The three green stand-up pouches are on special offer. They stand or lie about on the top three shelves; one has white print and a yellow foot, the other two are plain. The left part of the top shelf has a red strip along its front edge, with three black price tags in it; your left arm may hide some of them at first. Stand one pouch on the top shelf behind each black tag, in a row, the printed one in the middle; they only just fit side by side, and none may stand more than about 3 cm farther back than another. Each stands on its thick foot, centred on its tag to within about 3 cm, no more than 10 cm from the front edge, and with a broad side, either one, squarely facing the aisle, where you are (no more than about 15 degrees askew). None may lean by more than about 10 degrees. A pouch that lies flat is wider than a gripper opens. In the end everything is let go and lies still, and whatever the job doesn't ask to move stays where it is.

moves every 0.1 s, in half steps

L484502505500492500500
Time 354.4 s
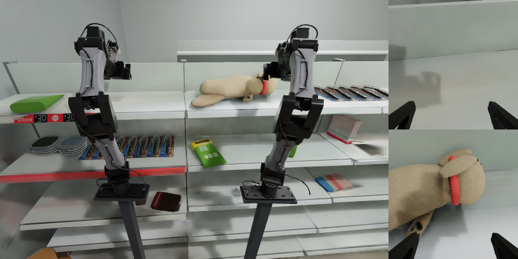C528 R590544462499555583600503499092 L419544463502556583600500497092

L465504510502484500500
L441508518502472502500
L420508524506462502500
L408502530510456505500
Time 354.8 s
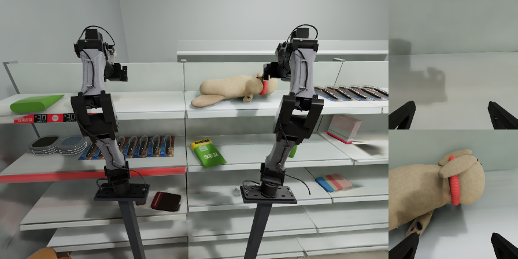C528 R590544462499555583600503499092 L412547464492557582600500509092

L399498533512452505500
L414492530512460505500
L410492530514458505500
L404494527514456505500
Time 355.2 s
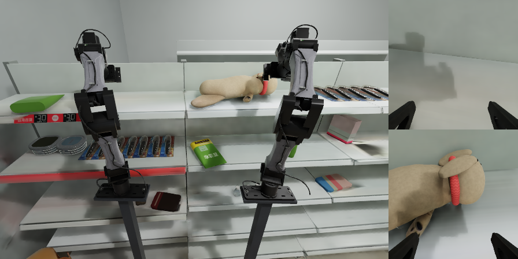C528 R590544462499555583600503499092 L400549467476556579596502528092

L412494524514460505500
L408496526514458505500
L404496523514456507500
L410494522514458507500
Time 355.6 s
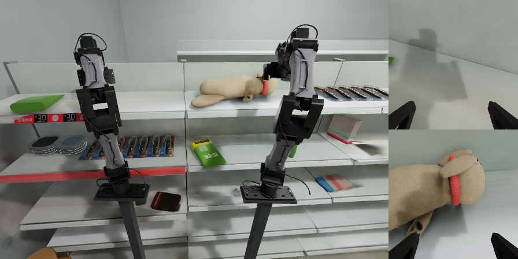C528 R590544462499555583600503499092 L388552469460555574589502546092

L404498519514456507500
L401500517516456507500
L407498516516458507500
L403504515515458509500
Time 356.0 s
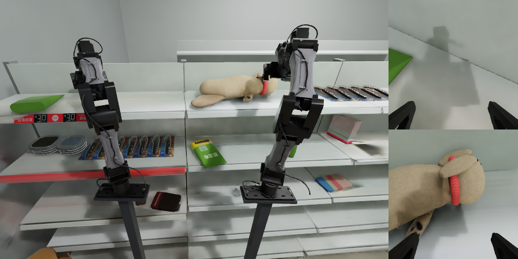C528 R590544462499555583600503499092 L377555471448553567580503560092

L405504515515458509500
L405506511515458509500
L413508510515462509500
L427506505515468509500
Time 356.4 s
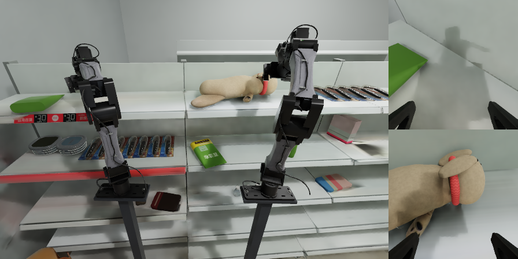C528 R590544462499555583600503499092 L365560472435550557567503574092

L440502504515474509500
L448498504514478507500
L454496505514480507500
L460498503512482507500
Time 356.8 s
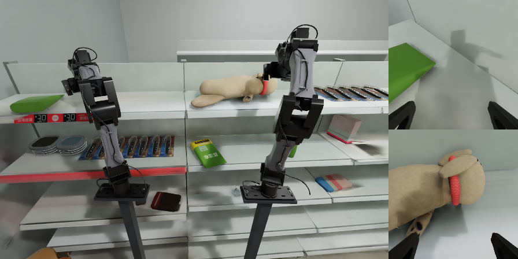C528 R590544462499555583600503499092 L359562473430547553561502579092

L464500501510484507500
L464500501508486505500
L464500501508486505500
L466500502508486505500
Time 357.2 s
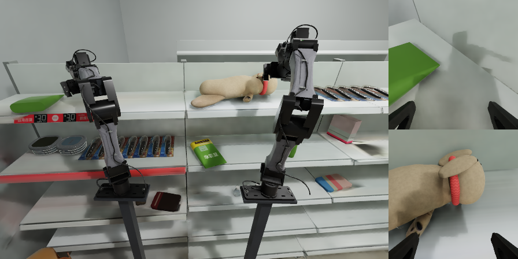C528 R590544462499555583600503499092 L356564473427547551558501582092

L472498502508488505500
L476496500508490505500
L480494501506492504500
L482494501506492504500
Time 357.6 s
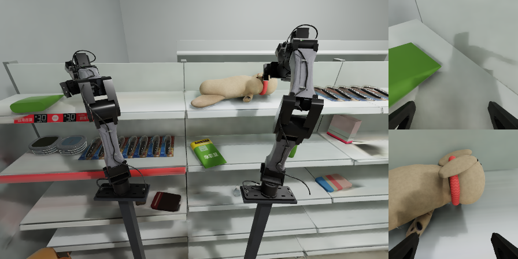C528 R590544462499555583600503499092 L355564473427546550557501582092

L482494501506492504500
L482494501506492504500
L486496501504494502500
L490498499
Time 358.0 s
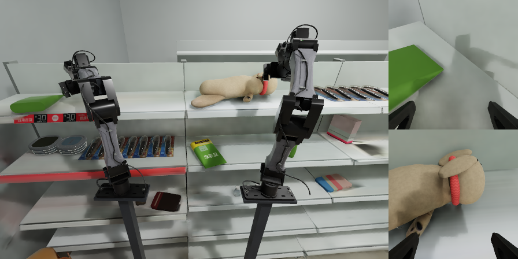C528 R590544462499555583600503499092 L353564473425544549554500584092

L496498500
hold
hold
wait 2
R506514478498500500500 L496512494
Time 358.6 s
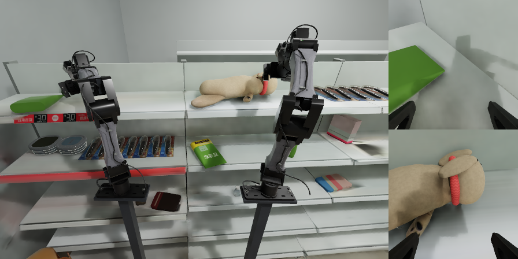C528 R590544462499555583600503499092 L353563473424543548554500584092

R513530457496498502500 L493524487
R513544435494498502500 L483528487
R501546422496492502500 L481516489
R487542427498488502500 L480496495504506502500
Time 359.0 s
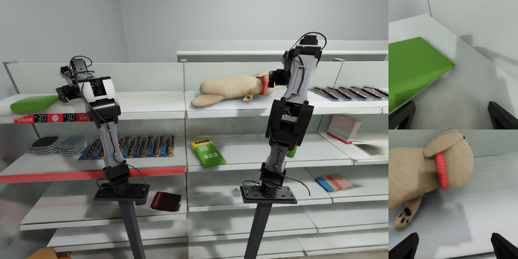C528 R595551454503558581600504494092 L349569470423546544550501586092

R483550431498486502500 L486492505504508502500
R478558436498484504500 L491496511502508500500
R476566436496484504500 L491498515500506500500
R473548454498484504500 L493498516498506500500
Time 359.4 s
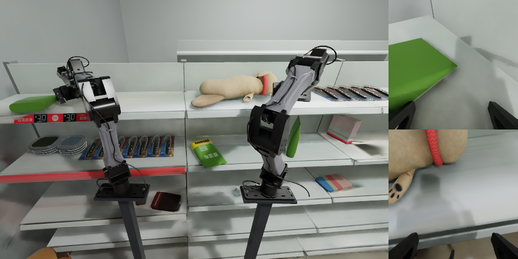C528 R597560442504560580600505491092 L347569469422545545549499587092

R467550462500482504500 L491492515
R464558463502484504500 L491482517502502502500
R469574458501488508500 L489476519504500504500
R470554470504486506500 L491476515
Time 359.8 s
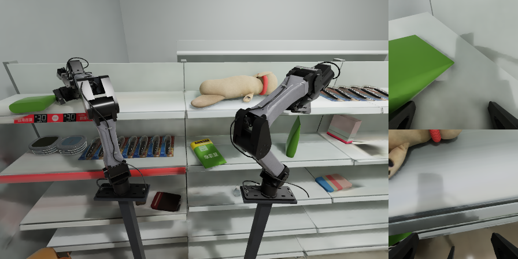C528 R596570435504562579599505491092 L345571471423546543549500587092

R467552480506484506500 L489476515504498504500
R465560486510482507500 L485476515504494504500
R467572484509488509500 L481476517504492504500
R469574488511488509500 L479476517504490504500
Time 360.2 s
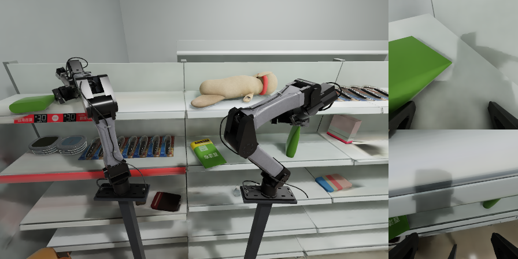C528 R595583431502562578599508491092 L342571473421546541546500589092

R466570496516486507500 L479476515504490504500
R470572500518486507500 L479476515504490502500
R472550504516486505500 L485478511504492502500
R473548510518486505500 L485478511504492502500
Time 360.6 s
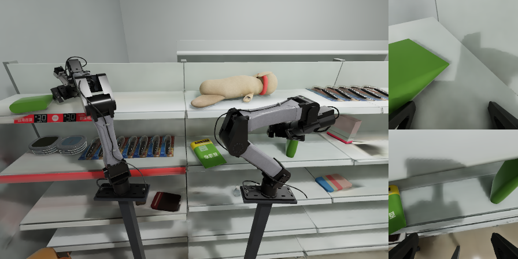C528 R593597429498561579599512494092 L338570475419545538542500591092

R475552512520486505500 L483482509502492502500
R479568513522490508500 L479482509502490502500
R487546513520492503500 L483484507502492502500
R489542519520488501500 L482486503500490500500
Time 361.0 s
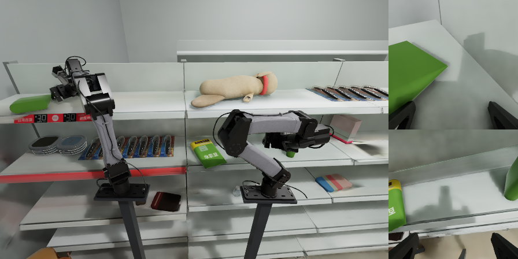C528 R591609429492558581599517498092 L335570476417544535538499592092

R488546525520486501500 L476486502500488500500
R486560527520484507500 L472486502500486500500
R482560535517480509500 L466494496498484500500
R483556543515478513500 L461498489498480498500
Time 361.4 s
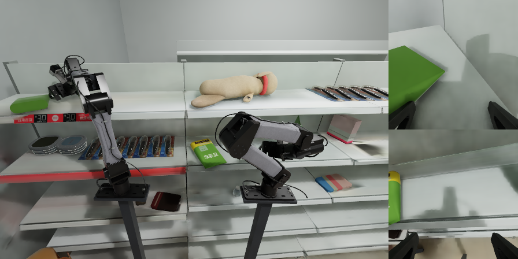C528 R588621432482555582598519508092 L330568478414542531533498595092

R487534539513482511500 L469498488496484498500
R485526545511484513500 L465498484496482498500
R482524551511482513500 L461500479496480498500
R464528558507478515500 L452500475496476498500
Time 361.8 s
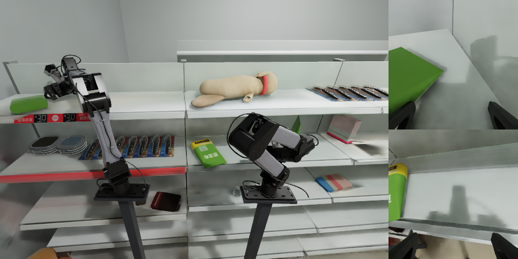C528 R585628437471553579596522520092 L325568477412541525526497597092

R462528561505478516500 L446500468496472496500
R459520565503482512500 L449502460496470496500
R461518567501484512500 L451504454494470496500
R455514569501486510500 L459506449494472496500
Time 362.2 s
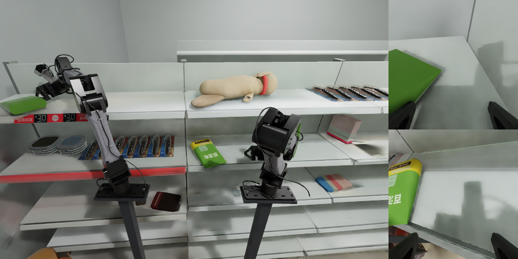C528 R574634445452552571588531537092 L315567473409540512511495599092

R451508571503490508500 L464506447494472496500
R466500556506496504500 L477506458494478494500
R464494556508498505500 L500502476492486493500
R456492557508498505500 L521498489492492493500
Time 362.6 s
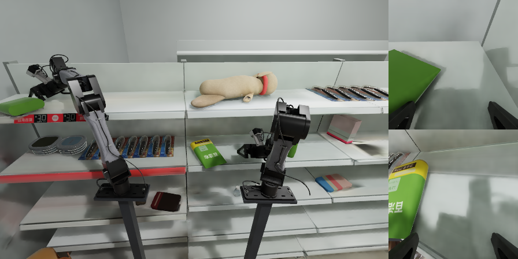C528 R567637452446551567584534543092 L311567469408540504502495600092

R442496554504494506500 L530496496492496495500
R440492554506496506500 L536490499492496495500
R440484560510500505500 L544482503494498496500
R433478565512500505500 L552476508
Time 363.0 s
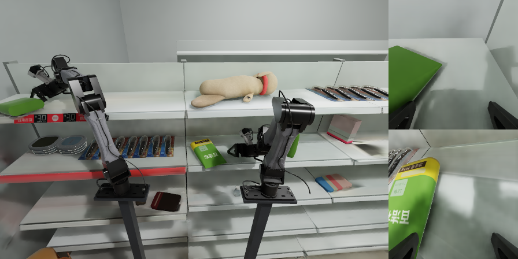C528 R555640456439551560579537549092 L312568468409541500499496600092

R453474563512502505500 L546472505
R455466567514506505500 L552462500
R445466564514506507500 L561450492500498500500
R424470561514502507500 L571440489
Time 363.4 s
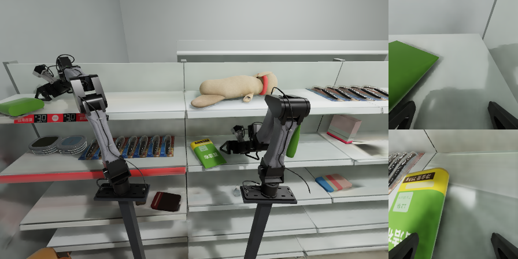C528 R543639462436549559577537552092 L317568470410543499498498600092

R442474552512504507500 L565436487
R444472552514506507500 L572424473504496504500
R436472550514508507500 L579420459504494504500
R418474548514506507500 L590420452504492502500
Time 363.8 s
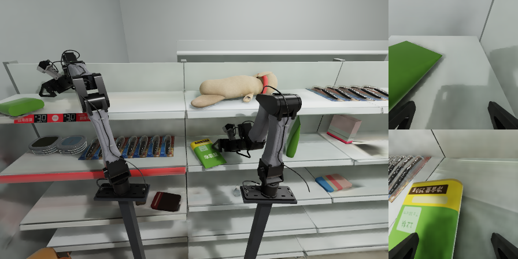C528 R532638466434547558575537555092 L325562469409541499497495600092

R441476542512506507500 L577434457502494502500
R473474538510510507500 L574450443502492498500
R496476532510510505500 L573464431502490496500
R498480526508508505500 L575474425500488494500
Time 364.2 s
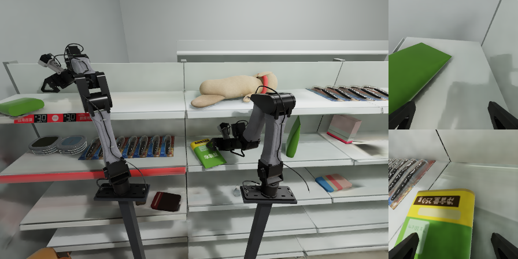C528 R527638468434546559575537555092 L332555465408540498494491599092

R498482524508506505500 L569482435498490494500
R496482522508506505500 L556500444497492492500
R497486518506504502500 L546518449495492492500
R497490512 L539528453493492489500
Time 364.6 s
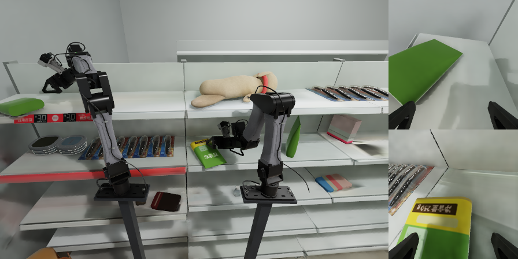C528 R527636471435543562576537554092 L338554458409542495488487599092

R498496504 L537520458495494492500
L535510462494494494500
R498504496 L535504462494496494500
R498502496 L533502462494496496500
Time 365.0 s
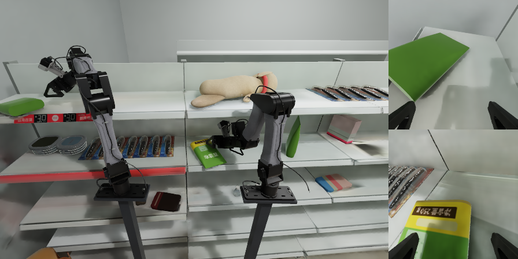C528 R527635471435543563576536554092 L340558454411544492485487598092

R498502498 L533504462494496496500
R498502498 L533504462494496494500
L528502468494498496500
L526500472492498495500
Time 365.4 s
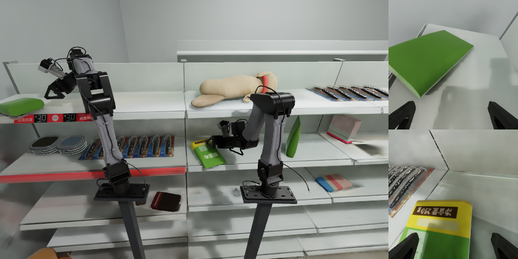C528 R527635471435543563576536554092 L341559453411545491483486597092

L526498474492500495500
L524494476492500497500
L524494476492500497500
L524494476492500497500
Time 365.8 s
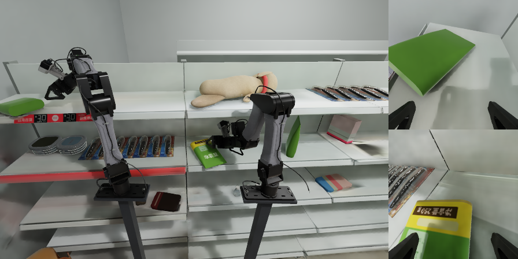C528 R527635471435543563576536554092 L342560452412546490482486597092

L521494479492500497500
L515498487494500498500
L508504495494500498500
L502506500
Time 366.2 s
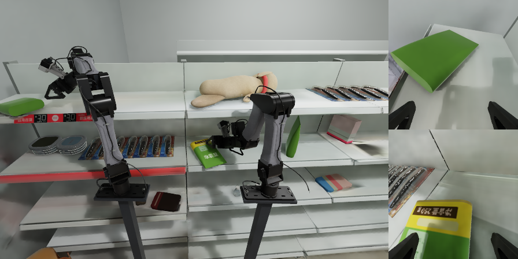C528 R527635471435543563576536554092 L345558449412546489482489598092

L500504502
hold
L498502504
L498500504
L498500504
L498502504
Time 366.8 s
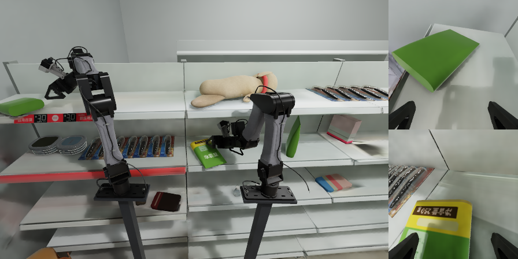C528 R527635471435543563576536554092 L345558449412546489482489598092

L498502504
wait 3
R498504498 L494506500500502500500
R494508498 L490510495500504500500
R488514495 L487516491500506500500
R484514497 L485512487502508500500
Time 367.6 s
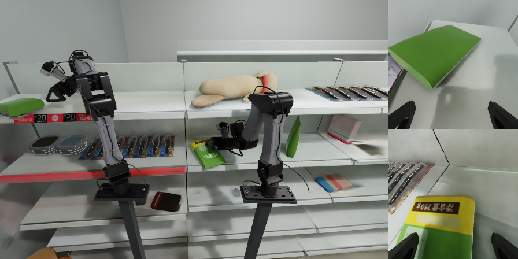C528 R525638470435545560576537554092 L344563449413547488483493598092

R474506496 L481502481508510503500
R466496496506502504500 L478498476510512503500
R453488491504498504500 L471502482510514503500
R447488490498494502500 L464508493510514503500
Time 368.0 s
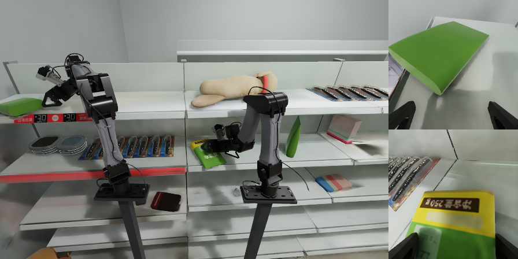C528 R519639467433546558574537556092 L342566444413548489484494599092

R441488486494490500500 L459502517512512503500
R437492478490488499500 L456494533512512505500
R440496468486486497500 L460484551516508507500
R443496462484486497500 L459484563518506507500
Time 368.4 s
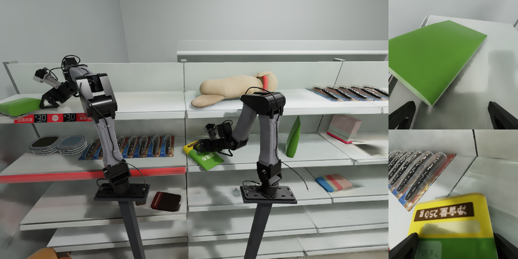C528 R508639464429549551570538561092 L337569447413548492486492599092

R445496458484486497500 L459478567522504508500
R445494454484486495500 L461474565526502508500
R453494455484486495500 L459474563528502508500
R463492457486488495500 L457474563528502508500
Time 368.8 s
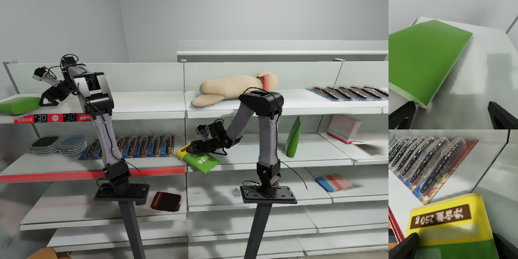C528 R498639457427554541565540565092 L332568454412547493485486598092

R498492476490494497500 L454476561528504508500
R527492492494498500500 L450476559530504508500
R530490500 L444478552530504508500
R524492500 L441476548530502508500
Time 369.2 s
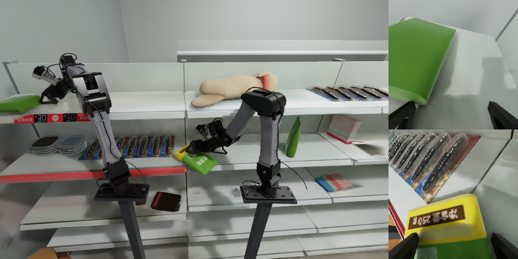C528 R499638457427556539566540564092 L326567461411545496485478597092

R517496491 L433476541530502508500
R513498489 L424476533530502508500
R513498489 L418478522530502508500
R513496489 L415478516530502508500
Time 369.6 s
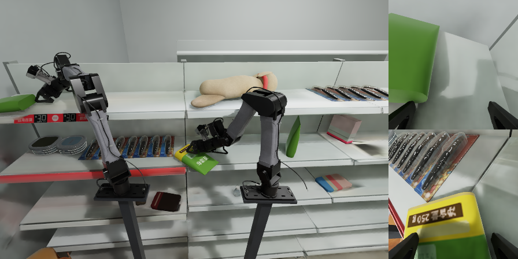C528 R500639456427557539566541563092 L317566465410543499484470594092

R509496493 L413478510532502508500
R504494496 L412476504532504508500
L433478505526504506500
L440478500524506508500
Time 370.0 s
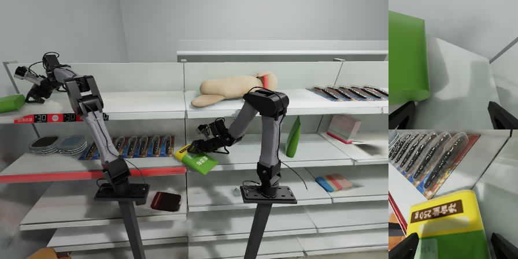C528 R501638455426556538564542564092 L307566464409542500482462591092

L444478498524506508500
L444480496524506508500
L450480497520506507500
L456482497518506507500
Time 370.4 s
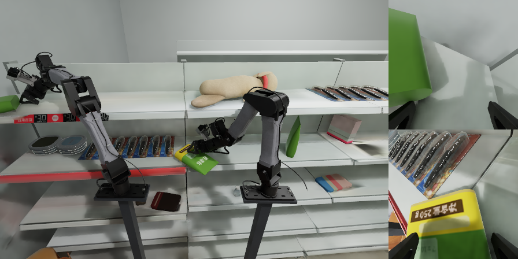C528 R501638455426556537564542564092 L302565461409542502482456588092

L462480499518506507500
L462478499518506507500
L460478495518504507500
L460478493515504509500
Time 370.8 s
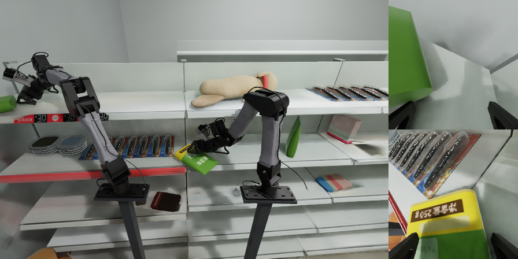C528 R501638455426556537564542564092 L299565460409542504482453587092

L462480493515504509500
L462480495515506509500
L466482498514506507500
L472484502512506507500
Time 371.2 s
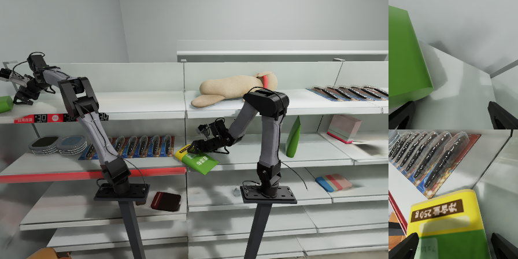C528 R501638455426556537564542564092 L297565459409541505482451585092

L474484504512504507500
L477484506512506507500
L477482506510506507500
L477482506510506507500
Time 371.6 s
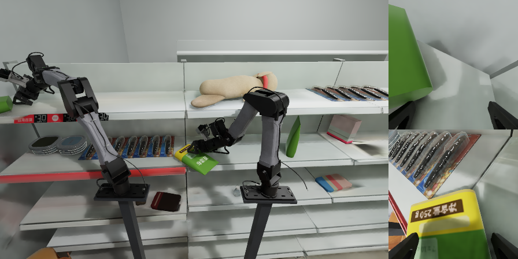C528 R501638455426556537564542564092 L296564459409541506483450585092

L480484505510504507500
L488488503506502506500
L496490504
L500494502
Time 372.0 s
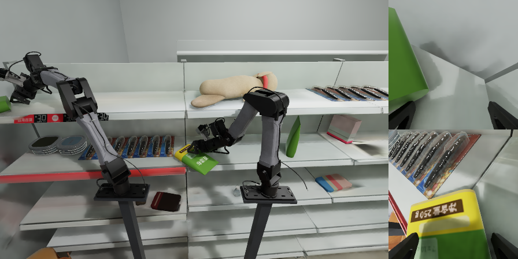C528 R501638455426556537564542564092 L294563459408538508485446583092

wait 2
L502504500
L502504500
L502504500
L502504500
L502504500
L502504500
L502504500
L502504500
R492500493 L522502508
R487500485502500504500 L541500515
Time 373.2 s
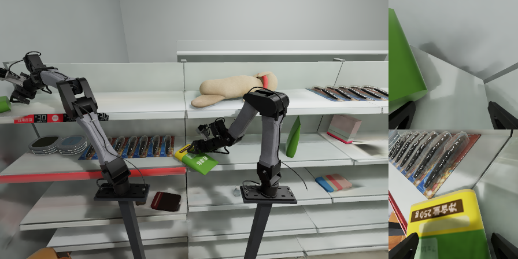C528 R501638455426556537564542564092 L294562459408537508486446583092

R482500477502500506500 L554486504504502496500
R476496474503500508500 L569456495510504499500
R467488480507502511500 L570438473520508495500
R467484486507502513500 L566422450526510494500
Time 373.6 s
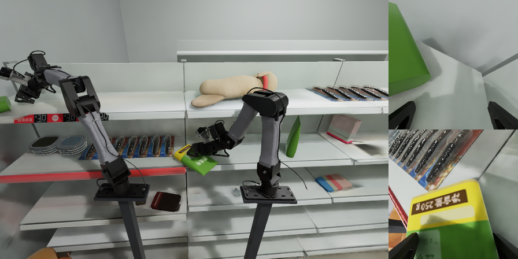C528 R500640451426556537564541565092 L300561460409539512487444582092

R469484488505502512500 L558422448527512492500
R476486494505502510500 L545432433529512490500
R480488499503502510500 L533450424531514486500
R482488501503500508500 L530456422531516484500
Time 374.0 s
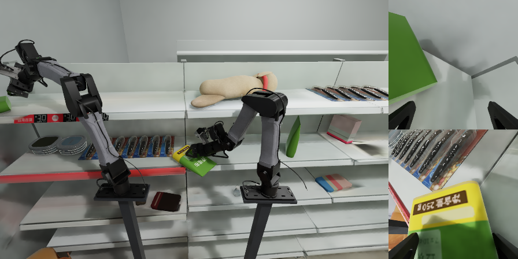C528 R498639450425555538564542565092 L303550449410538521489434574092

R490488503503500508500 L528464420533518482500
R496488506503500508500 L528470422535522482500
R502490506503500508500 L527474432533522484500
R506490506504500506500 L525482434535524484500
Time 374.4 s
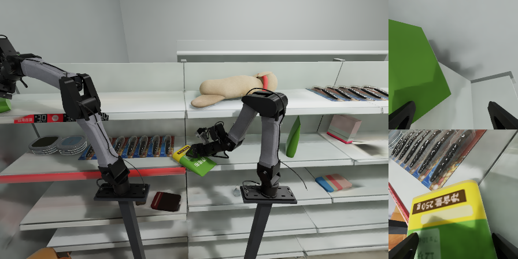C528 R499640450426555538564542564092 L302547434413540530487424564092

R509488509504498506500 L520490437535526484500
R507482509505496508500 L520496443535524484500
R500482506505494508500 L516502445535524484500
R492484499506494506500 L512508449537526485500
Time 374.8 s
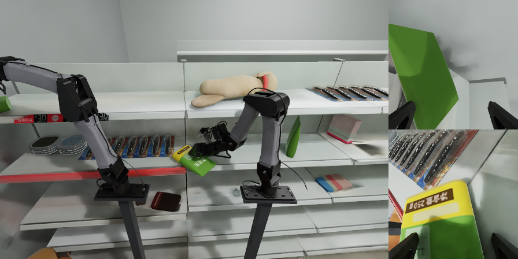C528 R502640451426555540566543562092 L300548420418540541486416553092

R488484497506492506500 L507510452537526485500
R488486497506494506500 L497522454537526485500
R488486497506494506500 L485536459537528485500
R488486497506494506500 L476544464537528485500
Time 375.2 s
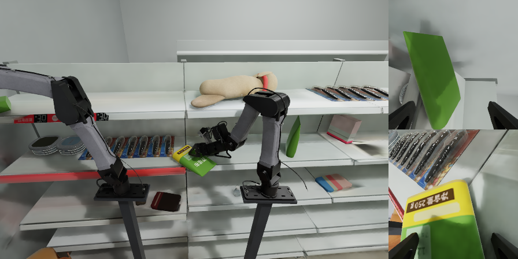C528 R502639451426555540565543563092 L298550410423538551484411542092

R488486499506494506500 L470550466537526487500
R490490499504496504500 L470546470537526489500
R492494499 L472538474537524493500
R496498500 L483524487528520494500
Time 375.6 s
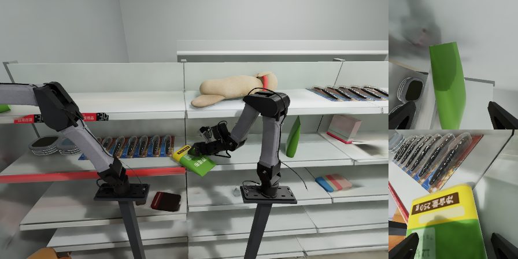C528 R501638451424552539563543565092 L291561401431534564479406527092

L486518495524518498500
L488514501522518498500
L486514499520516499500
L484520493518514495500
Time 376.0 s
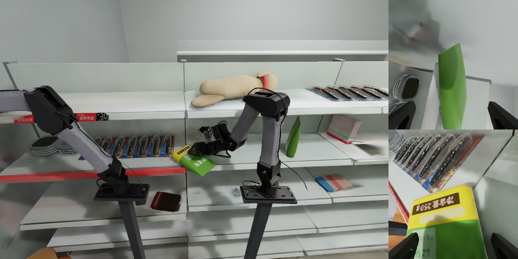C528 R501638451424552539563543565092 L288565400435530570478405520092

L488514493516510497500
L492502495514510499500
L494494498512510503500
L494496498512510501500
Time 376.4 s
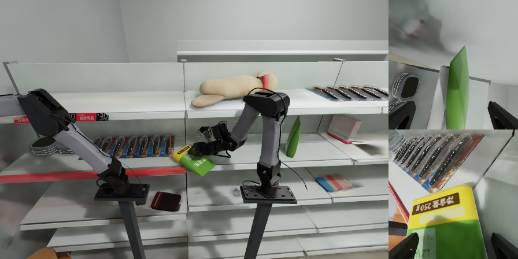C528 R501638451424552539563543565092 L286568399437528573477404516092

L492498495512508501500
L492496493510508501500
L498490496508506503500
L500486498506506502500
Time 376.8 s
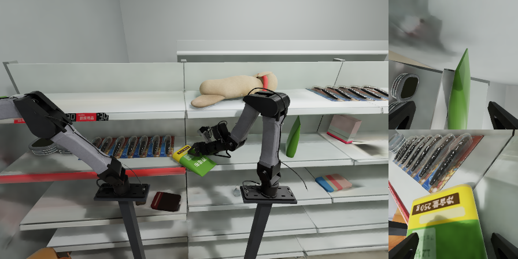C528 R501638451424552539563543565092 L285570398438526574476404514092

L504486500506506502500
L504486500506506502500
L504488500506504500500
L504488498506504500500
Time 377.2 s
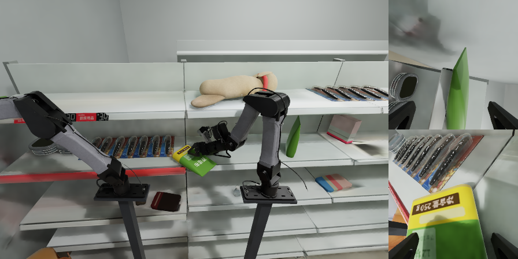C528 R501638451424552539563543565092 L285569398439525575477404513092

L502490498
L502492498
hold
hold
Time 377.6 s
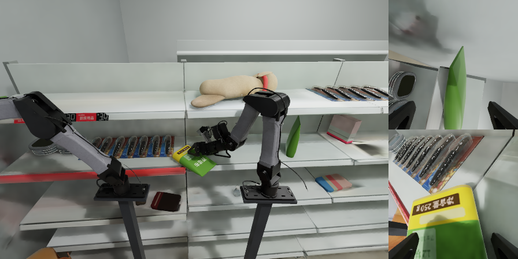C528 R501637451424552539563543565092 L285568398440523576477403511092

hold
hold
hold
L495496512500504500500
L492488522500510502500
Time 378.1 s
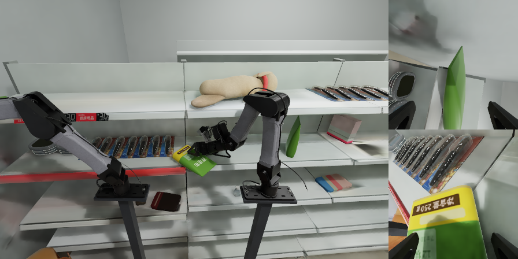C528 R501637451424551539563543565092 L284567398440522577479403512092

L483494539502510500500
L485506549502508496500
L486518551503506492500
L484518555501506492500
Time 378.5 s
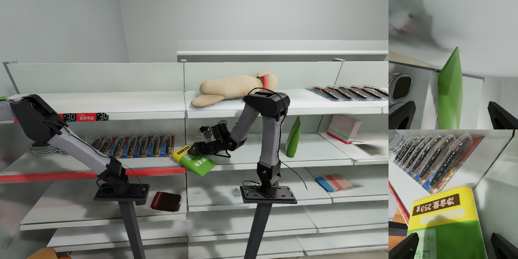C528 R501637451424551539563543565092 L282566401442521579480403511092

L483512545
L486508535
L488512529498498494500
L486516527498496494500
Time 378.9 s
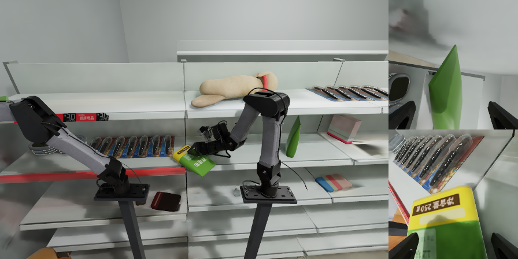C528 R501637451424551539563543565092 L279566406444520580481402512092

L484518527498496494500
L484518529498496494500
L484514527498496496500
L488508521
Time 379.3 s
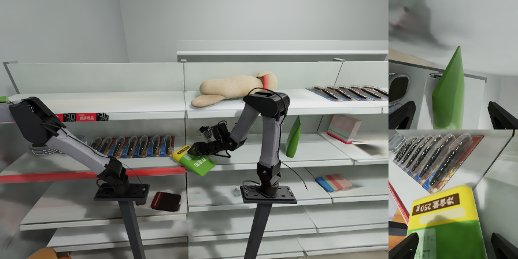C528 R501638451424552539563543565092 L278568408445521581479403511092

L491506517
L491504513
L493504514
L493504514
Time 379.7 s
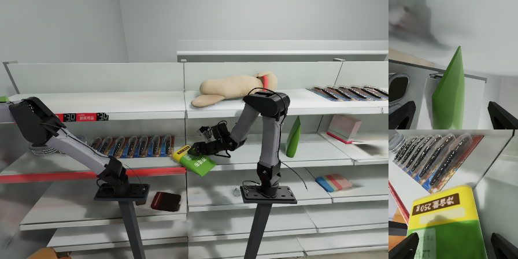C528 R501638451424552539563543565092 L278568408445521581479403511092

L493504514
L495504512
L495502508
hold
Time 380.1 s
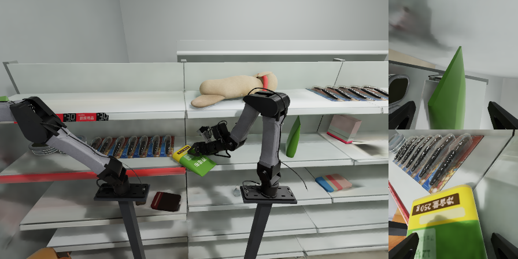C528 R501638451424552539563543565092 L277569410444522580479403512092

hold
L500500498500500500460
L500500498500500500460
L500500498500500500460
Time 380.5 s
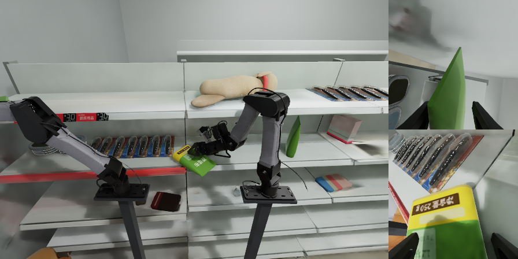C528 R501638451424552539563543565092 L277569410443522579479403512052

L500500498500500500460
L500500500500500500460
L502496500500500500475
L502494500500500500480
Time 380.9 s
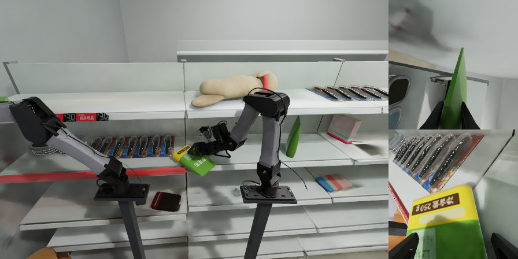C528 R501638451424552539563543565092 L277570410443523579478403512020

L502494500500500500481
L504494500500500502481
L504496500
L504496500
L504496500
L504496500
L504496500
L504498500
L504498500
L504498500
L504498500
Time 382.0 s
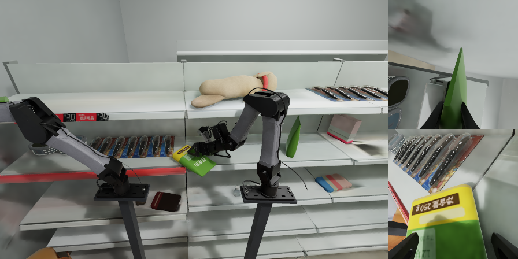C528 R501638451424552539563543565092 L276570410443522579479403512019

L506498500
L506498500
L504498500
hold
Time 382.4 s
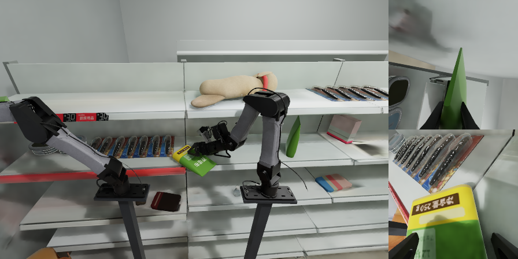C528 R501638451424552539563543565092 L277569410443522579479403512019

hold
L514478501
L526458504
L539440511498500500490
L551424516494498504490
L562408526485496513490
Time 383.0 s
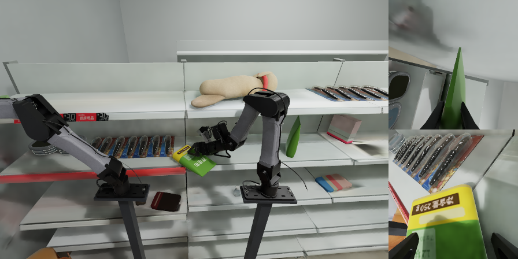C528 R501638451424552539563543565092 L280566410442526577475404513019

L569396539474494522490
L573400547466490528490
L571410549460488529490
L563428541456484529490
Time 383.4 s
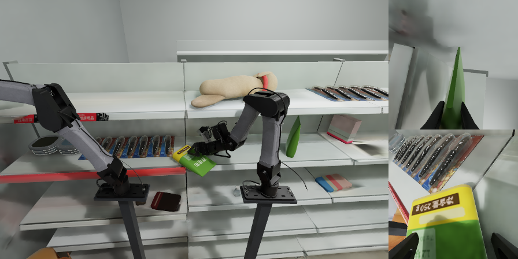C528 R501638451424552539563543565092 L292552418436531571485405528018

L554440532452482529490
L550450524452480527490
L547452519450478529490
L551448518450478531490
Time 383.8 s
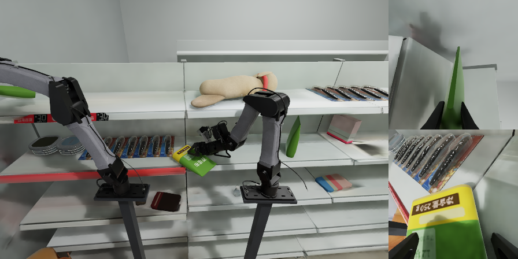C528 R501638451424552539563543565092 L301547424429541557491414550018

L553442516450478533490
L555436512451478535490
L556434506451478537490
L558436502451478537490
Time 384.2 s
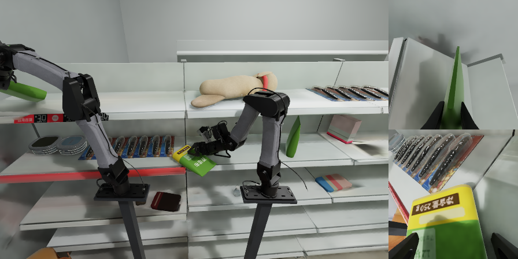C528 R501638451424552539563543565092 L312541430421544543498428569018

L558440500451476537490
L560446496451474537490
L561452494449474535490
L561456488449472535490
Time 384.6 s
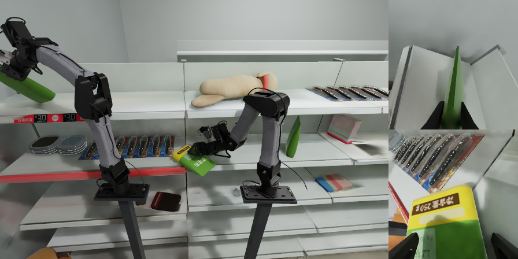C528 R501638451424552539563543565092 L325535434413541529503447585018

L557460486447472534490
L559464482447470534490
L558468480447470534490
L532472476462472527490
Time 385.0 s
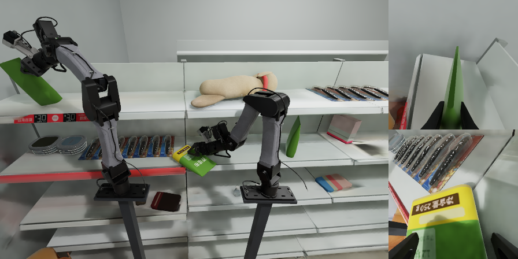C528 R501638451424552539563543565092 L338531437407534516505469595018

L524476476466472526490
L522478477470472524490
L529478482470476524490
L521478485479480521490
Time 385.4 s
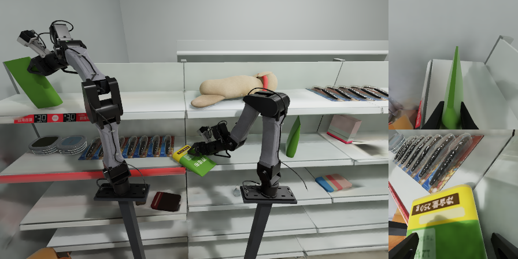C528 R501638451424552539563543565092 L344531436404528505501485599018

L513480483481480519490
L509482485485480519490
L511484489487482517490
L511484489489484517490
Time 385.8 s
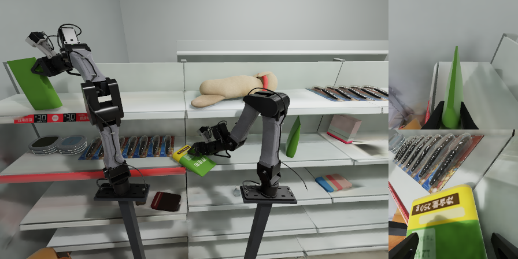C528 R501638451424552539563543565092 L347531436403523499498495600018

L509486489491484515490
L509486491491484515490
L511486491491486513490
L507486492493486512490
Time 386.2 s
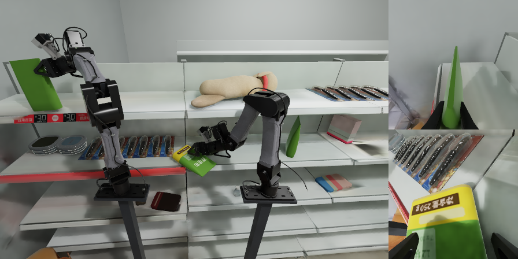C528 R501638451424552539563543565092 L350532436402519496496501600017

L501484490497488510490
L497484490499488510490
L497484492501490508490
L496484494503490508490
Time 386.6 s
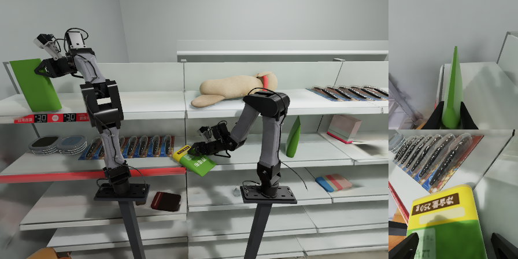C528 R501638451424552539563543565092 L350532435402518494495503600017

L496484494503492508490
L496484496503492508490
L498484500506494506490
L498484502506496506490
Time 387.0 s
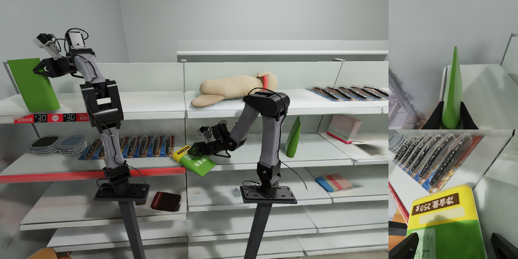C528 R501638451424552539563543565092 L350531434402516491491504600017

L498490504506500504490
L498492504
L498496504
hold
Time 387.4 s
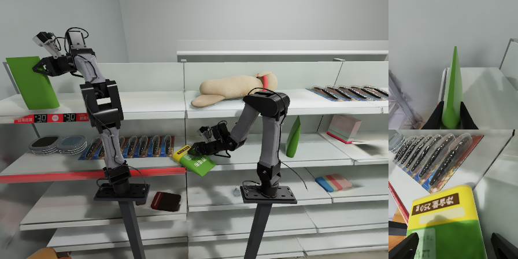C528 R501638451424552539563543565092 L350530434402514490490501600017

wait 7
L498510504500500500490
L498514504
L496520504500498500490
L496524502
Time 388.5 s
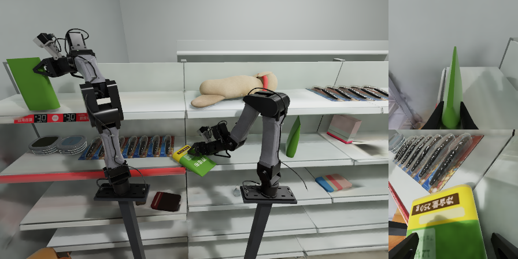C528 R501638451424552539563543565092 L350531435402515491491501600017

L498524500500496500490
L498522498502494502490
L500514496502494502490
L502514494
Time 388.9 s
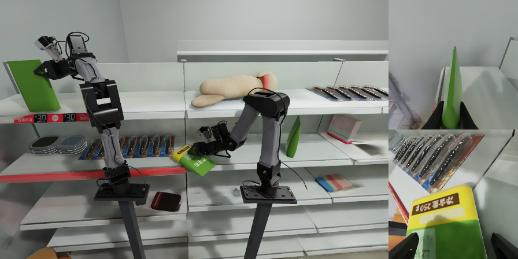C528 R501638451424552539563543565092 L349533436401514490490500600017

L505512492
L505512492
L505512492
L505512492
L505512492
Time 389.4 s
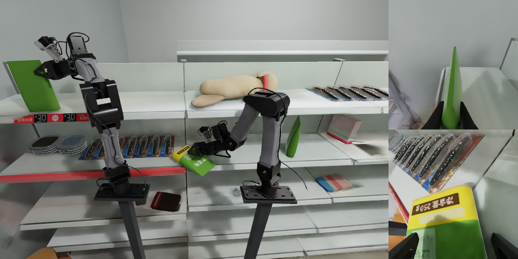C528 R501638451424552539563543565092 L349533436401513489489500599017

L504512494
L504510494
L502510496
L502510498
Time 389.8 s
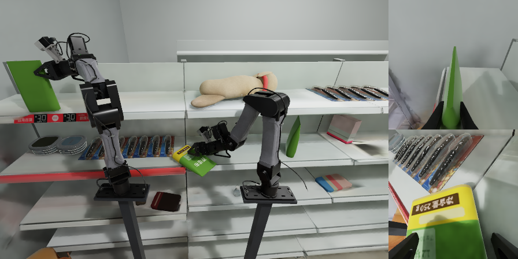C528 R501638451424552539563543565092 L349533435402513488488499599017

L502508498
L500508498
L500508498
L500508500
L500508500
L500508500
L500508502
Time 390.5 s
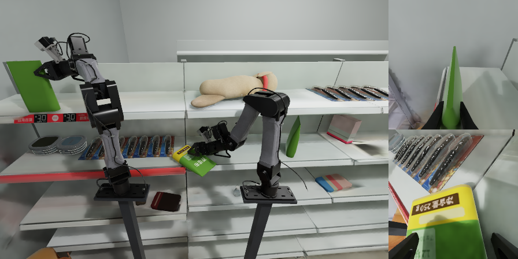C528 R501638451424552539563543565092 L349533435402513488488499599017

L500508502
L498506502
L498506502
L498504502
L498504502
L498504502
L498504502
L498504502
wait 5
L500502502500502500540
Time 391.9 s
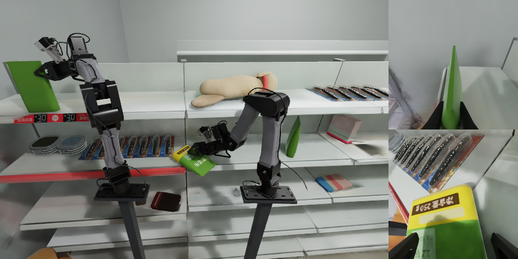C528 R501638451424552539563543565092 L349534435402513488488500599021

L500502504500502500540
L500500504500502500540
L500486504506502504537
L498482504508500505531
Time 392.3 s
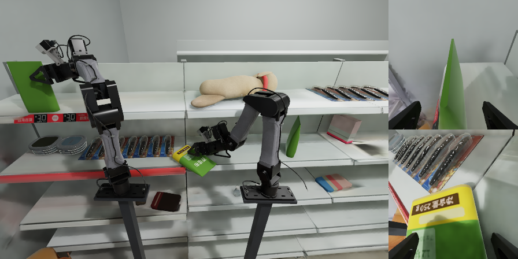C528 R501638451424552539563543565092 L349536434402515487488504599085

L498482504508500505514
L500484504508500505500
L500482502508500505500
L500482502508500505500
L500484502508500505500
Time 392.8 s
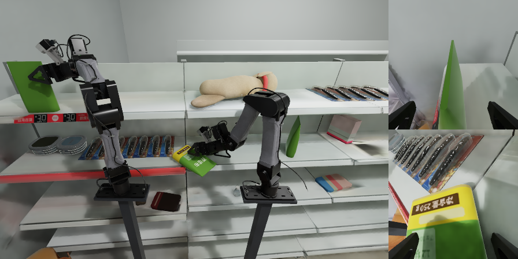C528 R501638451424552539563543565092 L349535435402515488488503599091

L500488502506500504500
L500494502
hold
hold
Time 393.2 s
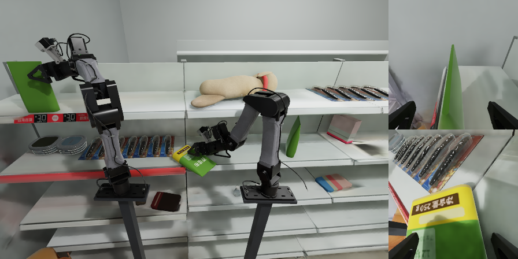C528 R501638451424552539563543565092 L349534435402514488488501599091

hold
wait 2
R524498508504502502500 L524500502
R547498517506506502500 L548496503
R571498523510508503500 L568494505496504500500
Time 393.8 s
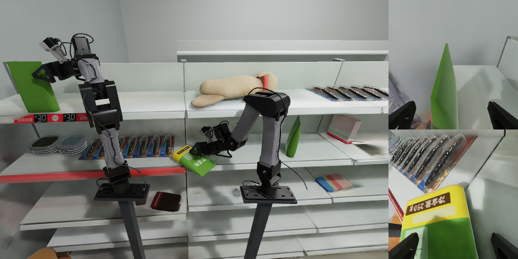C528 R505639454426553542566543562092 L353534439401513492492500600091

R583492520514508503500 L575494491494504500500
R565480515518502507500 L566492477494502500500
R563470514522502508500 L568492471492506501500
R565470515522500508500 L572496473490510503500
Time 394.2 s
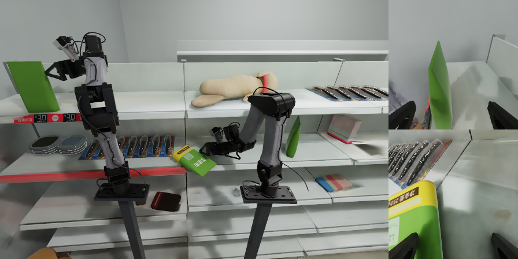C528 R519641458430552549571542557092 L364532442401512500500501600091

R575470515524502506500 L578500479486516503500
R550472507522498506500 L554510478484510503500
R548474503522498504500 L547520481480510503500
R554472504522498504500 L551526486474514504500
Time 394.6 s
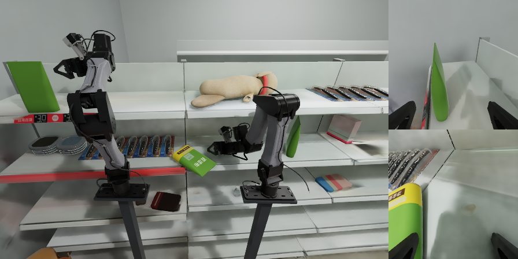C528 R530640461433549556574540555092 L374530442401510511511500599091

R576474509522504504500 L565524492474522504500
R552474504520500503500 L545520485476514504500
R548474497522498502500 L541520481475512506500
R554474496522500500500 L543524485473514508500
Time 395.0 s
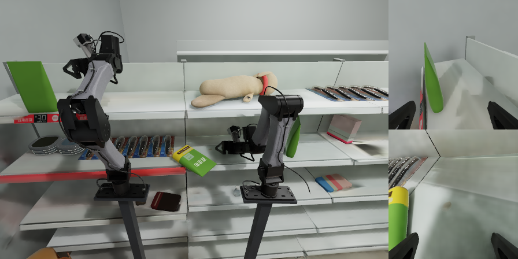C528 R541639463437546563578538551092 L383530443403508524525504597091

R576474499522506500500 L555528492471522510500
R550476496520500499500 L537524487475514508500
R547476491520500497500 L533522484477514510500
R551478488520500497500 L537522487477516510500
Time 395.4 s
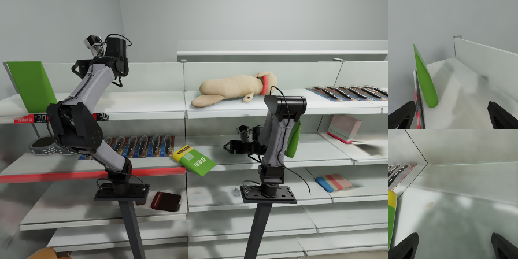C528 R553638465443543570582535546092 L391531445407507537537510592091

R573478489522506498500 L549526491475522512500
R549478489518502497500 L531520488479514511500
R543478485518500495500 L527524488477512512500
R549478481518502495500 L531528488477516514500
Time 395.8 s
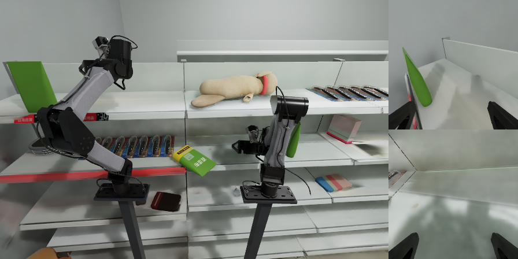C528 R565636465450539577586531541092 L399532446413506549549515586091

R572482477518508495500 L545530493477524516500
R546488477514502497500 L529526490479514515500
R538486475514500495500 L527520490483514515500
R542486473514502495500 L531520492483516515500
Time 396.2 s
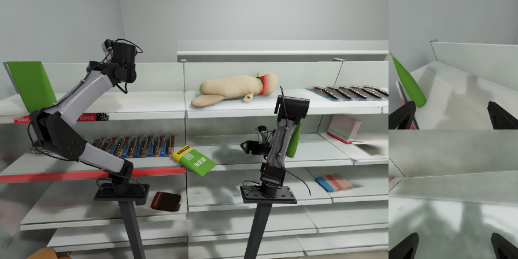C528 R575635465457536583589528535092 L405533446419505558558521579091

R564484470516510495500 L542524495483522517500
R538488475512504497500 L527518492487514513500
R532488470512502497500 L525522492487514515500
R538488467512504495500 L531522492487516515500
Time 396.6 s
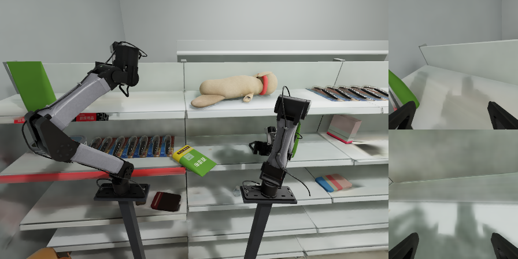C528 R588633463468531589594523526092 L413535447429504570568528567091

R561486462514512495500 L543524493487522517500
R532490468510506497500 L526518494489514513500
R528488466510504497500 L525524492487514517500
R535488462510508495500 L529524492487516519500
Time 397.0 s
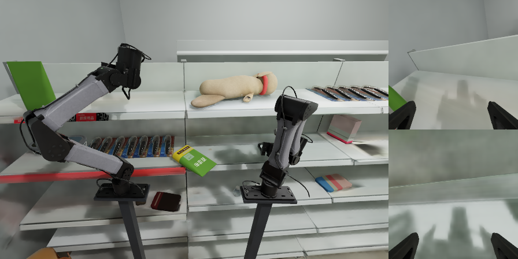C528 R600631459479527594597519516092 L420536447439504579576532557091

R555486456512516495500 L543528493486524521500
R555482456515518493500 L547530491486526523500
R553480456515518491500 L551530492488528523500
R543482463513514491500 L543526491490524521500
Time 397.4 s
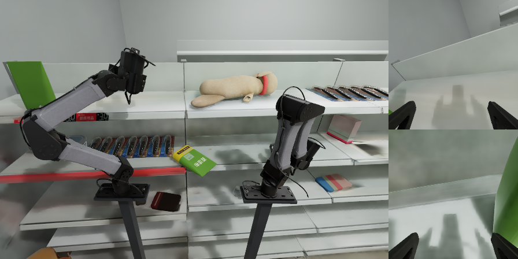C528 R614629453496523597599516500092 L430538447455503589582540540091

R544482467513516489500 L545526489492524522500
R548478471513520487500 L551526488492526522500
R546478475511518487500 L547526489493524520500
R551476484513522487500 L553530486494526524500
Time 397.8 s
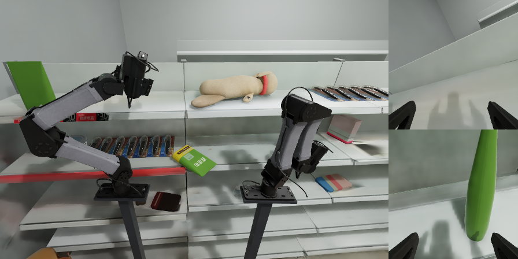C528 R622627449508519598599510490092 L439540446470503595586544526091

R561480488513528487500 L559534484494530528500
R553486492511524489500 L547532485496524524500
R539478493507518488500 L547528483496522522500
R524472496507510486500 L554528478498526522500
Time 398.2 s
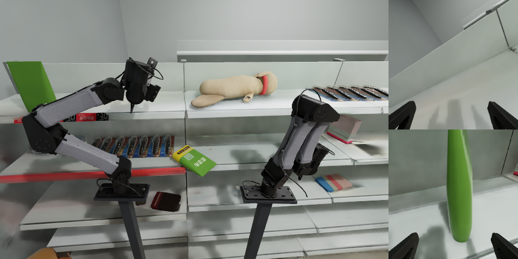C528 R629627448518515597598508480092 L450543443488503599584553509091

R514478495505506492500 L550528479499524520500
R510484495502506494500 L554536476500524524500
R508488495502506496500 L556538474500524524500
R506488496502504496500 L552536474500524522500
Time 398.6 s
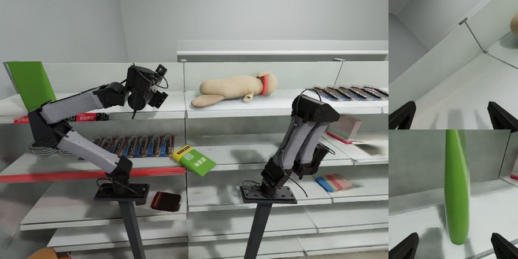C528 R630626448520514597598506479092 L461547439505503600579560494091

R504490496 L552540470502522524500
R502492498 L558546468504522526500
R500496498 L563550464504524526500
L559554464506522528500
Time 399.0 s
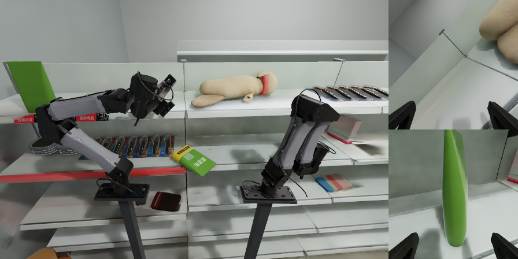C528 R631624448521513597598505479092 L470551434519503598572567484091

L555556464506520526500
L555562462506520526500
L538548473505512520500
L534556474507510521500
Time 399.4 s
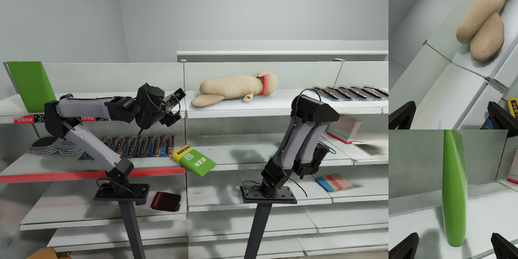C528 R631624448521512597598505478092 L480559427531504595561576477091

L532566476506510523500
L538580471508514527500
L528562478506510523500
L528566478507510521500
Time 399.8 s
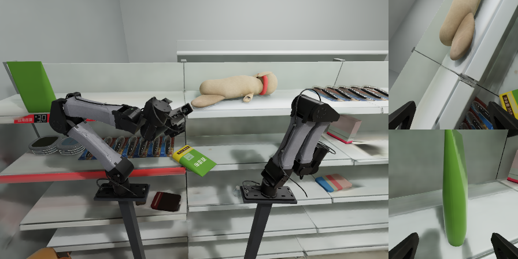C528 R631624447521513597598505478092 L486569423537505593550583476091

L527574480506510523500
L530588476508512525500
L525572482506510523500
L523572484505512520500
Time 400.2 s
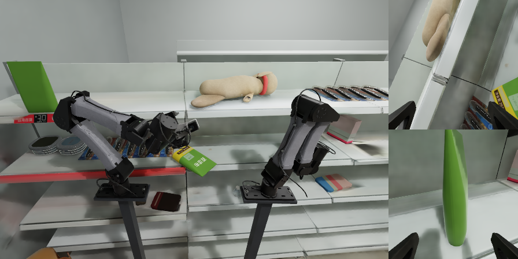C528 R631624447521513597598505478092 L491580420541506591539589476091

L523576484505512520500
L523594482506514525500
L519578485506512523500
L515576487505512520500
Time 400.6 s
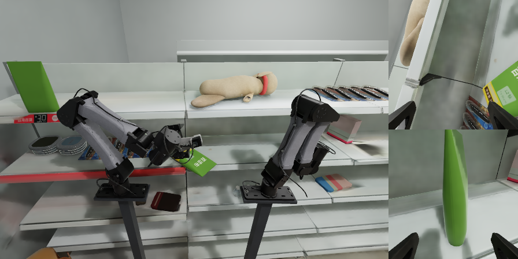C528 R631625447521513597598505478092 L495592418545509589527594477091

L515576489505512520500
L515594487504512526500
L511578489504512522500
L509576491502512522500
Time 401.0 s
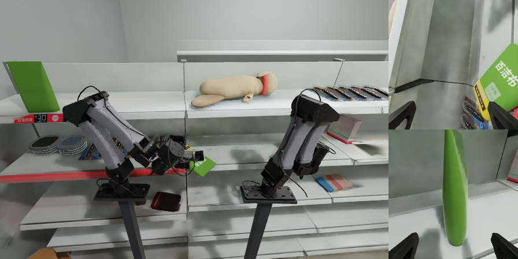C528 R631625447521513597598505478092 L497603416547512587515596478091

L507580492502512522500
L507596492504514526500
L502580496504512522500
L500576498502512522500
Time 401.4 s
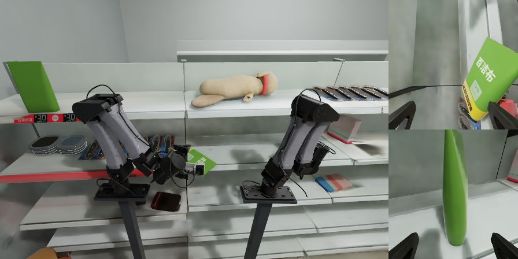C528 R631625447521513597598505478092 L499616415551517585501598480091

L504570500503512520500
L500578502502512522500
L496572504503510520500
L495554510501508516500
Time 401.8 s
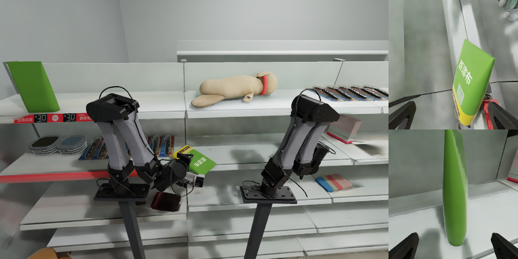C528 R631625447521513597598505478092 L500627414554522581488598482091

L497542514501506510500
L495536516501504510500
L493534514501504510500
L493526512501502508500
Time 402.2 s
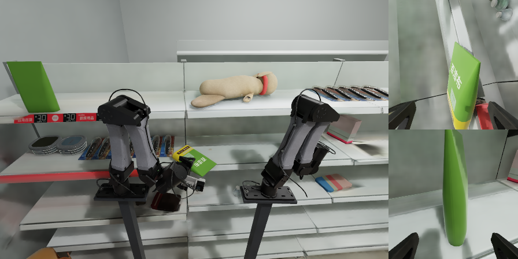C528 R631625447521513597598505478092 L502633415556524579483597482091

L489524513501502508500
L487526515501502510500
L485526515501502510500
L485526513501500510500
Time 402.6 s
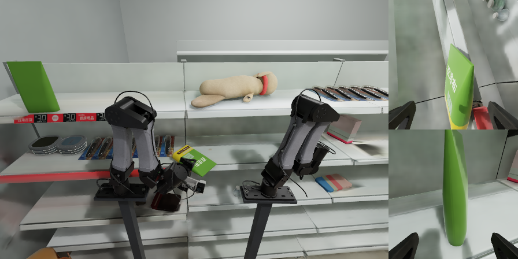C528 R631625447521513597598505478092 L502636415557526578481597483091

L483520511501500510500
L483514511501500508500
L483510513502498506500
L481510513502498506500
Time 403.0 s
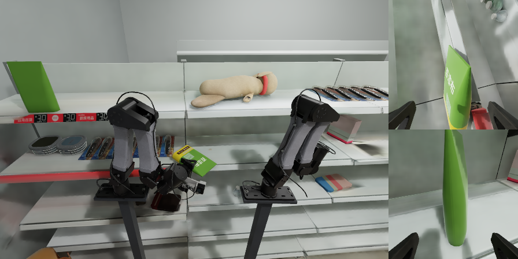C528 R631625447521513597598505478092 L503636415557526578480596483091

L481512513501498508500
L479514513501498508500
L483512511501498508500
L490508505
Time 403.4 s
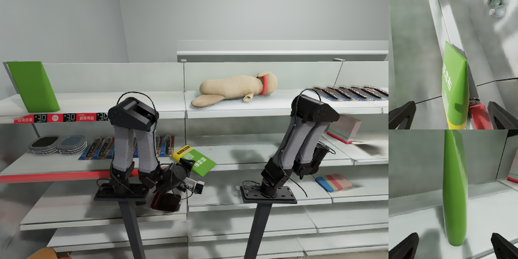C528 R631625447521513597598505478092 L501637416556527578478596483091

L496504502
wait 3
R510504525 L511502509502498500500
R519508549500502500500 L525504518504496498500
R525506572 L538504529504496496500
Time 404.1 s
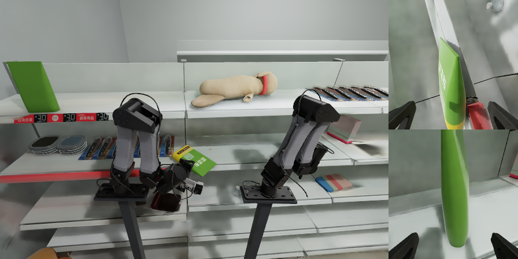C528 R631627449521514597597507478092 L500640418554528580474595484091

R531496576502504494500 L552496528501500490500
R533490566504508494500 L556486524499502486500
R529490550504508494500 L551484516499504484500
R522490532504506496500 L547486513501504486500
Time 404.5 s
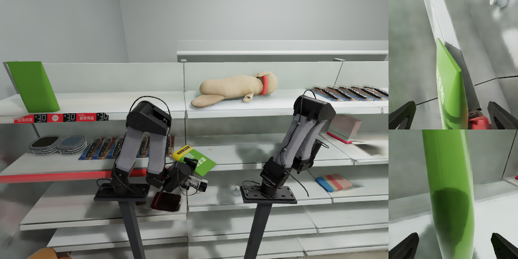C528 R634629460521515597597506478092 L504642424551528581474595484091

R515486517504504496500 L543490515501504488500
R511484511504502496500 L541488517499504488500
R507484513 L537486515499504488500
R507484513504500496500 L535486510499504488500
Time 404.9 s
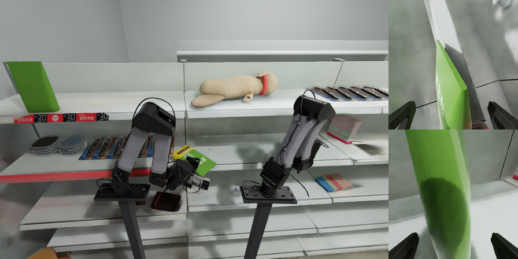C528 R634629460522516596597506477092 L507643427551528581474595484091

R505484512504500496500 L535490508501504490500
R503486510 L533490508501504490500
R502490506 L533490510501504490500
R502490504 L530486506499504490500
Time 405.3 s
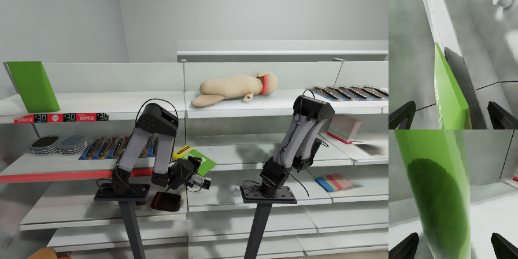C528 R635628462522515596597506477092 L508644429552528581474595484091

R502492502 L528486502499504490500
R500494502 L524484498499504490500
R500496500 L522484498501502490500
L522484498501502488500
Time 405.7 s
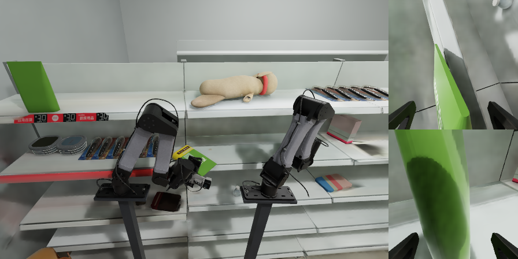C528 R635627462523514596597505477092 L509644429553528580474595484091

L522484500501502488500
L518486499501502490500
L510492499
L504496498
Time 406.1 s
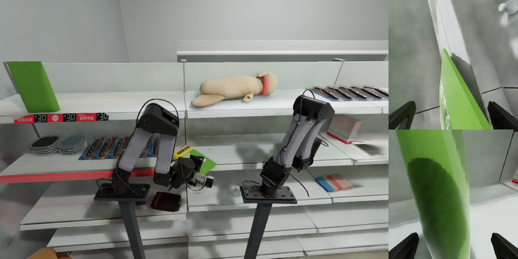C528 R635627462523514596597505477092 L511642429554525580478596484091

hold
hold
hold
R500498500500500500460 L500502500500500500460
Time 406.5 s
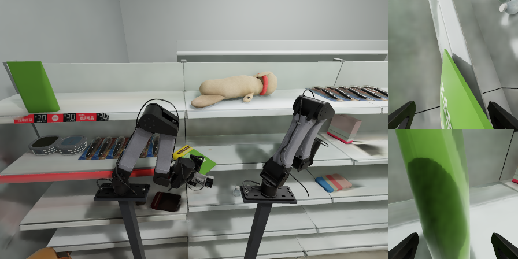C528 R635627462523514596597505477092 L512642429554525580479596484091

R500498500500500500460 L500502500500500500460
R500498500500500500460 L500500500500500500460
R500500500500500500460 L500498500500500500460
R500500500500500500460 L500496500500498500460
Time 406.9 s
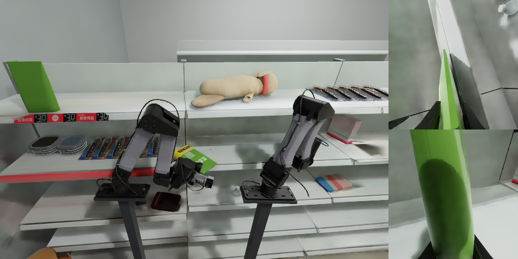C528 R635627462523513596597505477035 L512642429555525580478596484024

R500500500500500500466 L500496502500498500474
R500500500500500500467 L500498500500498500479
R500500500500500500467 L498498500500498500479
R500500500500500500467 L498498502500498500480
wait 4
L498484494
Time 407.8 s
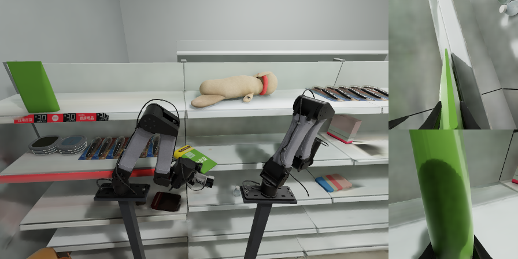C528 R635627462523513596597505477034 L512642429555525580479596484021

L499470486
L500454476
L502446468500500496490
R501490492 L507436458501498490490
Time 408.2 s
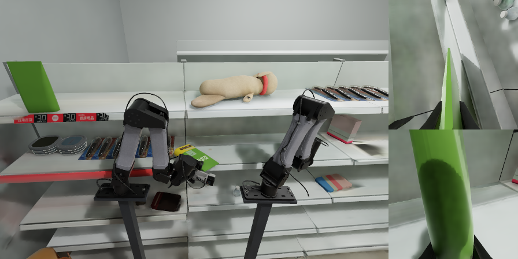C528 R635627462523513596597505477034 L513636426556526579479596483019

R501478486 L509432457499496484490
R499472482 L511438461501496484490
R504474468 L513430461499496480490
R505484458500500500490 L513428459500494478490
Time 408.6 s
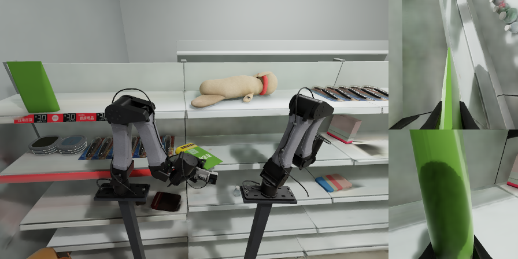C528 R637623459525513596596505474034 L515626418560524577486597481019

R503490452500500502490 L515418453498494476490
R494492466 L512432465498494478490
R493488457502494498490 L510432467498494478490
R498490444502496496490 L506432466497494480490
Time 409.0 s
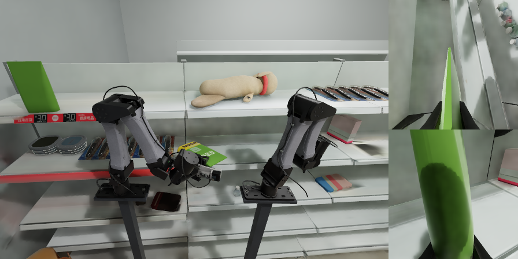C528 R640622452529514594595508469034 L518617411563520575495598479019

R503488426502500496490 L511420455496494476490
R496488446502496494490 L511426463496494476490
R492490447502494494490 L508424465496494476490
R492496441502494496490 L505426464496494478490
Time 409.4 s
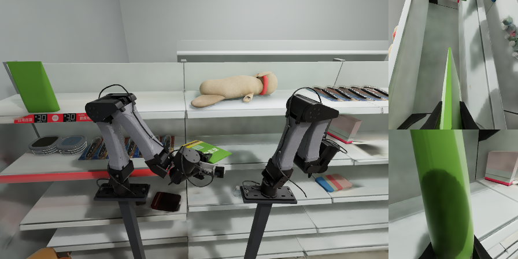C528 R643620443535513593593508464034 L520609404565516574503597476019

R499498422502500498490 L505414456496494476490
R494496441 L507422464496494476490
R487492451502494496490 L502420466494494475490
R487486453504494496490 L498420468494494477490
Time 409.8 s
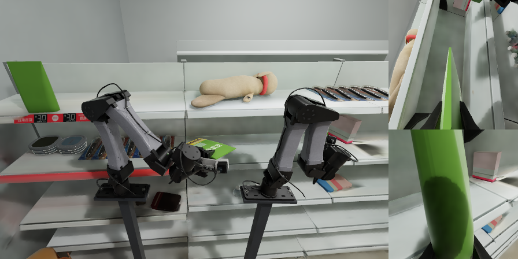C528 R647620430542513590590509457034 L522598397567512573513595473019

R494482439504498494490 L501408460492496475490
R495484454504496494490 L500420468494496477490
R499462456507494492490 L497402464492494475490
R503438450507494490490 L493386457490494473490
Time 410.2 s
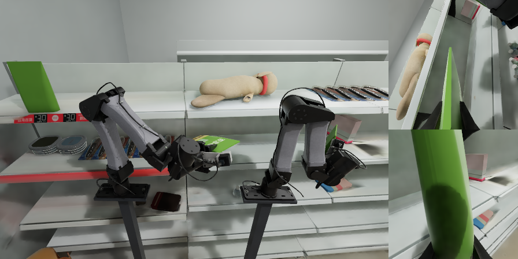C528 R649617420548511587587509451034 L523587391569508572522593469019

R508398444507496484490 L491354453486496467490
R505374450507496482490 L485338461482494465490
R494366472509492489490 L473338486482492467490
R487368481510490497490 L468346504484490473490
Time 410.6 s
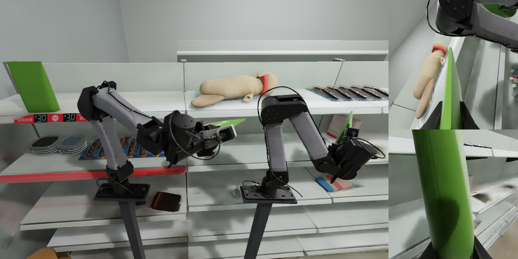C528 R653596412553504585585495447034 L523563384570502572538584460019

R483366491512490501490 L458358527486488475490
R480362495510492503490 L451362543488486477490
R474364502510490505490 L441378566487482479490
R469362508510490505490 L434390584487480479490
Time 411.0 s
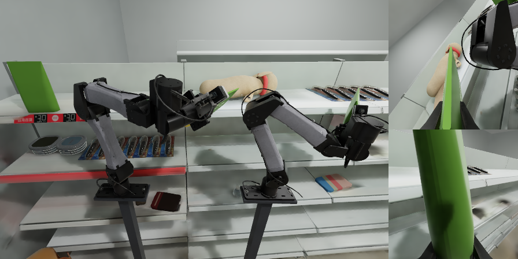C528 R651573411551498586585489449034 L516542390566499575551574456019

R467384512509490509490 L435416592489476483490
R469406516507490511490 L440440586491478485490
R471422518507492511490 L447454574493480487490
R479448513507492513490 L464470550495488492490
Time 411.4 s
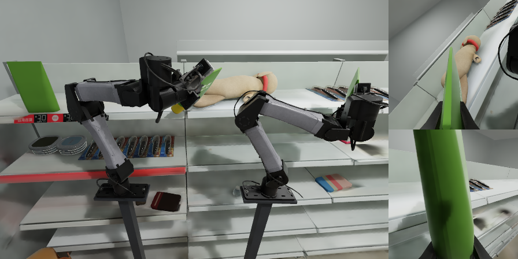C528 R646557413548496587586487451034 L507533403556498583562568460019

R475452520505490510490 L462470549495486492490
R470448528505488510490 L456468555493484487490
R461436535504486506490 L445466568491480485490
R466448530504488504490 L452470555493484485490
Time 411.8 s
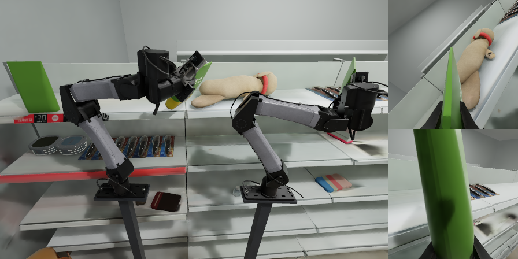C528 R642550417544495589589489455034 L501530411549499587567565464019

R462452533504486506490 L448470551493484485490
R459458539503484508490 L446474550495482486490
R451450547503480508490 L440476562493478485490
R459458535504486506490 L450478549495482488490
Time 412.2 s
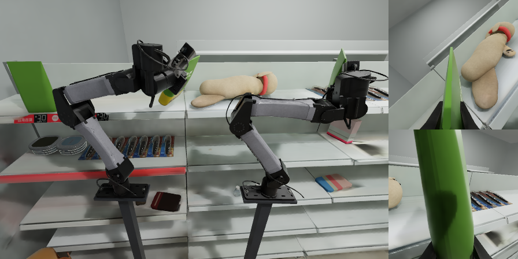C528 R634541424535494594593487465034 L491527421538498593575559470019

R455464535504486506490 L447478546495482486490
R455468539503484508490 L445480546495480486490
R446464548503480510490 L434480554495474486490
R461468535503486508490 L447480540495480488490
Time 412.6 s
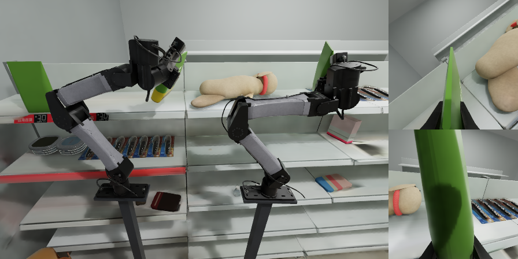C528 R624536431522494597597487478034 L482525429526499597582553479019

R462470533505488508490 L445482536497480486490
R464474534505488508490 L441484538497478486490
R451468543505484508490 L431486543497474486490
R468472530504490506490 L448488532497480488490
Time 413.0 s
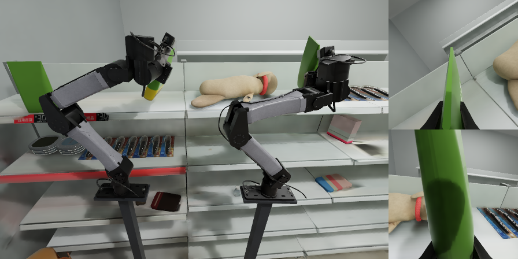C528 R613532438508493599599487492034 L472523436513499599587548489019

R466474530503490508490 L448486526497480486490
R462476531503490508490 L446488526499478486490
R449474541503484508490 L435490534499474486490
R464476528504490504490 L448490524499480488490
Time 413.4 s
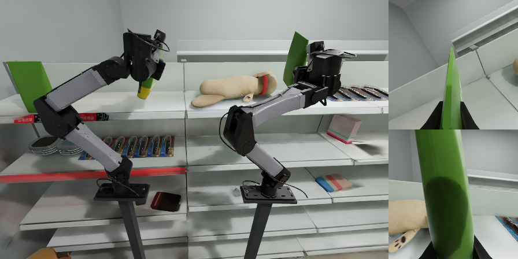C528 R602529443493492599599490506034 L462522441499500600590543501018

R464476526504492500490 L448490520499480488490
R460476527504490502490 L449488518499478486490
R443472534502482500490 L438490524499472486490
R464474524502490498490 L457492517501480490490
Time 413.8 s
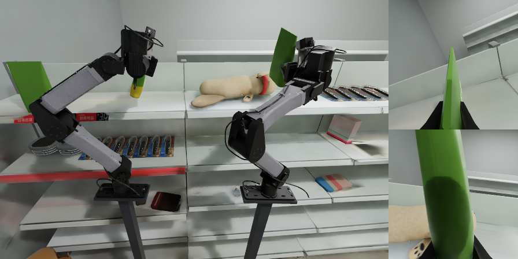C528 R591526447479490597597491520034 L452521444486500599592537513018

R468478524502492498490 L459496515501480490490
R468484530500490502490 L455496513501478490490
R449482537500482502490 L441494516501472488490
R443478536500482500490 L437492514501470486490
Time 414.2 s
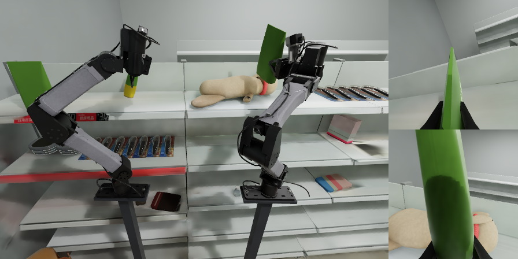C528 R581524450467490594594492533034 L445521446474501597591534524018

R443478534500484498490 L439492512503470486490
R443480534500484498490 L443496510503472486490
R472484528500494496490 L465498508501482490490
R470488528500494496490 L467496508501482490490
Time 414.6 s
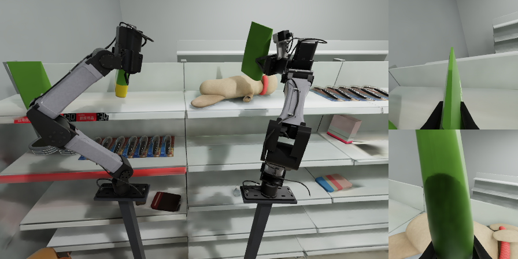C528 R568522453450491586587493549033 L432520446457502590587527541018

R458486527500492496490 L464494505503480488490
R432482527500482494490 L457500509503474490490
R452482521502490494490 L475502510500482494490
R457482519504492494490 L475502510500482494490
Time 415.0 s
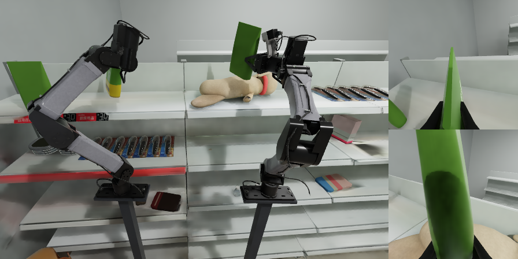C528 R556522455439493579580495560033 L424519445445503584582522553018

R451486519504492494490 L471500510503480492490
R429482517504484494490 L461500507503474490490
R449480516507490492490 L473498508503480492490
R451482515507492492490 L474498506503480492490
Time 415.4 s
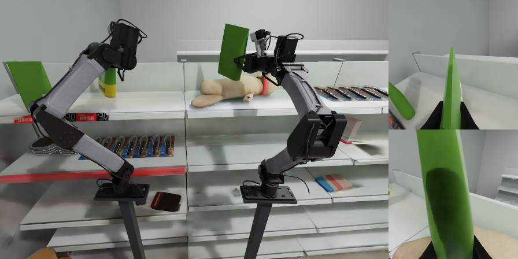C528 R545523457430497572572497570033 L417519445435504576575519564018

R445484512506490494490 L470502506503478492490
R425484505506484494490 L460502505503472490490
R444476502510488495490 L472502506503480492490
R446476502510490497490 L474502504505480492490
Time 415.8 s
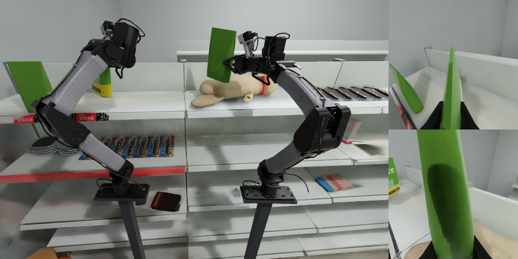C528 R533525457423501563563499577033 L410519444425506566566515574018

R442478502510490497490 L470506504504478494490
R424482497508484497490 L460504501505472492490
R444480500510490497490 L470500502504478494490
R446480498510490499490 L474500504504480494490
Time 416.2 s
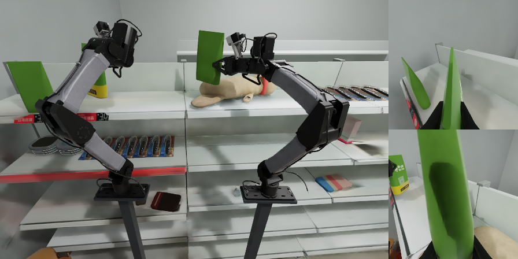C528 R522527455417505555555501583033 L404520443417507555556512582018

R440480494510490499490 L472504504504476494490
R425480487510484499490 L462504499504470494490
R442478492512488501490 L472502500506476496490
R444482494512490501490 L472506498506476498490
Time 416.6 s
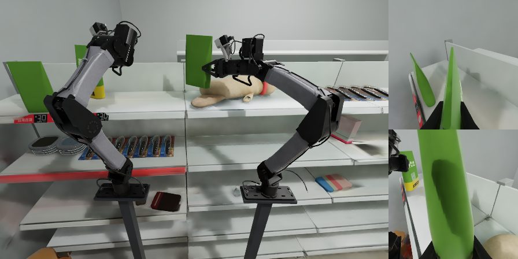C528 R511530451412509546547502588033 L400521443411508545545510589018

R440482492512490503490 L466504494506474498490
R423486485512484503490 L459506491506468500490
R440478492514488505490 L470504498504474500490
R442476494514490507490 L472504498506474502490
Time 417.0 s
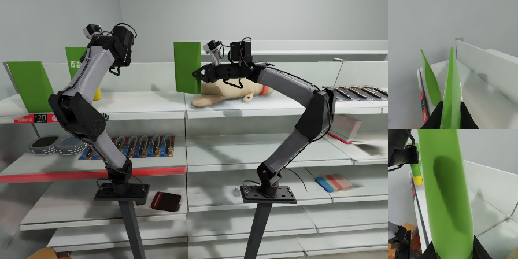C528 R500536448408514537538505592033 L394523441406509533534507594018

R438474492515490509490 L468504496506470502490
R427476485515486509490 L461504491508466505490
R439472490515488511490 L468502492506470504490
R448472496515492511490 L473502490506472506490
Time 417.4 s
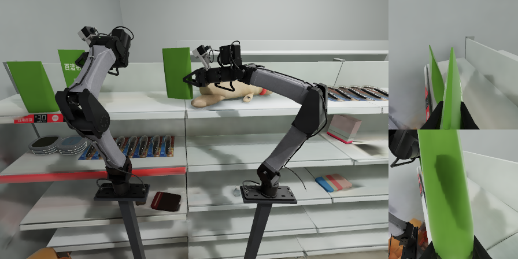C528 R491541444406518529531506595033 L389525440403510522522504597018

R456468499515494513490 L474502492503474508490
R458466497515494513490 L475500490503474508490
R460468499513494513490 L477498490503476510490
R466468502513496513490 L482500495501478510490
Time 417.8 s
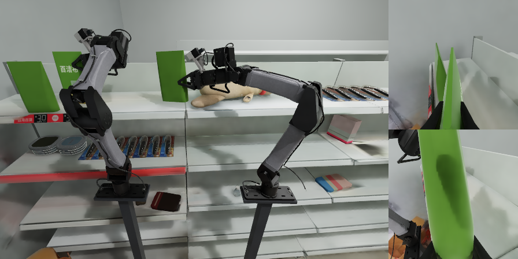C528 R486543442405519526527506596033 L386526439402511515515502599018

R470464504515496515490 L484500497499482510490
R474462504515496515490 L486500499497482510490
R474462504515496515490 L486498497497482510490
R472466502513496513490 L486500499497484510490
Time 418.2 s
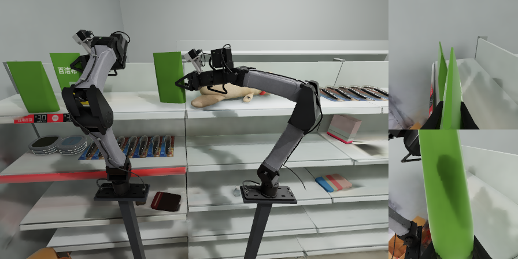C528 R483544441405519524525506597033 L384527438401511510510501600018

R472470500513496513490 L486496497497484512490
R476466502513498513490 L488492495499486512490
R481462507513500515490 L492490495499488512490
R485460509513500515490 L494486494501488510490
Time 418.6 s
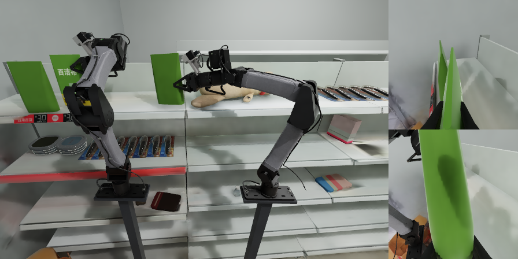C528 R482545440405520522524506597033 L383529439401511508508502600018

R487460511513500515490 L495486492501488510490
R487462511513500515490 L495484492501488510490
R487462511513500515490 L496486494499490510490
R489464509511500513490 L498490496497494508490
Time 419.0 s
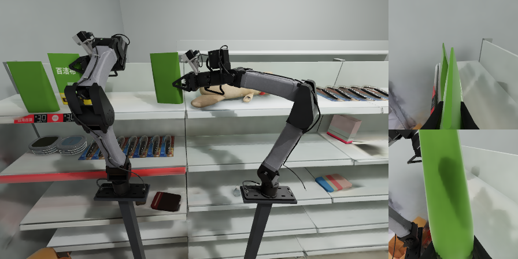C528 R481544441404518523524505597033 L383527438400508504504501600018

R494466506511500511490 L498494498498496506490
R496470502509500509490 L498496498
R500472500507500509490
R500480498506500506490
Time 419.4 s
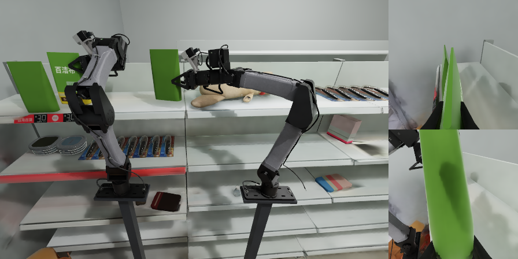C528 R480541441404513523524503597033 L383527438400506503503502600018

R500488498
R502496498
hold
L500496494
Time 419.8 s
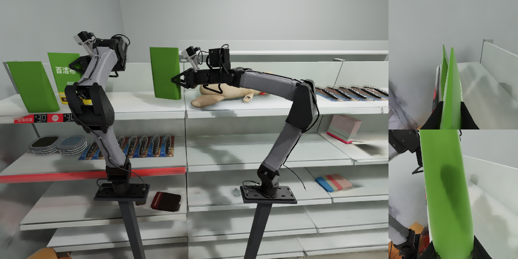C528 R480540441403512523524503597033 L383527439400506503503502600018

L500496494
L500496496
hold
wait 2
L492510497500494500490
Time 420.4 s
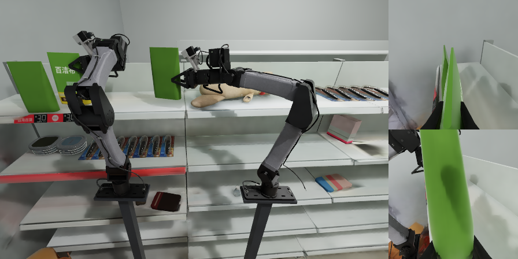C528 R480540441403512523524503597033 L383527438400506503503502600018

L486520497500490498490
L482526497500488498490
L486528503496490498490
L489530509494494498490
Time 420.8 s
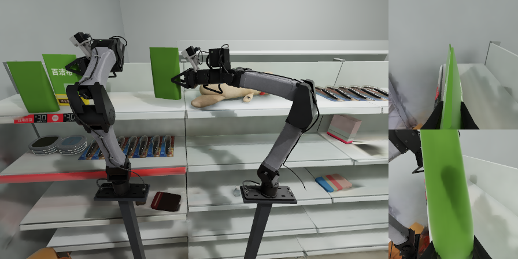C528 R480540441403512523524503597033 L380528436400506498498498600018

L493532510492496499490
L493532510492496499490
L493528508
L492520505502496498490
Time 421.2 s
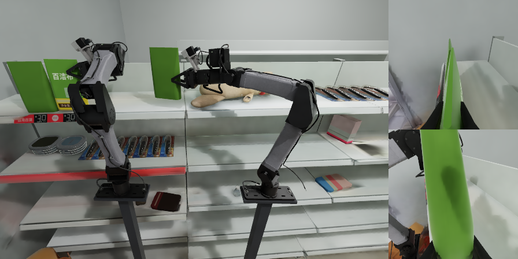C528 R480540441403512523524503597033 L379533437400507495495503600018

L494516504
L496510502
L500510504
L500508506
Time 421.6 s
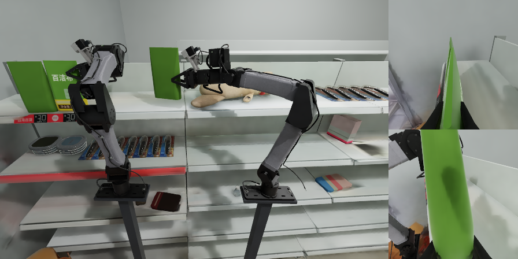C528 R480540441403512523524502597033 L379534437400507494494502600018

L500506504
L500506504
L500506504
L500508504
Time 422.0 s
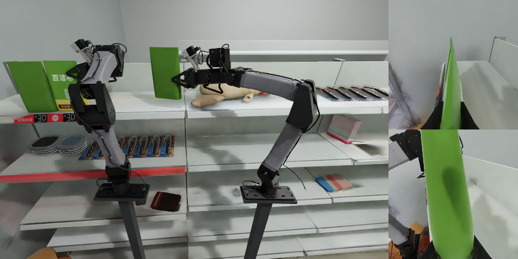C528 R480540441403511523524502597033 L379534437400507494494500600018

L500506504
L500506504
L500506504
L500506504
L500506504
L500506504
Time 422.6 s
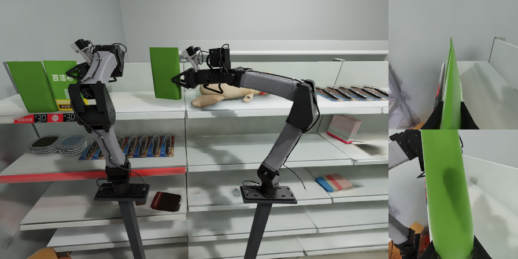C528 R480540441403512523524503597033 L379534437400507494494500600018

L500506504496500500540
L500506504496500500540
L500506504498500498540
L500510506498502496536
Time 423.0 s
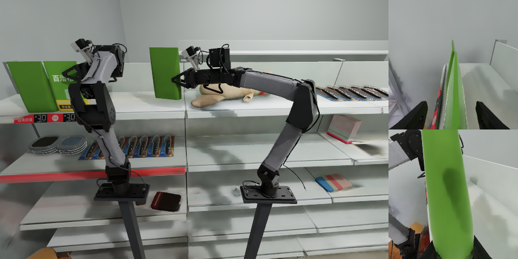C528 R480540441403512523524503597033 L378533437400504492492500600070

L499512508498504494530
L500510504498504494513
L500508502498504494500
L500508502500504494500
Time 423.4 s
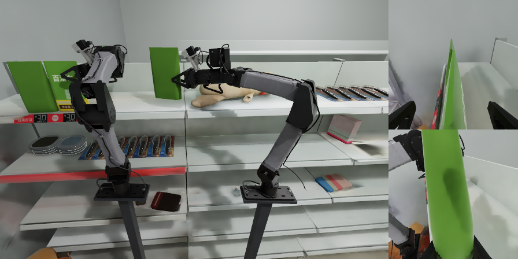C528 R480540441403512523524503597033 L378534437400505493493502600091

L500506500500504494500
hold
hold
hold
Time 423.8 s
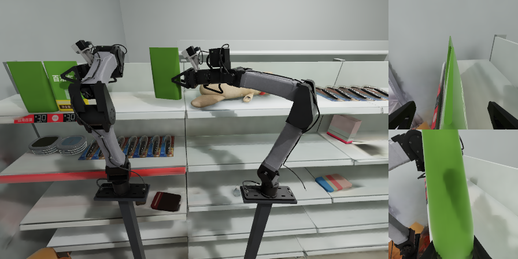C528 R480540441403512523524503597033 L378535437400507494494503600091

hold
hold
hold
hold
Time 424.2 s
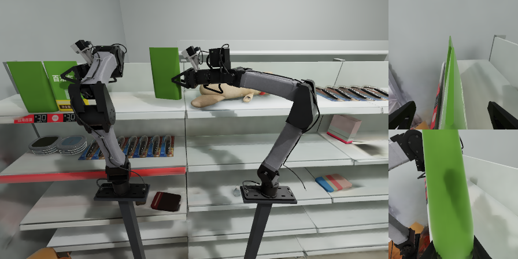C528 R480540441403512523524503597033 L378535437400507494494502600091

hold
L501474510502502500500
L503450518504504500500
R478498500498496498490 L503422518506506500500
R458496501498494498490 L503410518504506500500
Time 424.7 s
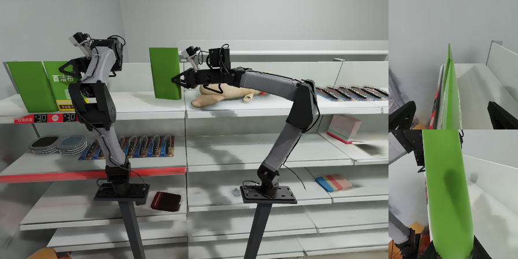C528 R480540441403512523524503597033 L378528438400507495495499600091

R450494504498494498490 L503426516500506500500
R429494509498492498490 L500434500496506500500
R419494512496492498490 L497442484492504499500
R419492510498492500490 L496442476494504500500
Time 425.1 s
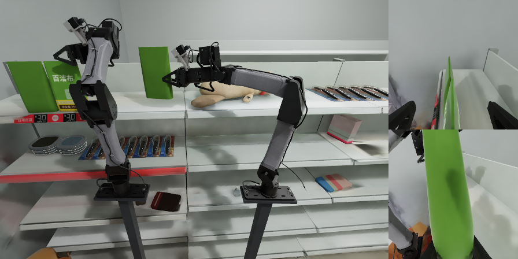C528 R471539440403513518519503598033 L378517437400507497497497600091

R415494508496490500490 L495446460498502500500
R413496508496490500490 L493456451496500500500
R411492508496490502490 L494462445496498500500
R409498506496490502490 L497464428500496502500
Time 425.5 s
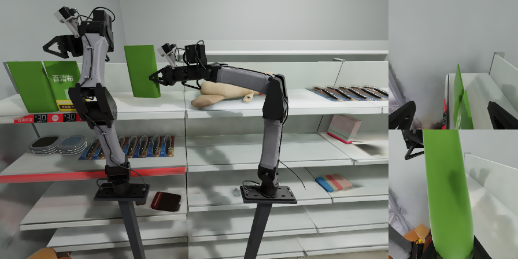C528 R456538441402513512513503599033 L377509429400506495495499600091

R408504504494488500490 L500468418502496502500
R416506504494490500490 L499476424
R414512502492488501490 L501488426500496500500
R414518498492488501490 L503498434496494500500
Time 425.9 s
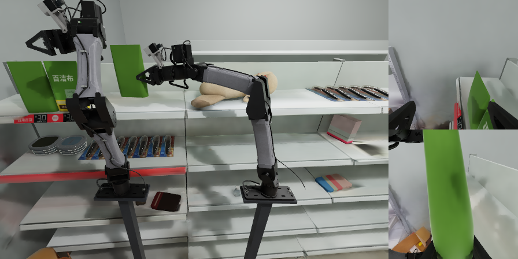C528 R443538441401511508508502600033 L377505413401505490490497599091

R420518498492488501490 L501504450494496500500
R422524495490488501490 L504512448494496500500
R430526493490488499490 L506512448496496500500
R434524491490488501490 L505510450498496500500
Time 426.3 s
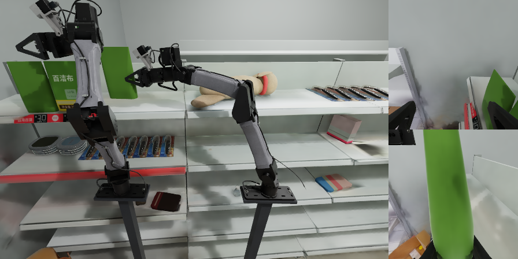C528 R433539441401510505505503600033 L378507403401504485485501599091

R448522492490488499490 L504506466
R457526491490488499490 L501502490
R461526491490488499490 L500498506
R463526491492488501490 L495500520
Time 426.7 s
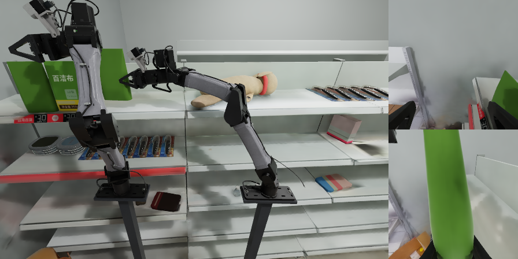C528 R426541441400509502503503600033 L379508395402504482482500598091

R465526490492488499490 L495500520
R467526490492488499490 L495500520
R469520490492488501490 L497500518
R471522490492490501490 L497500516
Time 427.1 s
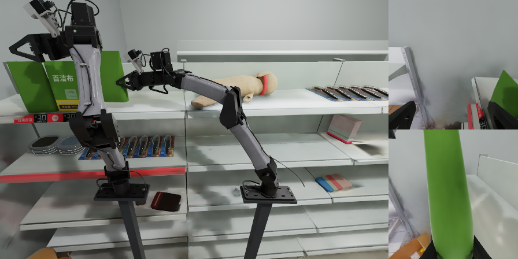C528 R423543440400509500501504600033 L379508396402504483483500599091

R473524490492490499490 L497500514
R475522490492490499490 L497500512
R478518492492490499490 L500498506
R484516493492492499490
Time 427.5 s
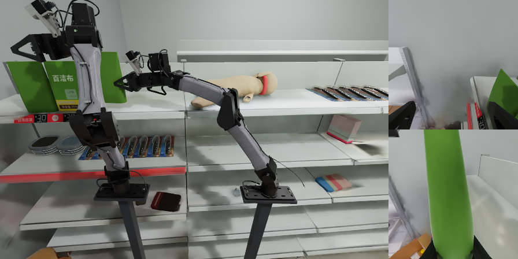C528 R421544440400508499500504600033 L379508398401504484484501599091

R486516493492492499490
R488518493492492499490 L500498496
R488518493492492499490 L500498496
R488516495492494499490 L500498496
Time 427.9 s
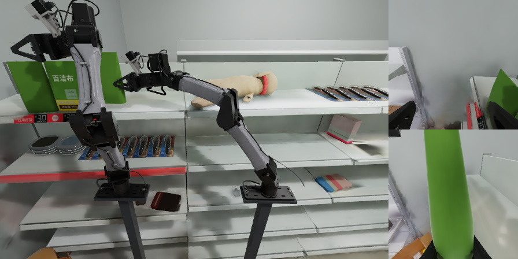C528 R421545439400509497498506600033 L379508398401504484484500599091

R490514497494496500490
R494506500
R500492498
R502484498
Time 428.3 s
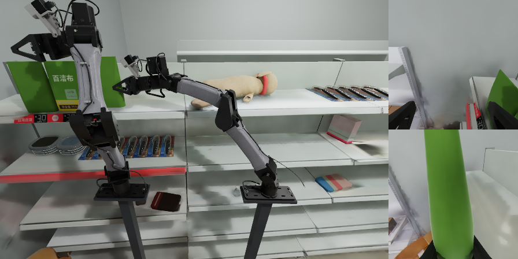C528 R419548439401510495496509600033 L379508398401504484484500599091

R504484498 L502500496
R504484500 L502500496
R502488500 L502500496
R502490500 L500500494
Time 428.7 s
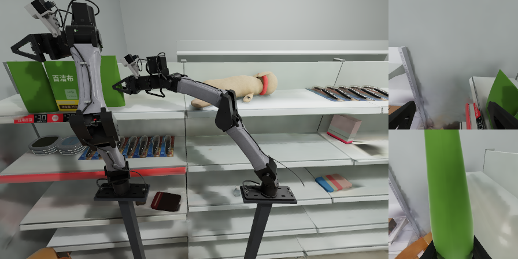C528 R419547439401510495496509600033 L379508398401504484484500599091

R502490500 L500500494
R502494500 L502500496
R502496500
R502496500
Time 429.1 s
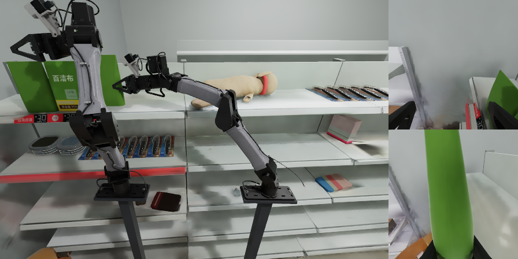C528 R419546439401509495496508600033 L379507397401504484484499599091

hold
hold
hold
hold
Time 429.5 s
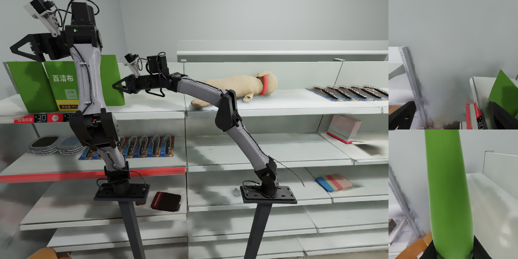C528 R419546439400509495496508600033 L379508397401504484484499599091

hold
hold
hold
hold
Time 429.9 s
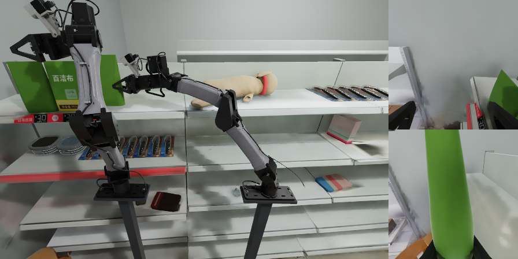C528 R419546439400509495496508600033 L379508397401504484484500599091

hold
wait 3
R494508502502496500490
R488516503502492500490
R484520503502490500490
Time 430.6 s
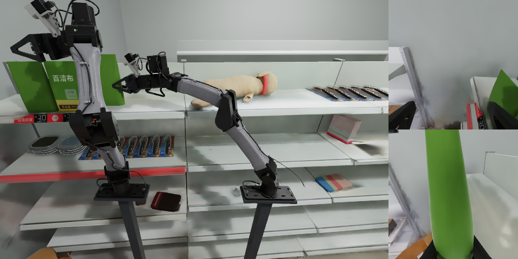C528 R419545438400507494495508600033 L379508397401504484484500599091

R481526507502492500490
R477546508500494496490
R475558512498494494490
R473562514501494492490
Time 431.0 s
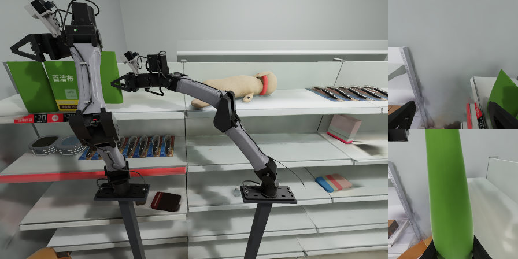C528 R419543437400505491492506599033 L379508397401504484484500599091

R471564516499496492490
R473562514501496492490
R481550513500496494490
R485538511
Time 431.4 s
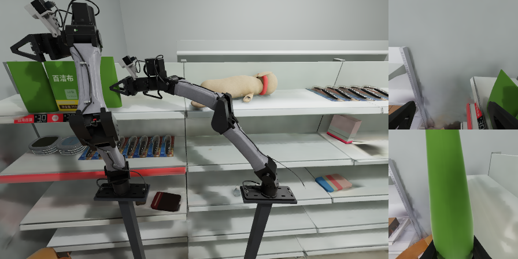C528 R416548438401506490490507599033 L379508397401504484484500599091

R487534511
R487534511
R487534513
R487534511
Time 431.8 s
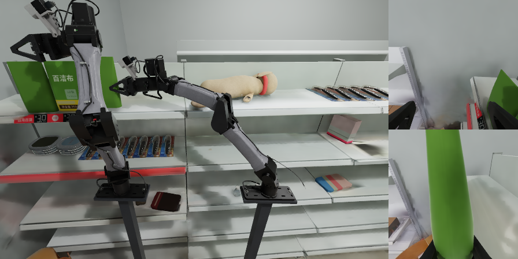C528 R416548437401506489489507599033 L379508397401504484484500599091

R489532511
R493524510
R500508506
R502504506
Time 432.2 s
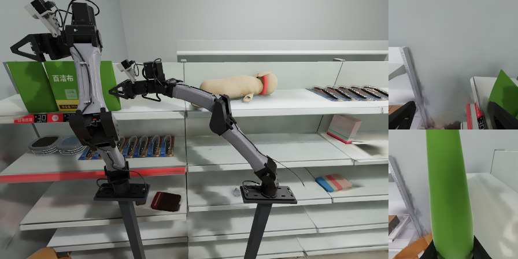C528 R415552438401507488488506599033 L379508397401504484484500599091

R502502506
R502502506
R502504504
R502506500
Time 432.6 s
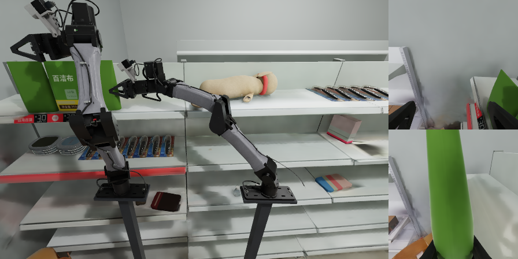C528 R415551439401506488489506599033 L379508397401504484484500599091

R502506498
R502506498
R502506498
R500506498
R500506498
hold
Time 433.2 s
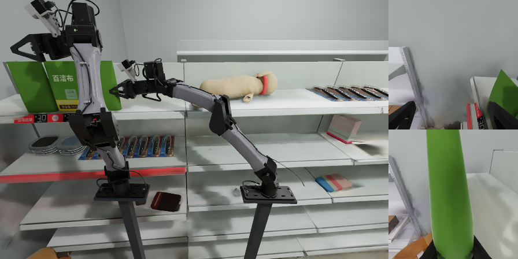C528 R415552439401507488489506599033 L379508397401504484484500599091

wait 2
R502504498498500498540
R502502498498500498540
R502502498498502498540
R504494498498502500523
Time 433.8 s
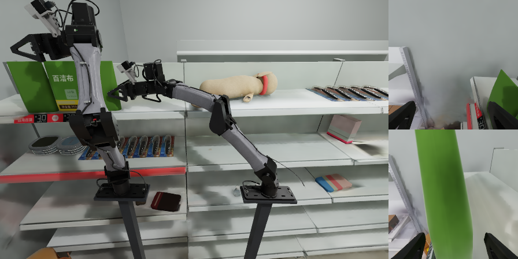C528 R414553439401508488489507599080 L379508397401504484484500599091

R504492498498502500517
R504488498500502500507
R502490498
R502490498
R502490498
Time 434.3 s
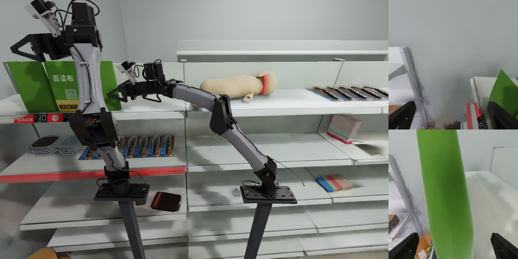C528 R415553439401508488489507599091 L379508397401504484484500599091

R502490500
hold
R500508502
R496522504
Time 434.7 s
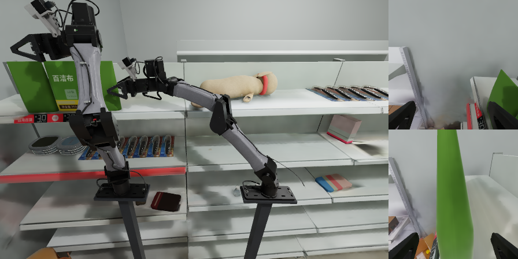C528 R416549439401506488489505599091 L379508397401504484484500599091

R496522504
R496522506
R496520504
R496516504
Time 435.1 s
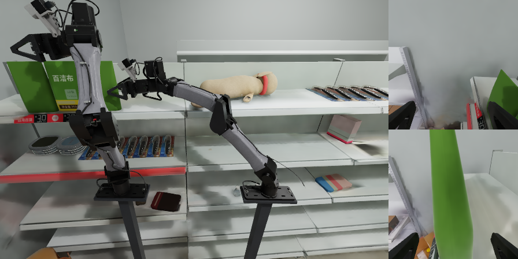C528 R415551439401508489489507599091 L379508397401504484484500599091

R496512502
hold
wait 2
R506500502
R514498503
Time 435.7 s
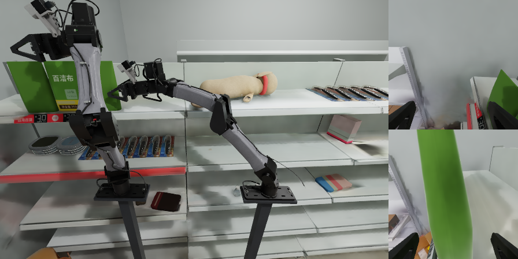C528 R415553439401509489490507599091 L379508397401504484484500599091

R532488502
R550458501505498510500
R576430505507498517500
R589416512511498521500
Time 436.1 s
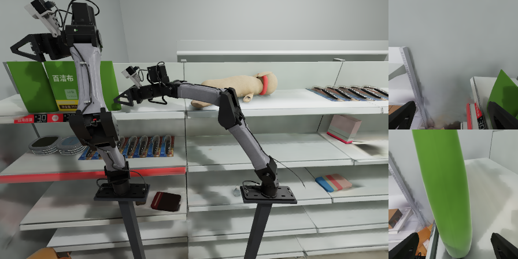C528 R420560439402517490492512599092 L379508397401504484484500599091

R584420508511496521500
R570430503511494521500
R554448496509492517500
R545464493507490513500
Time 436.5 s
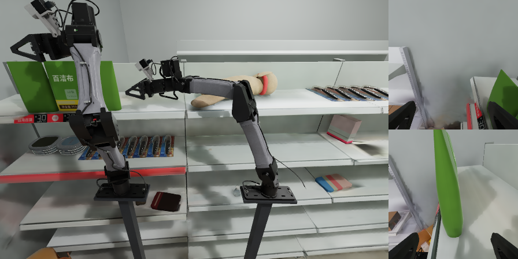C528 R433552442401512493494510599092 L379508397401504484484500599091

R540468495507490511500
R536466495507490511500
R532464494507492511500
R529462492507492511500
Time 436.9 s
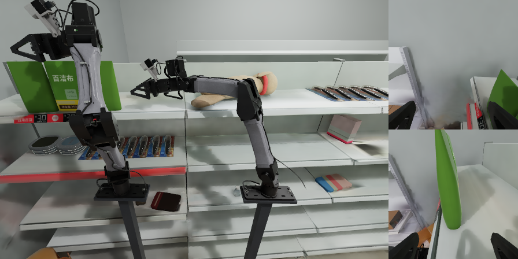C528 R438552443401512492493511599092 L379508397401504484484500599091

R527466492507492511500
R527468492507492511500
R526470494507492511500
R521470493507492511500
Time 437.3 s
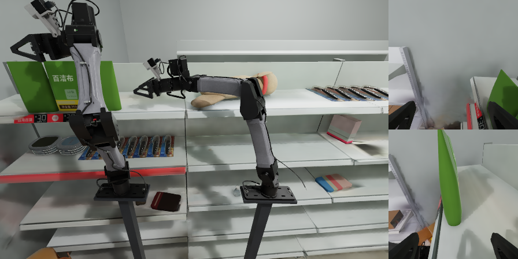C528 R441551443401512492493511599092 L379508397401504484484500599091

R515468493507492511500
R511470493507492511500
R509472493507492511500
R509472493507492509500
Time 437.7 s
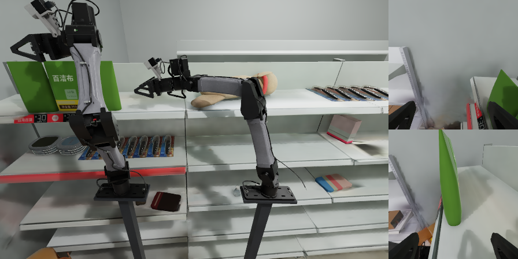C528 R441551443401511492493511599092 L379508397401504484484500599091

R509472493507492509500
R508474495507494509500
R506476494506496506500
R504484494506496504500
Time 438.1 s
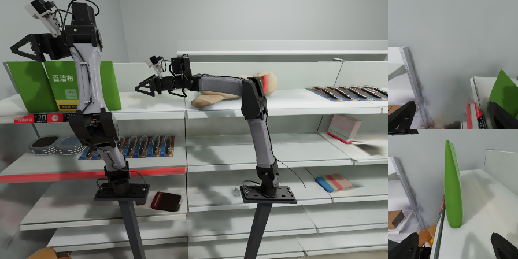C528 R442548442401508489490508599092 L379508397401504484484500599091

R500492498
hold
hold
hold
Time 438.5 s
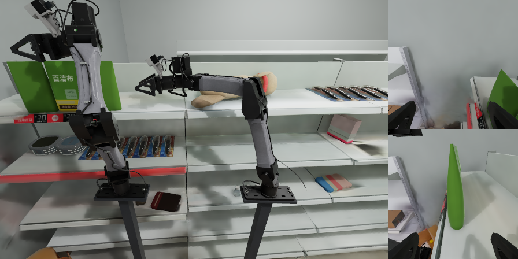C528 R443547441401508488488507599092 L379508397401504484484500599091

R498500504
R498502504
R498508504
R498512504
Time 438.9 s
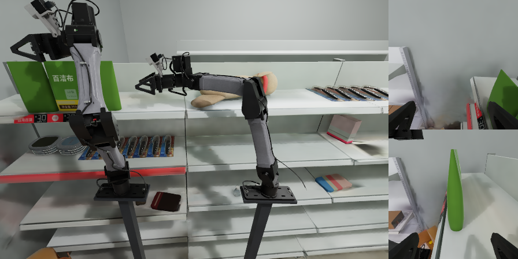C528 R443546441401507488488506599092 L379508397401504484484500599091

R498512502
R496512502
R496512502
R498512502
R496512502
R498512502
R498512502
R498510502
R498510502
R498510502
R498508502
R498508502
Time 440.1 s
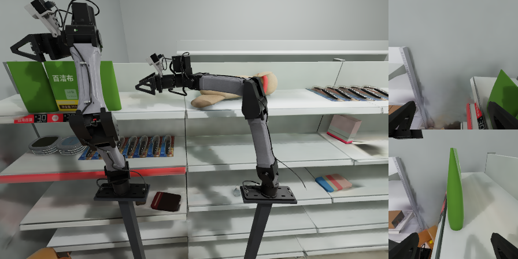C528 R443546441401507488489506599092 L379508397401504484484500599091

done
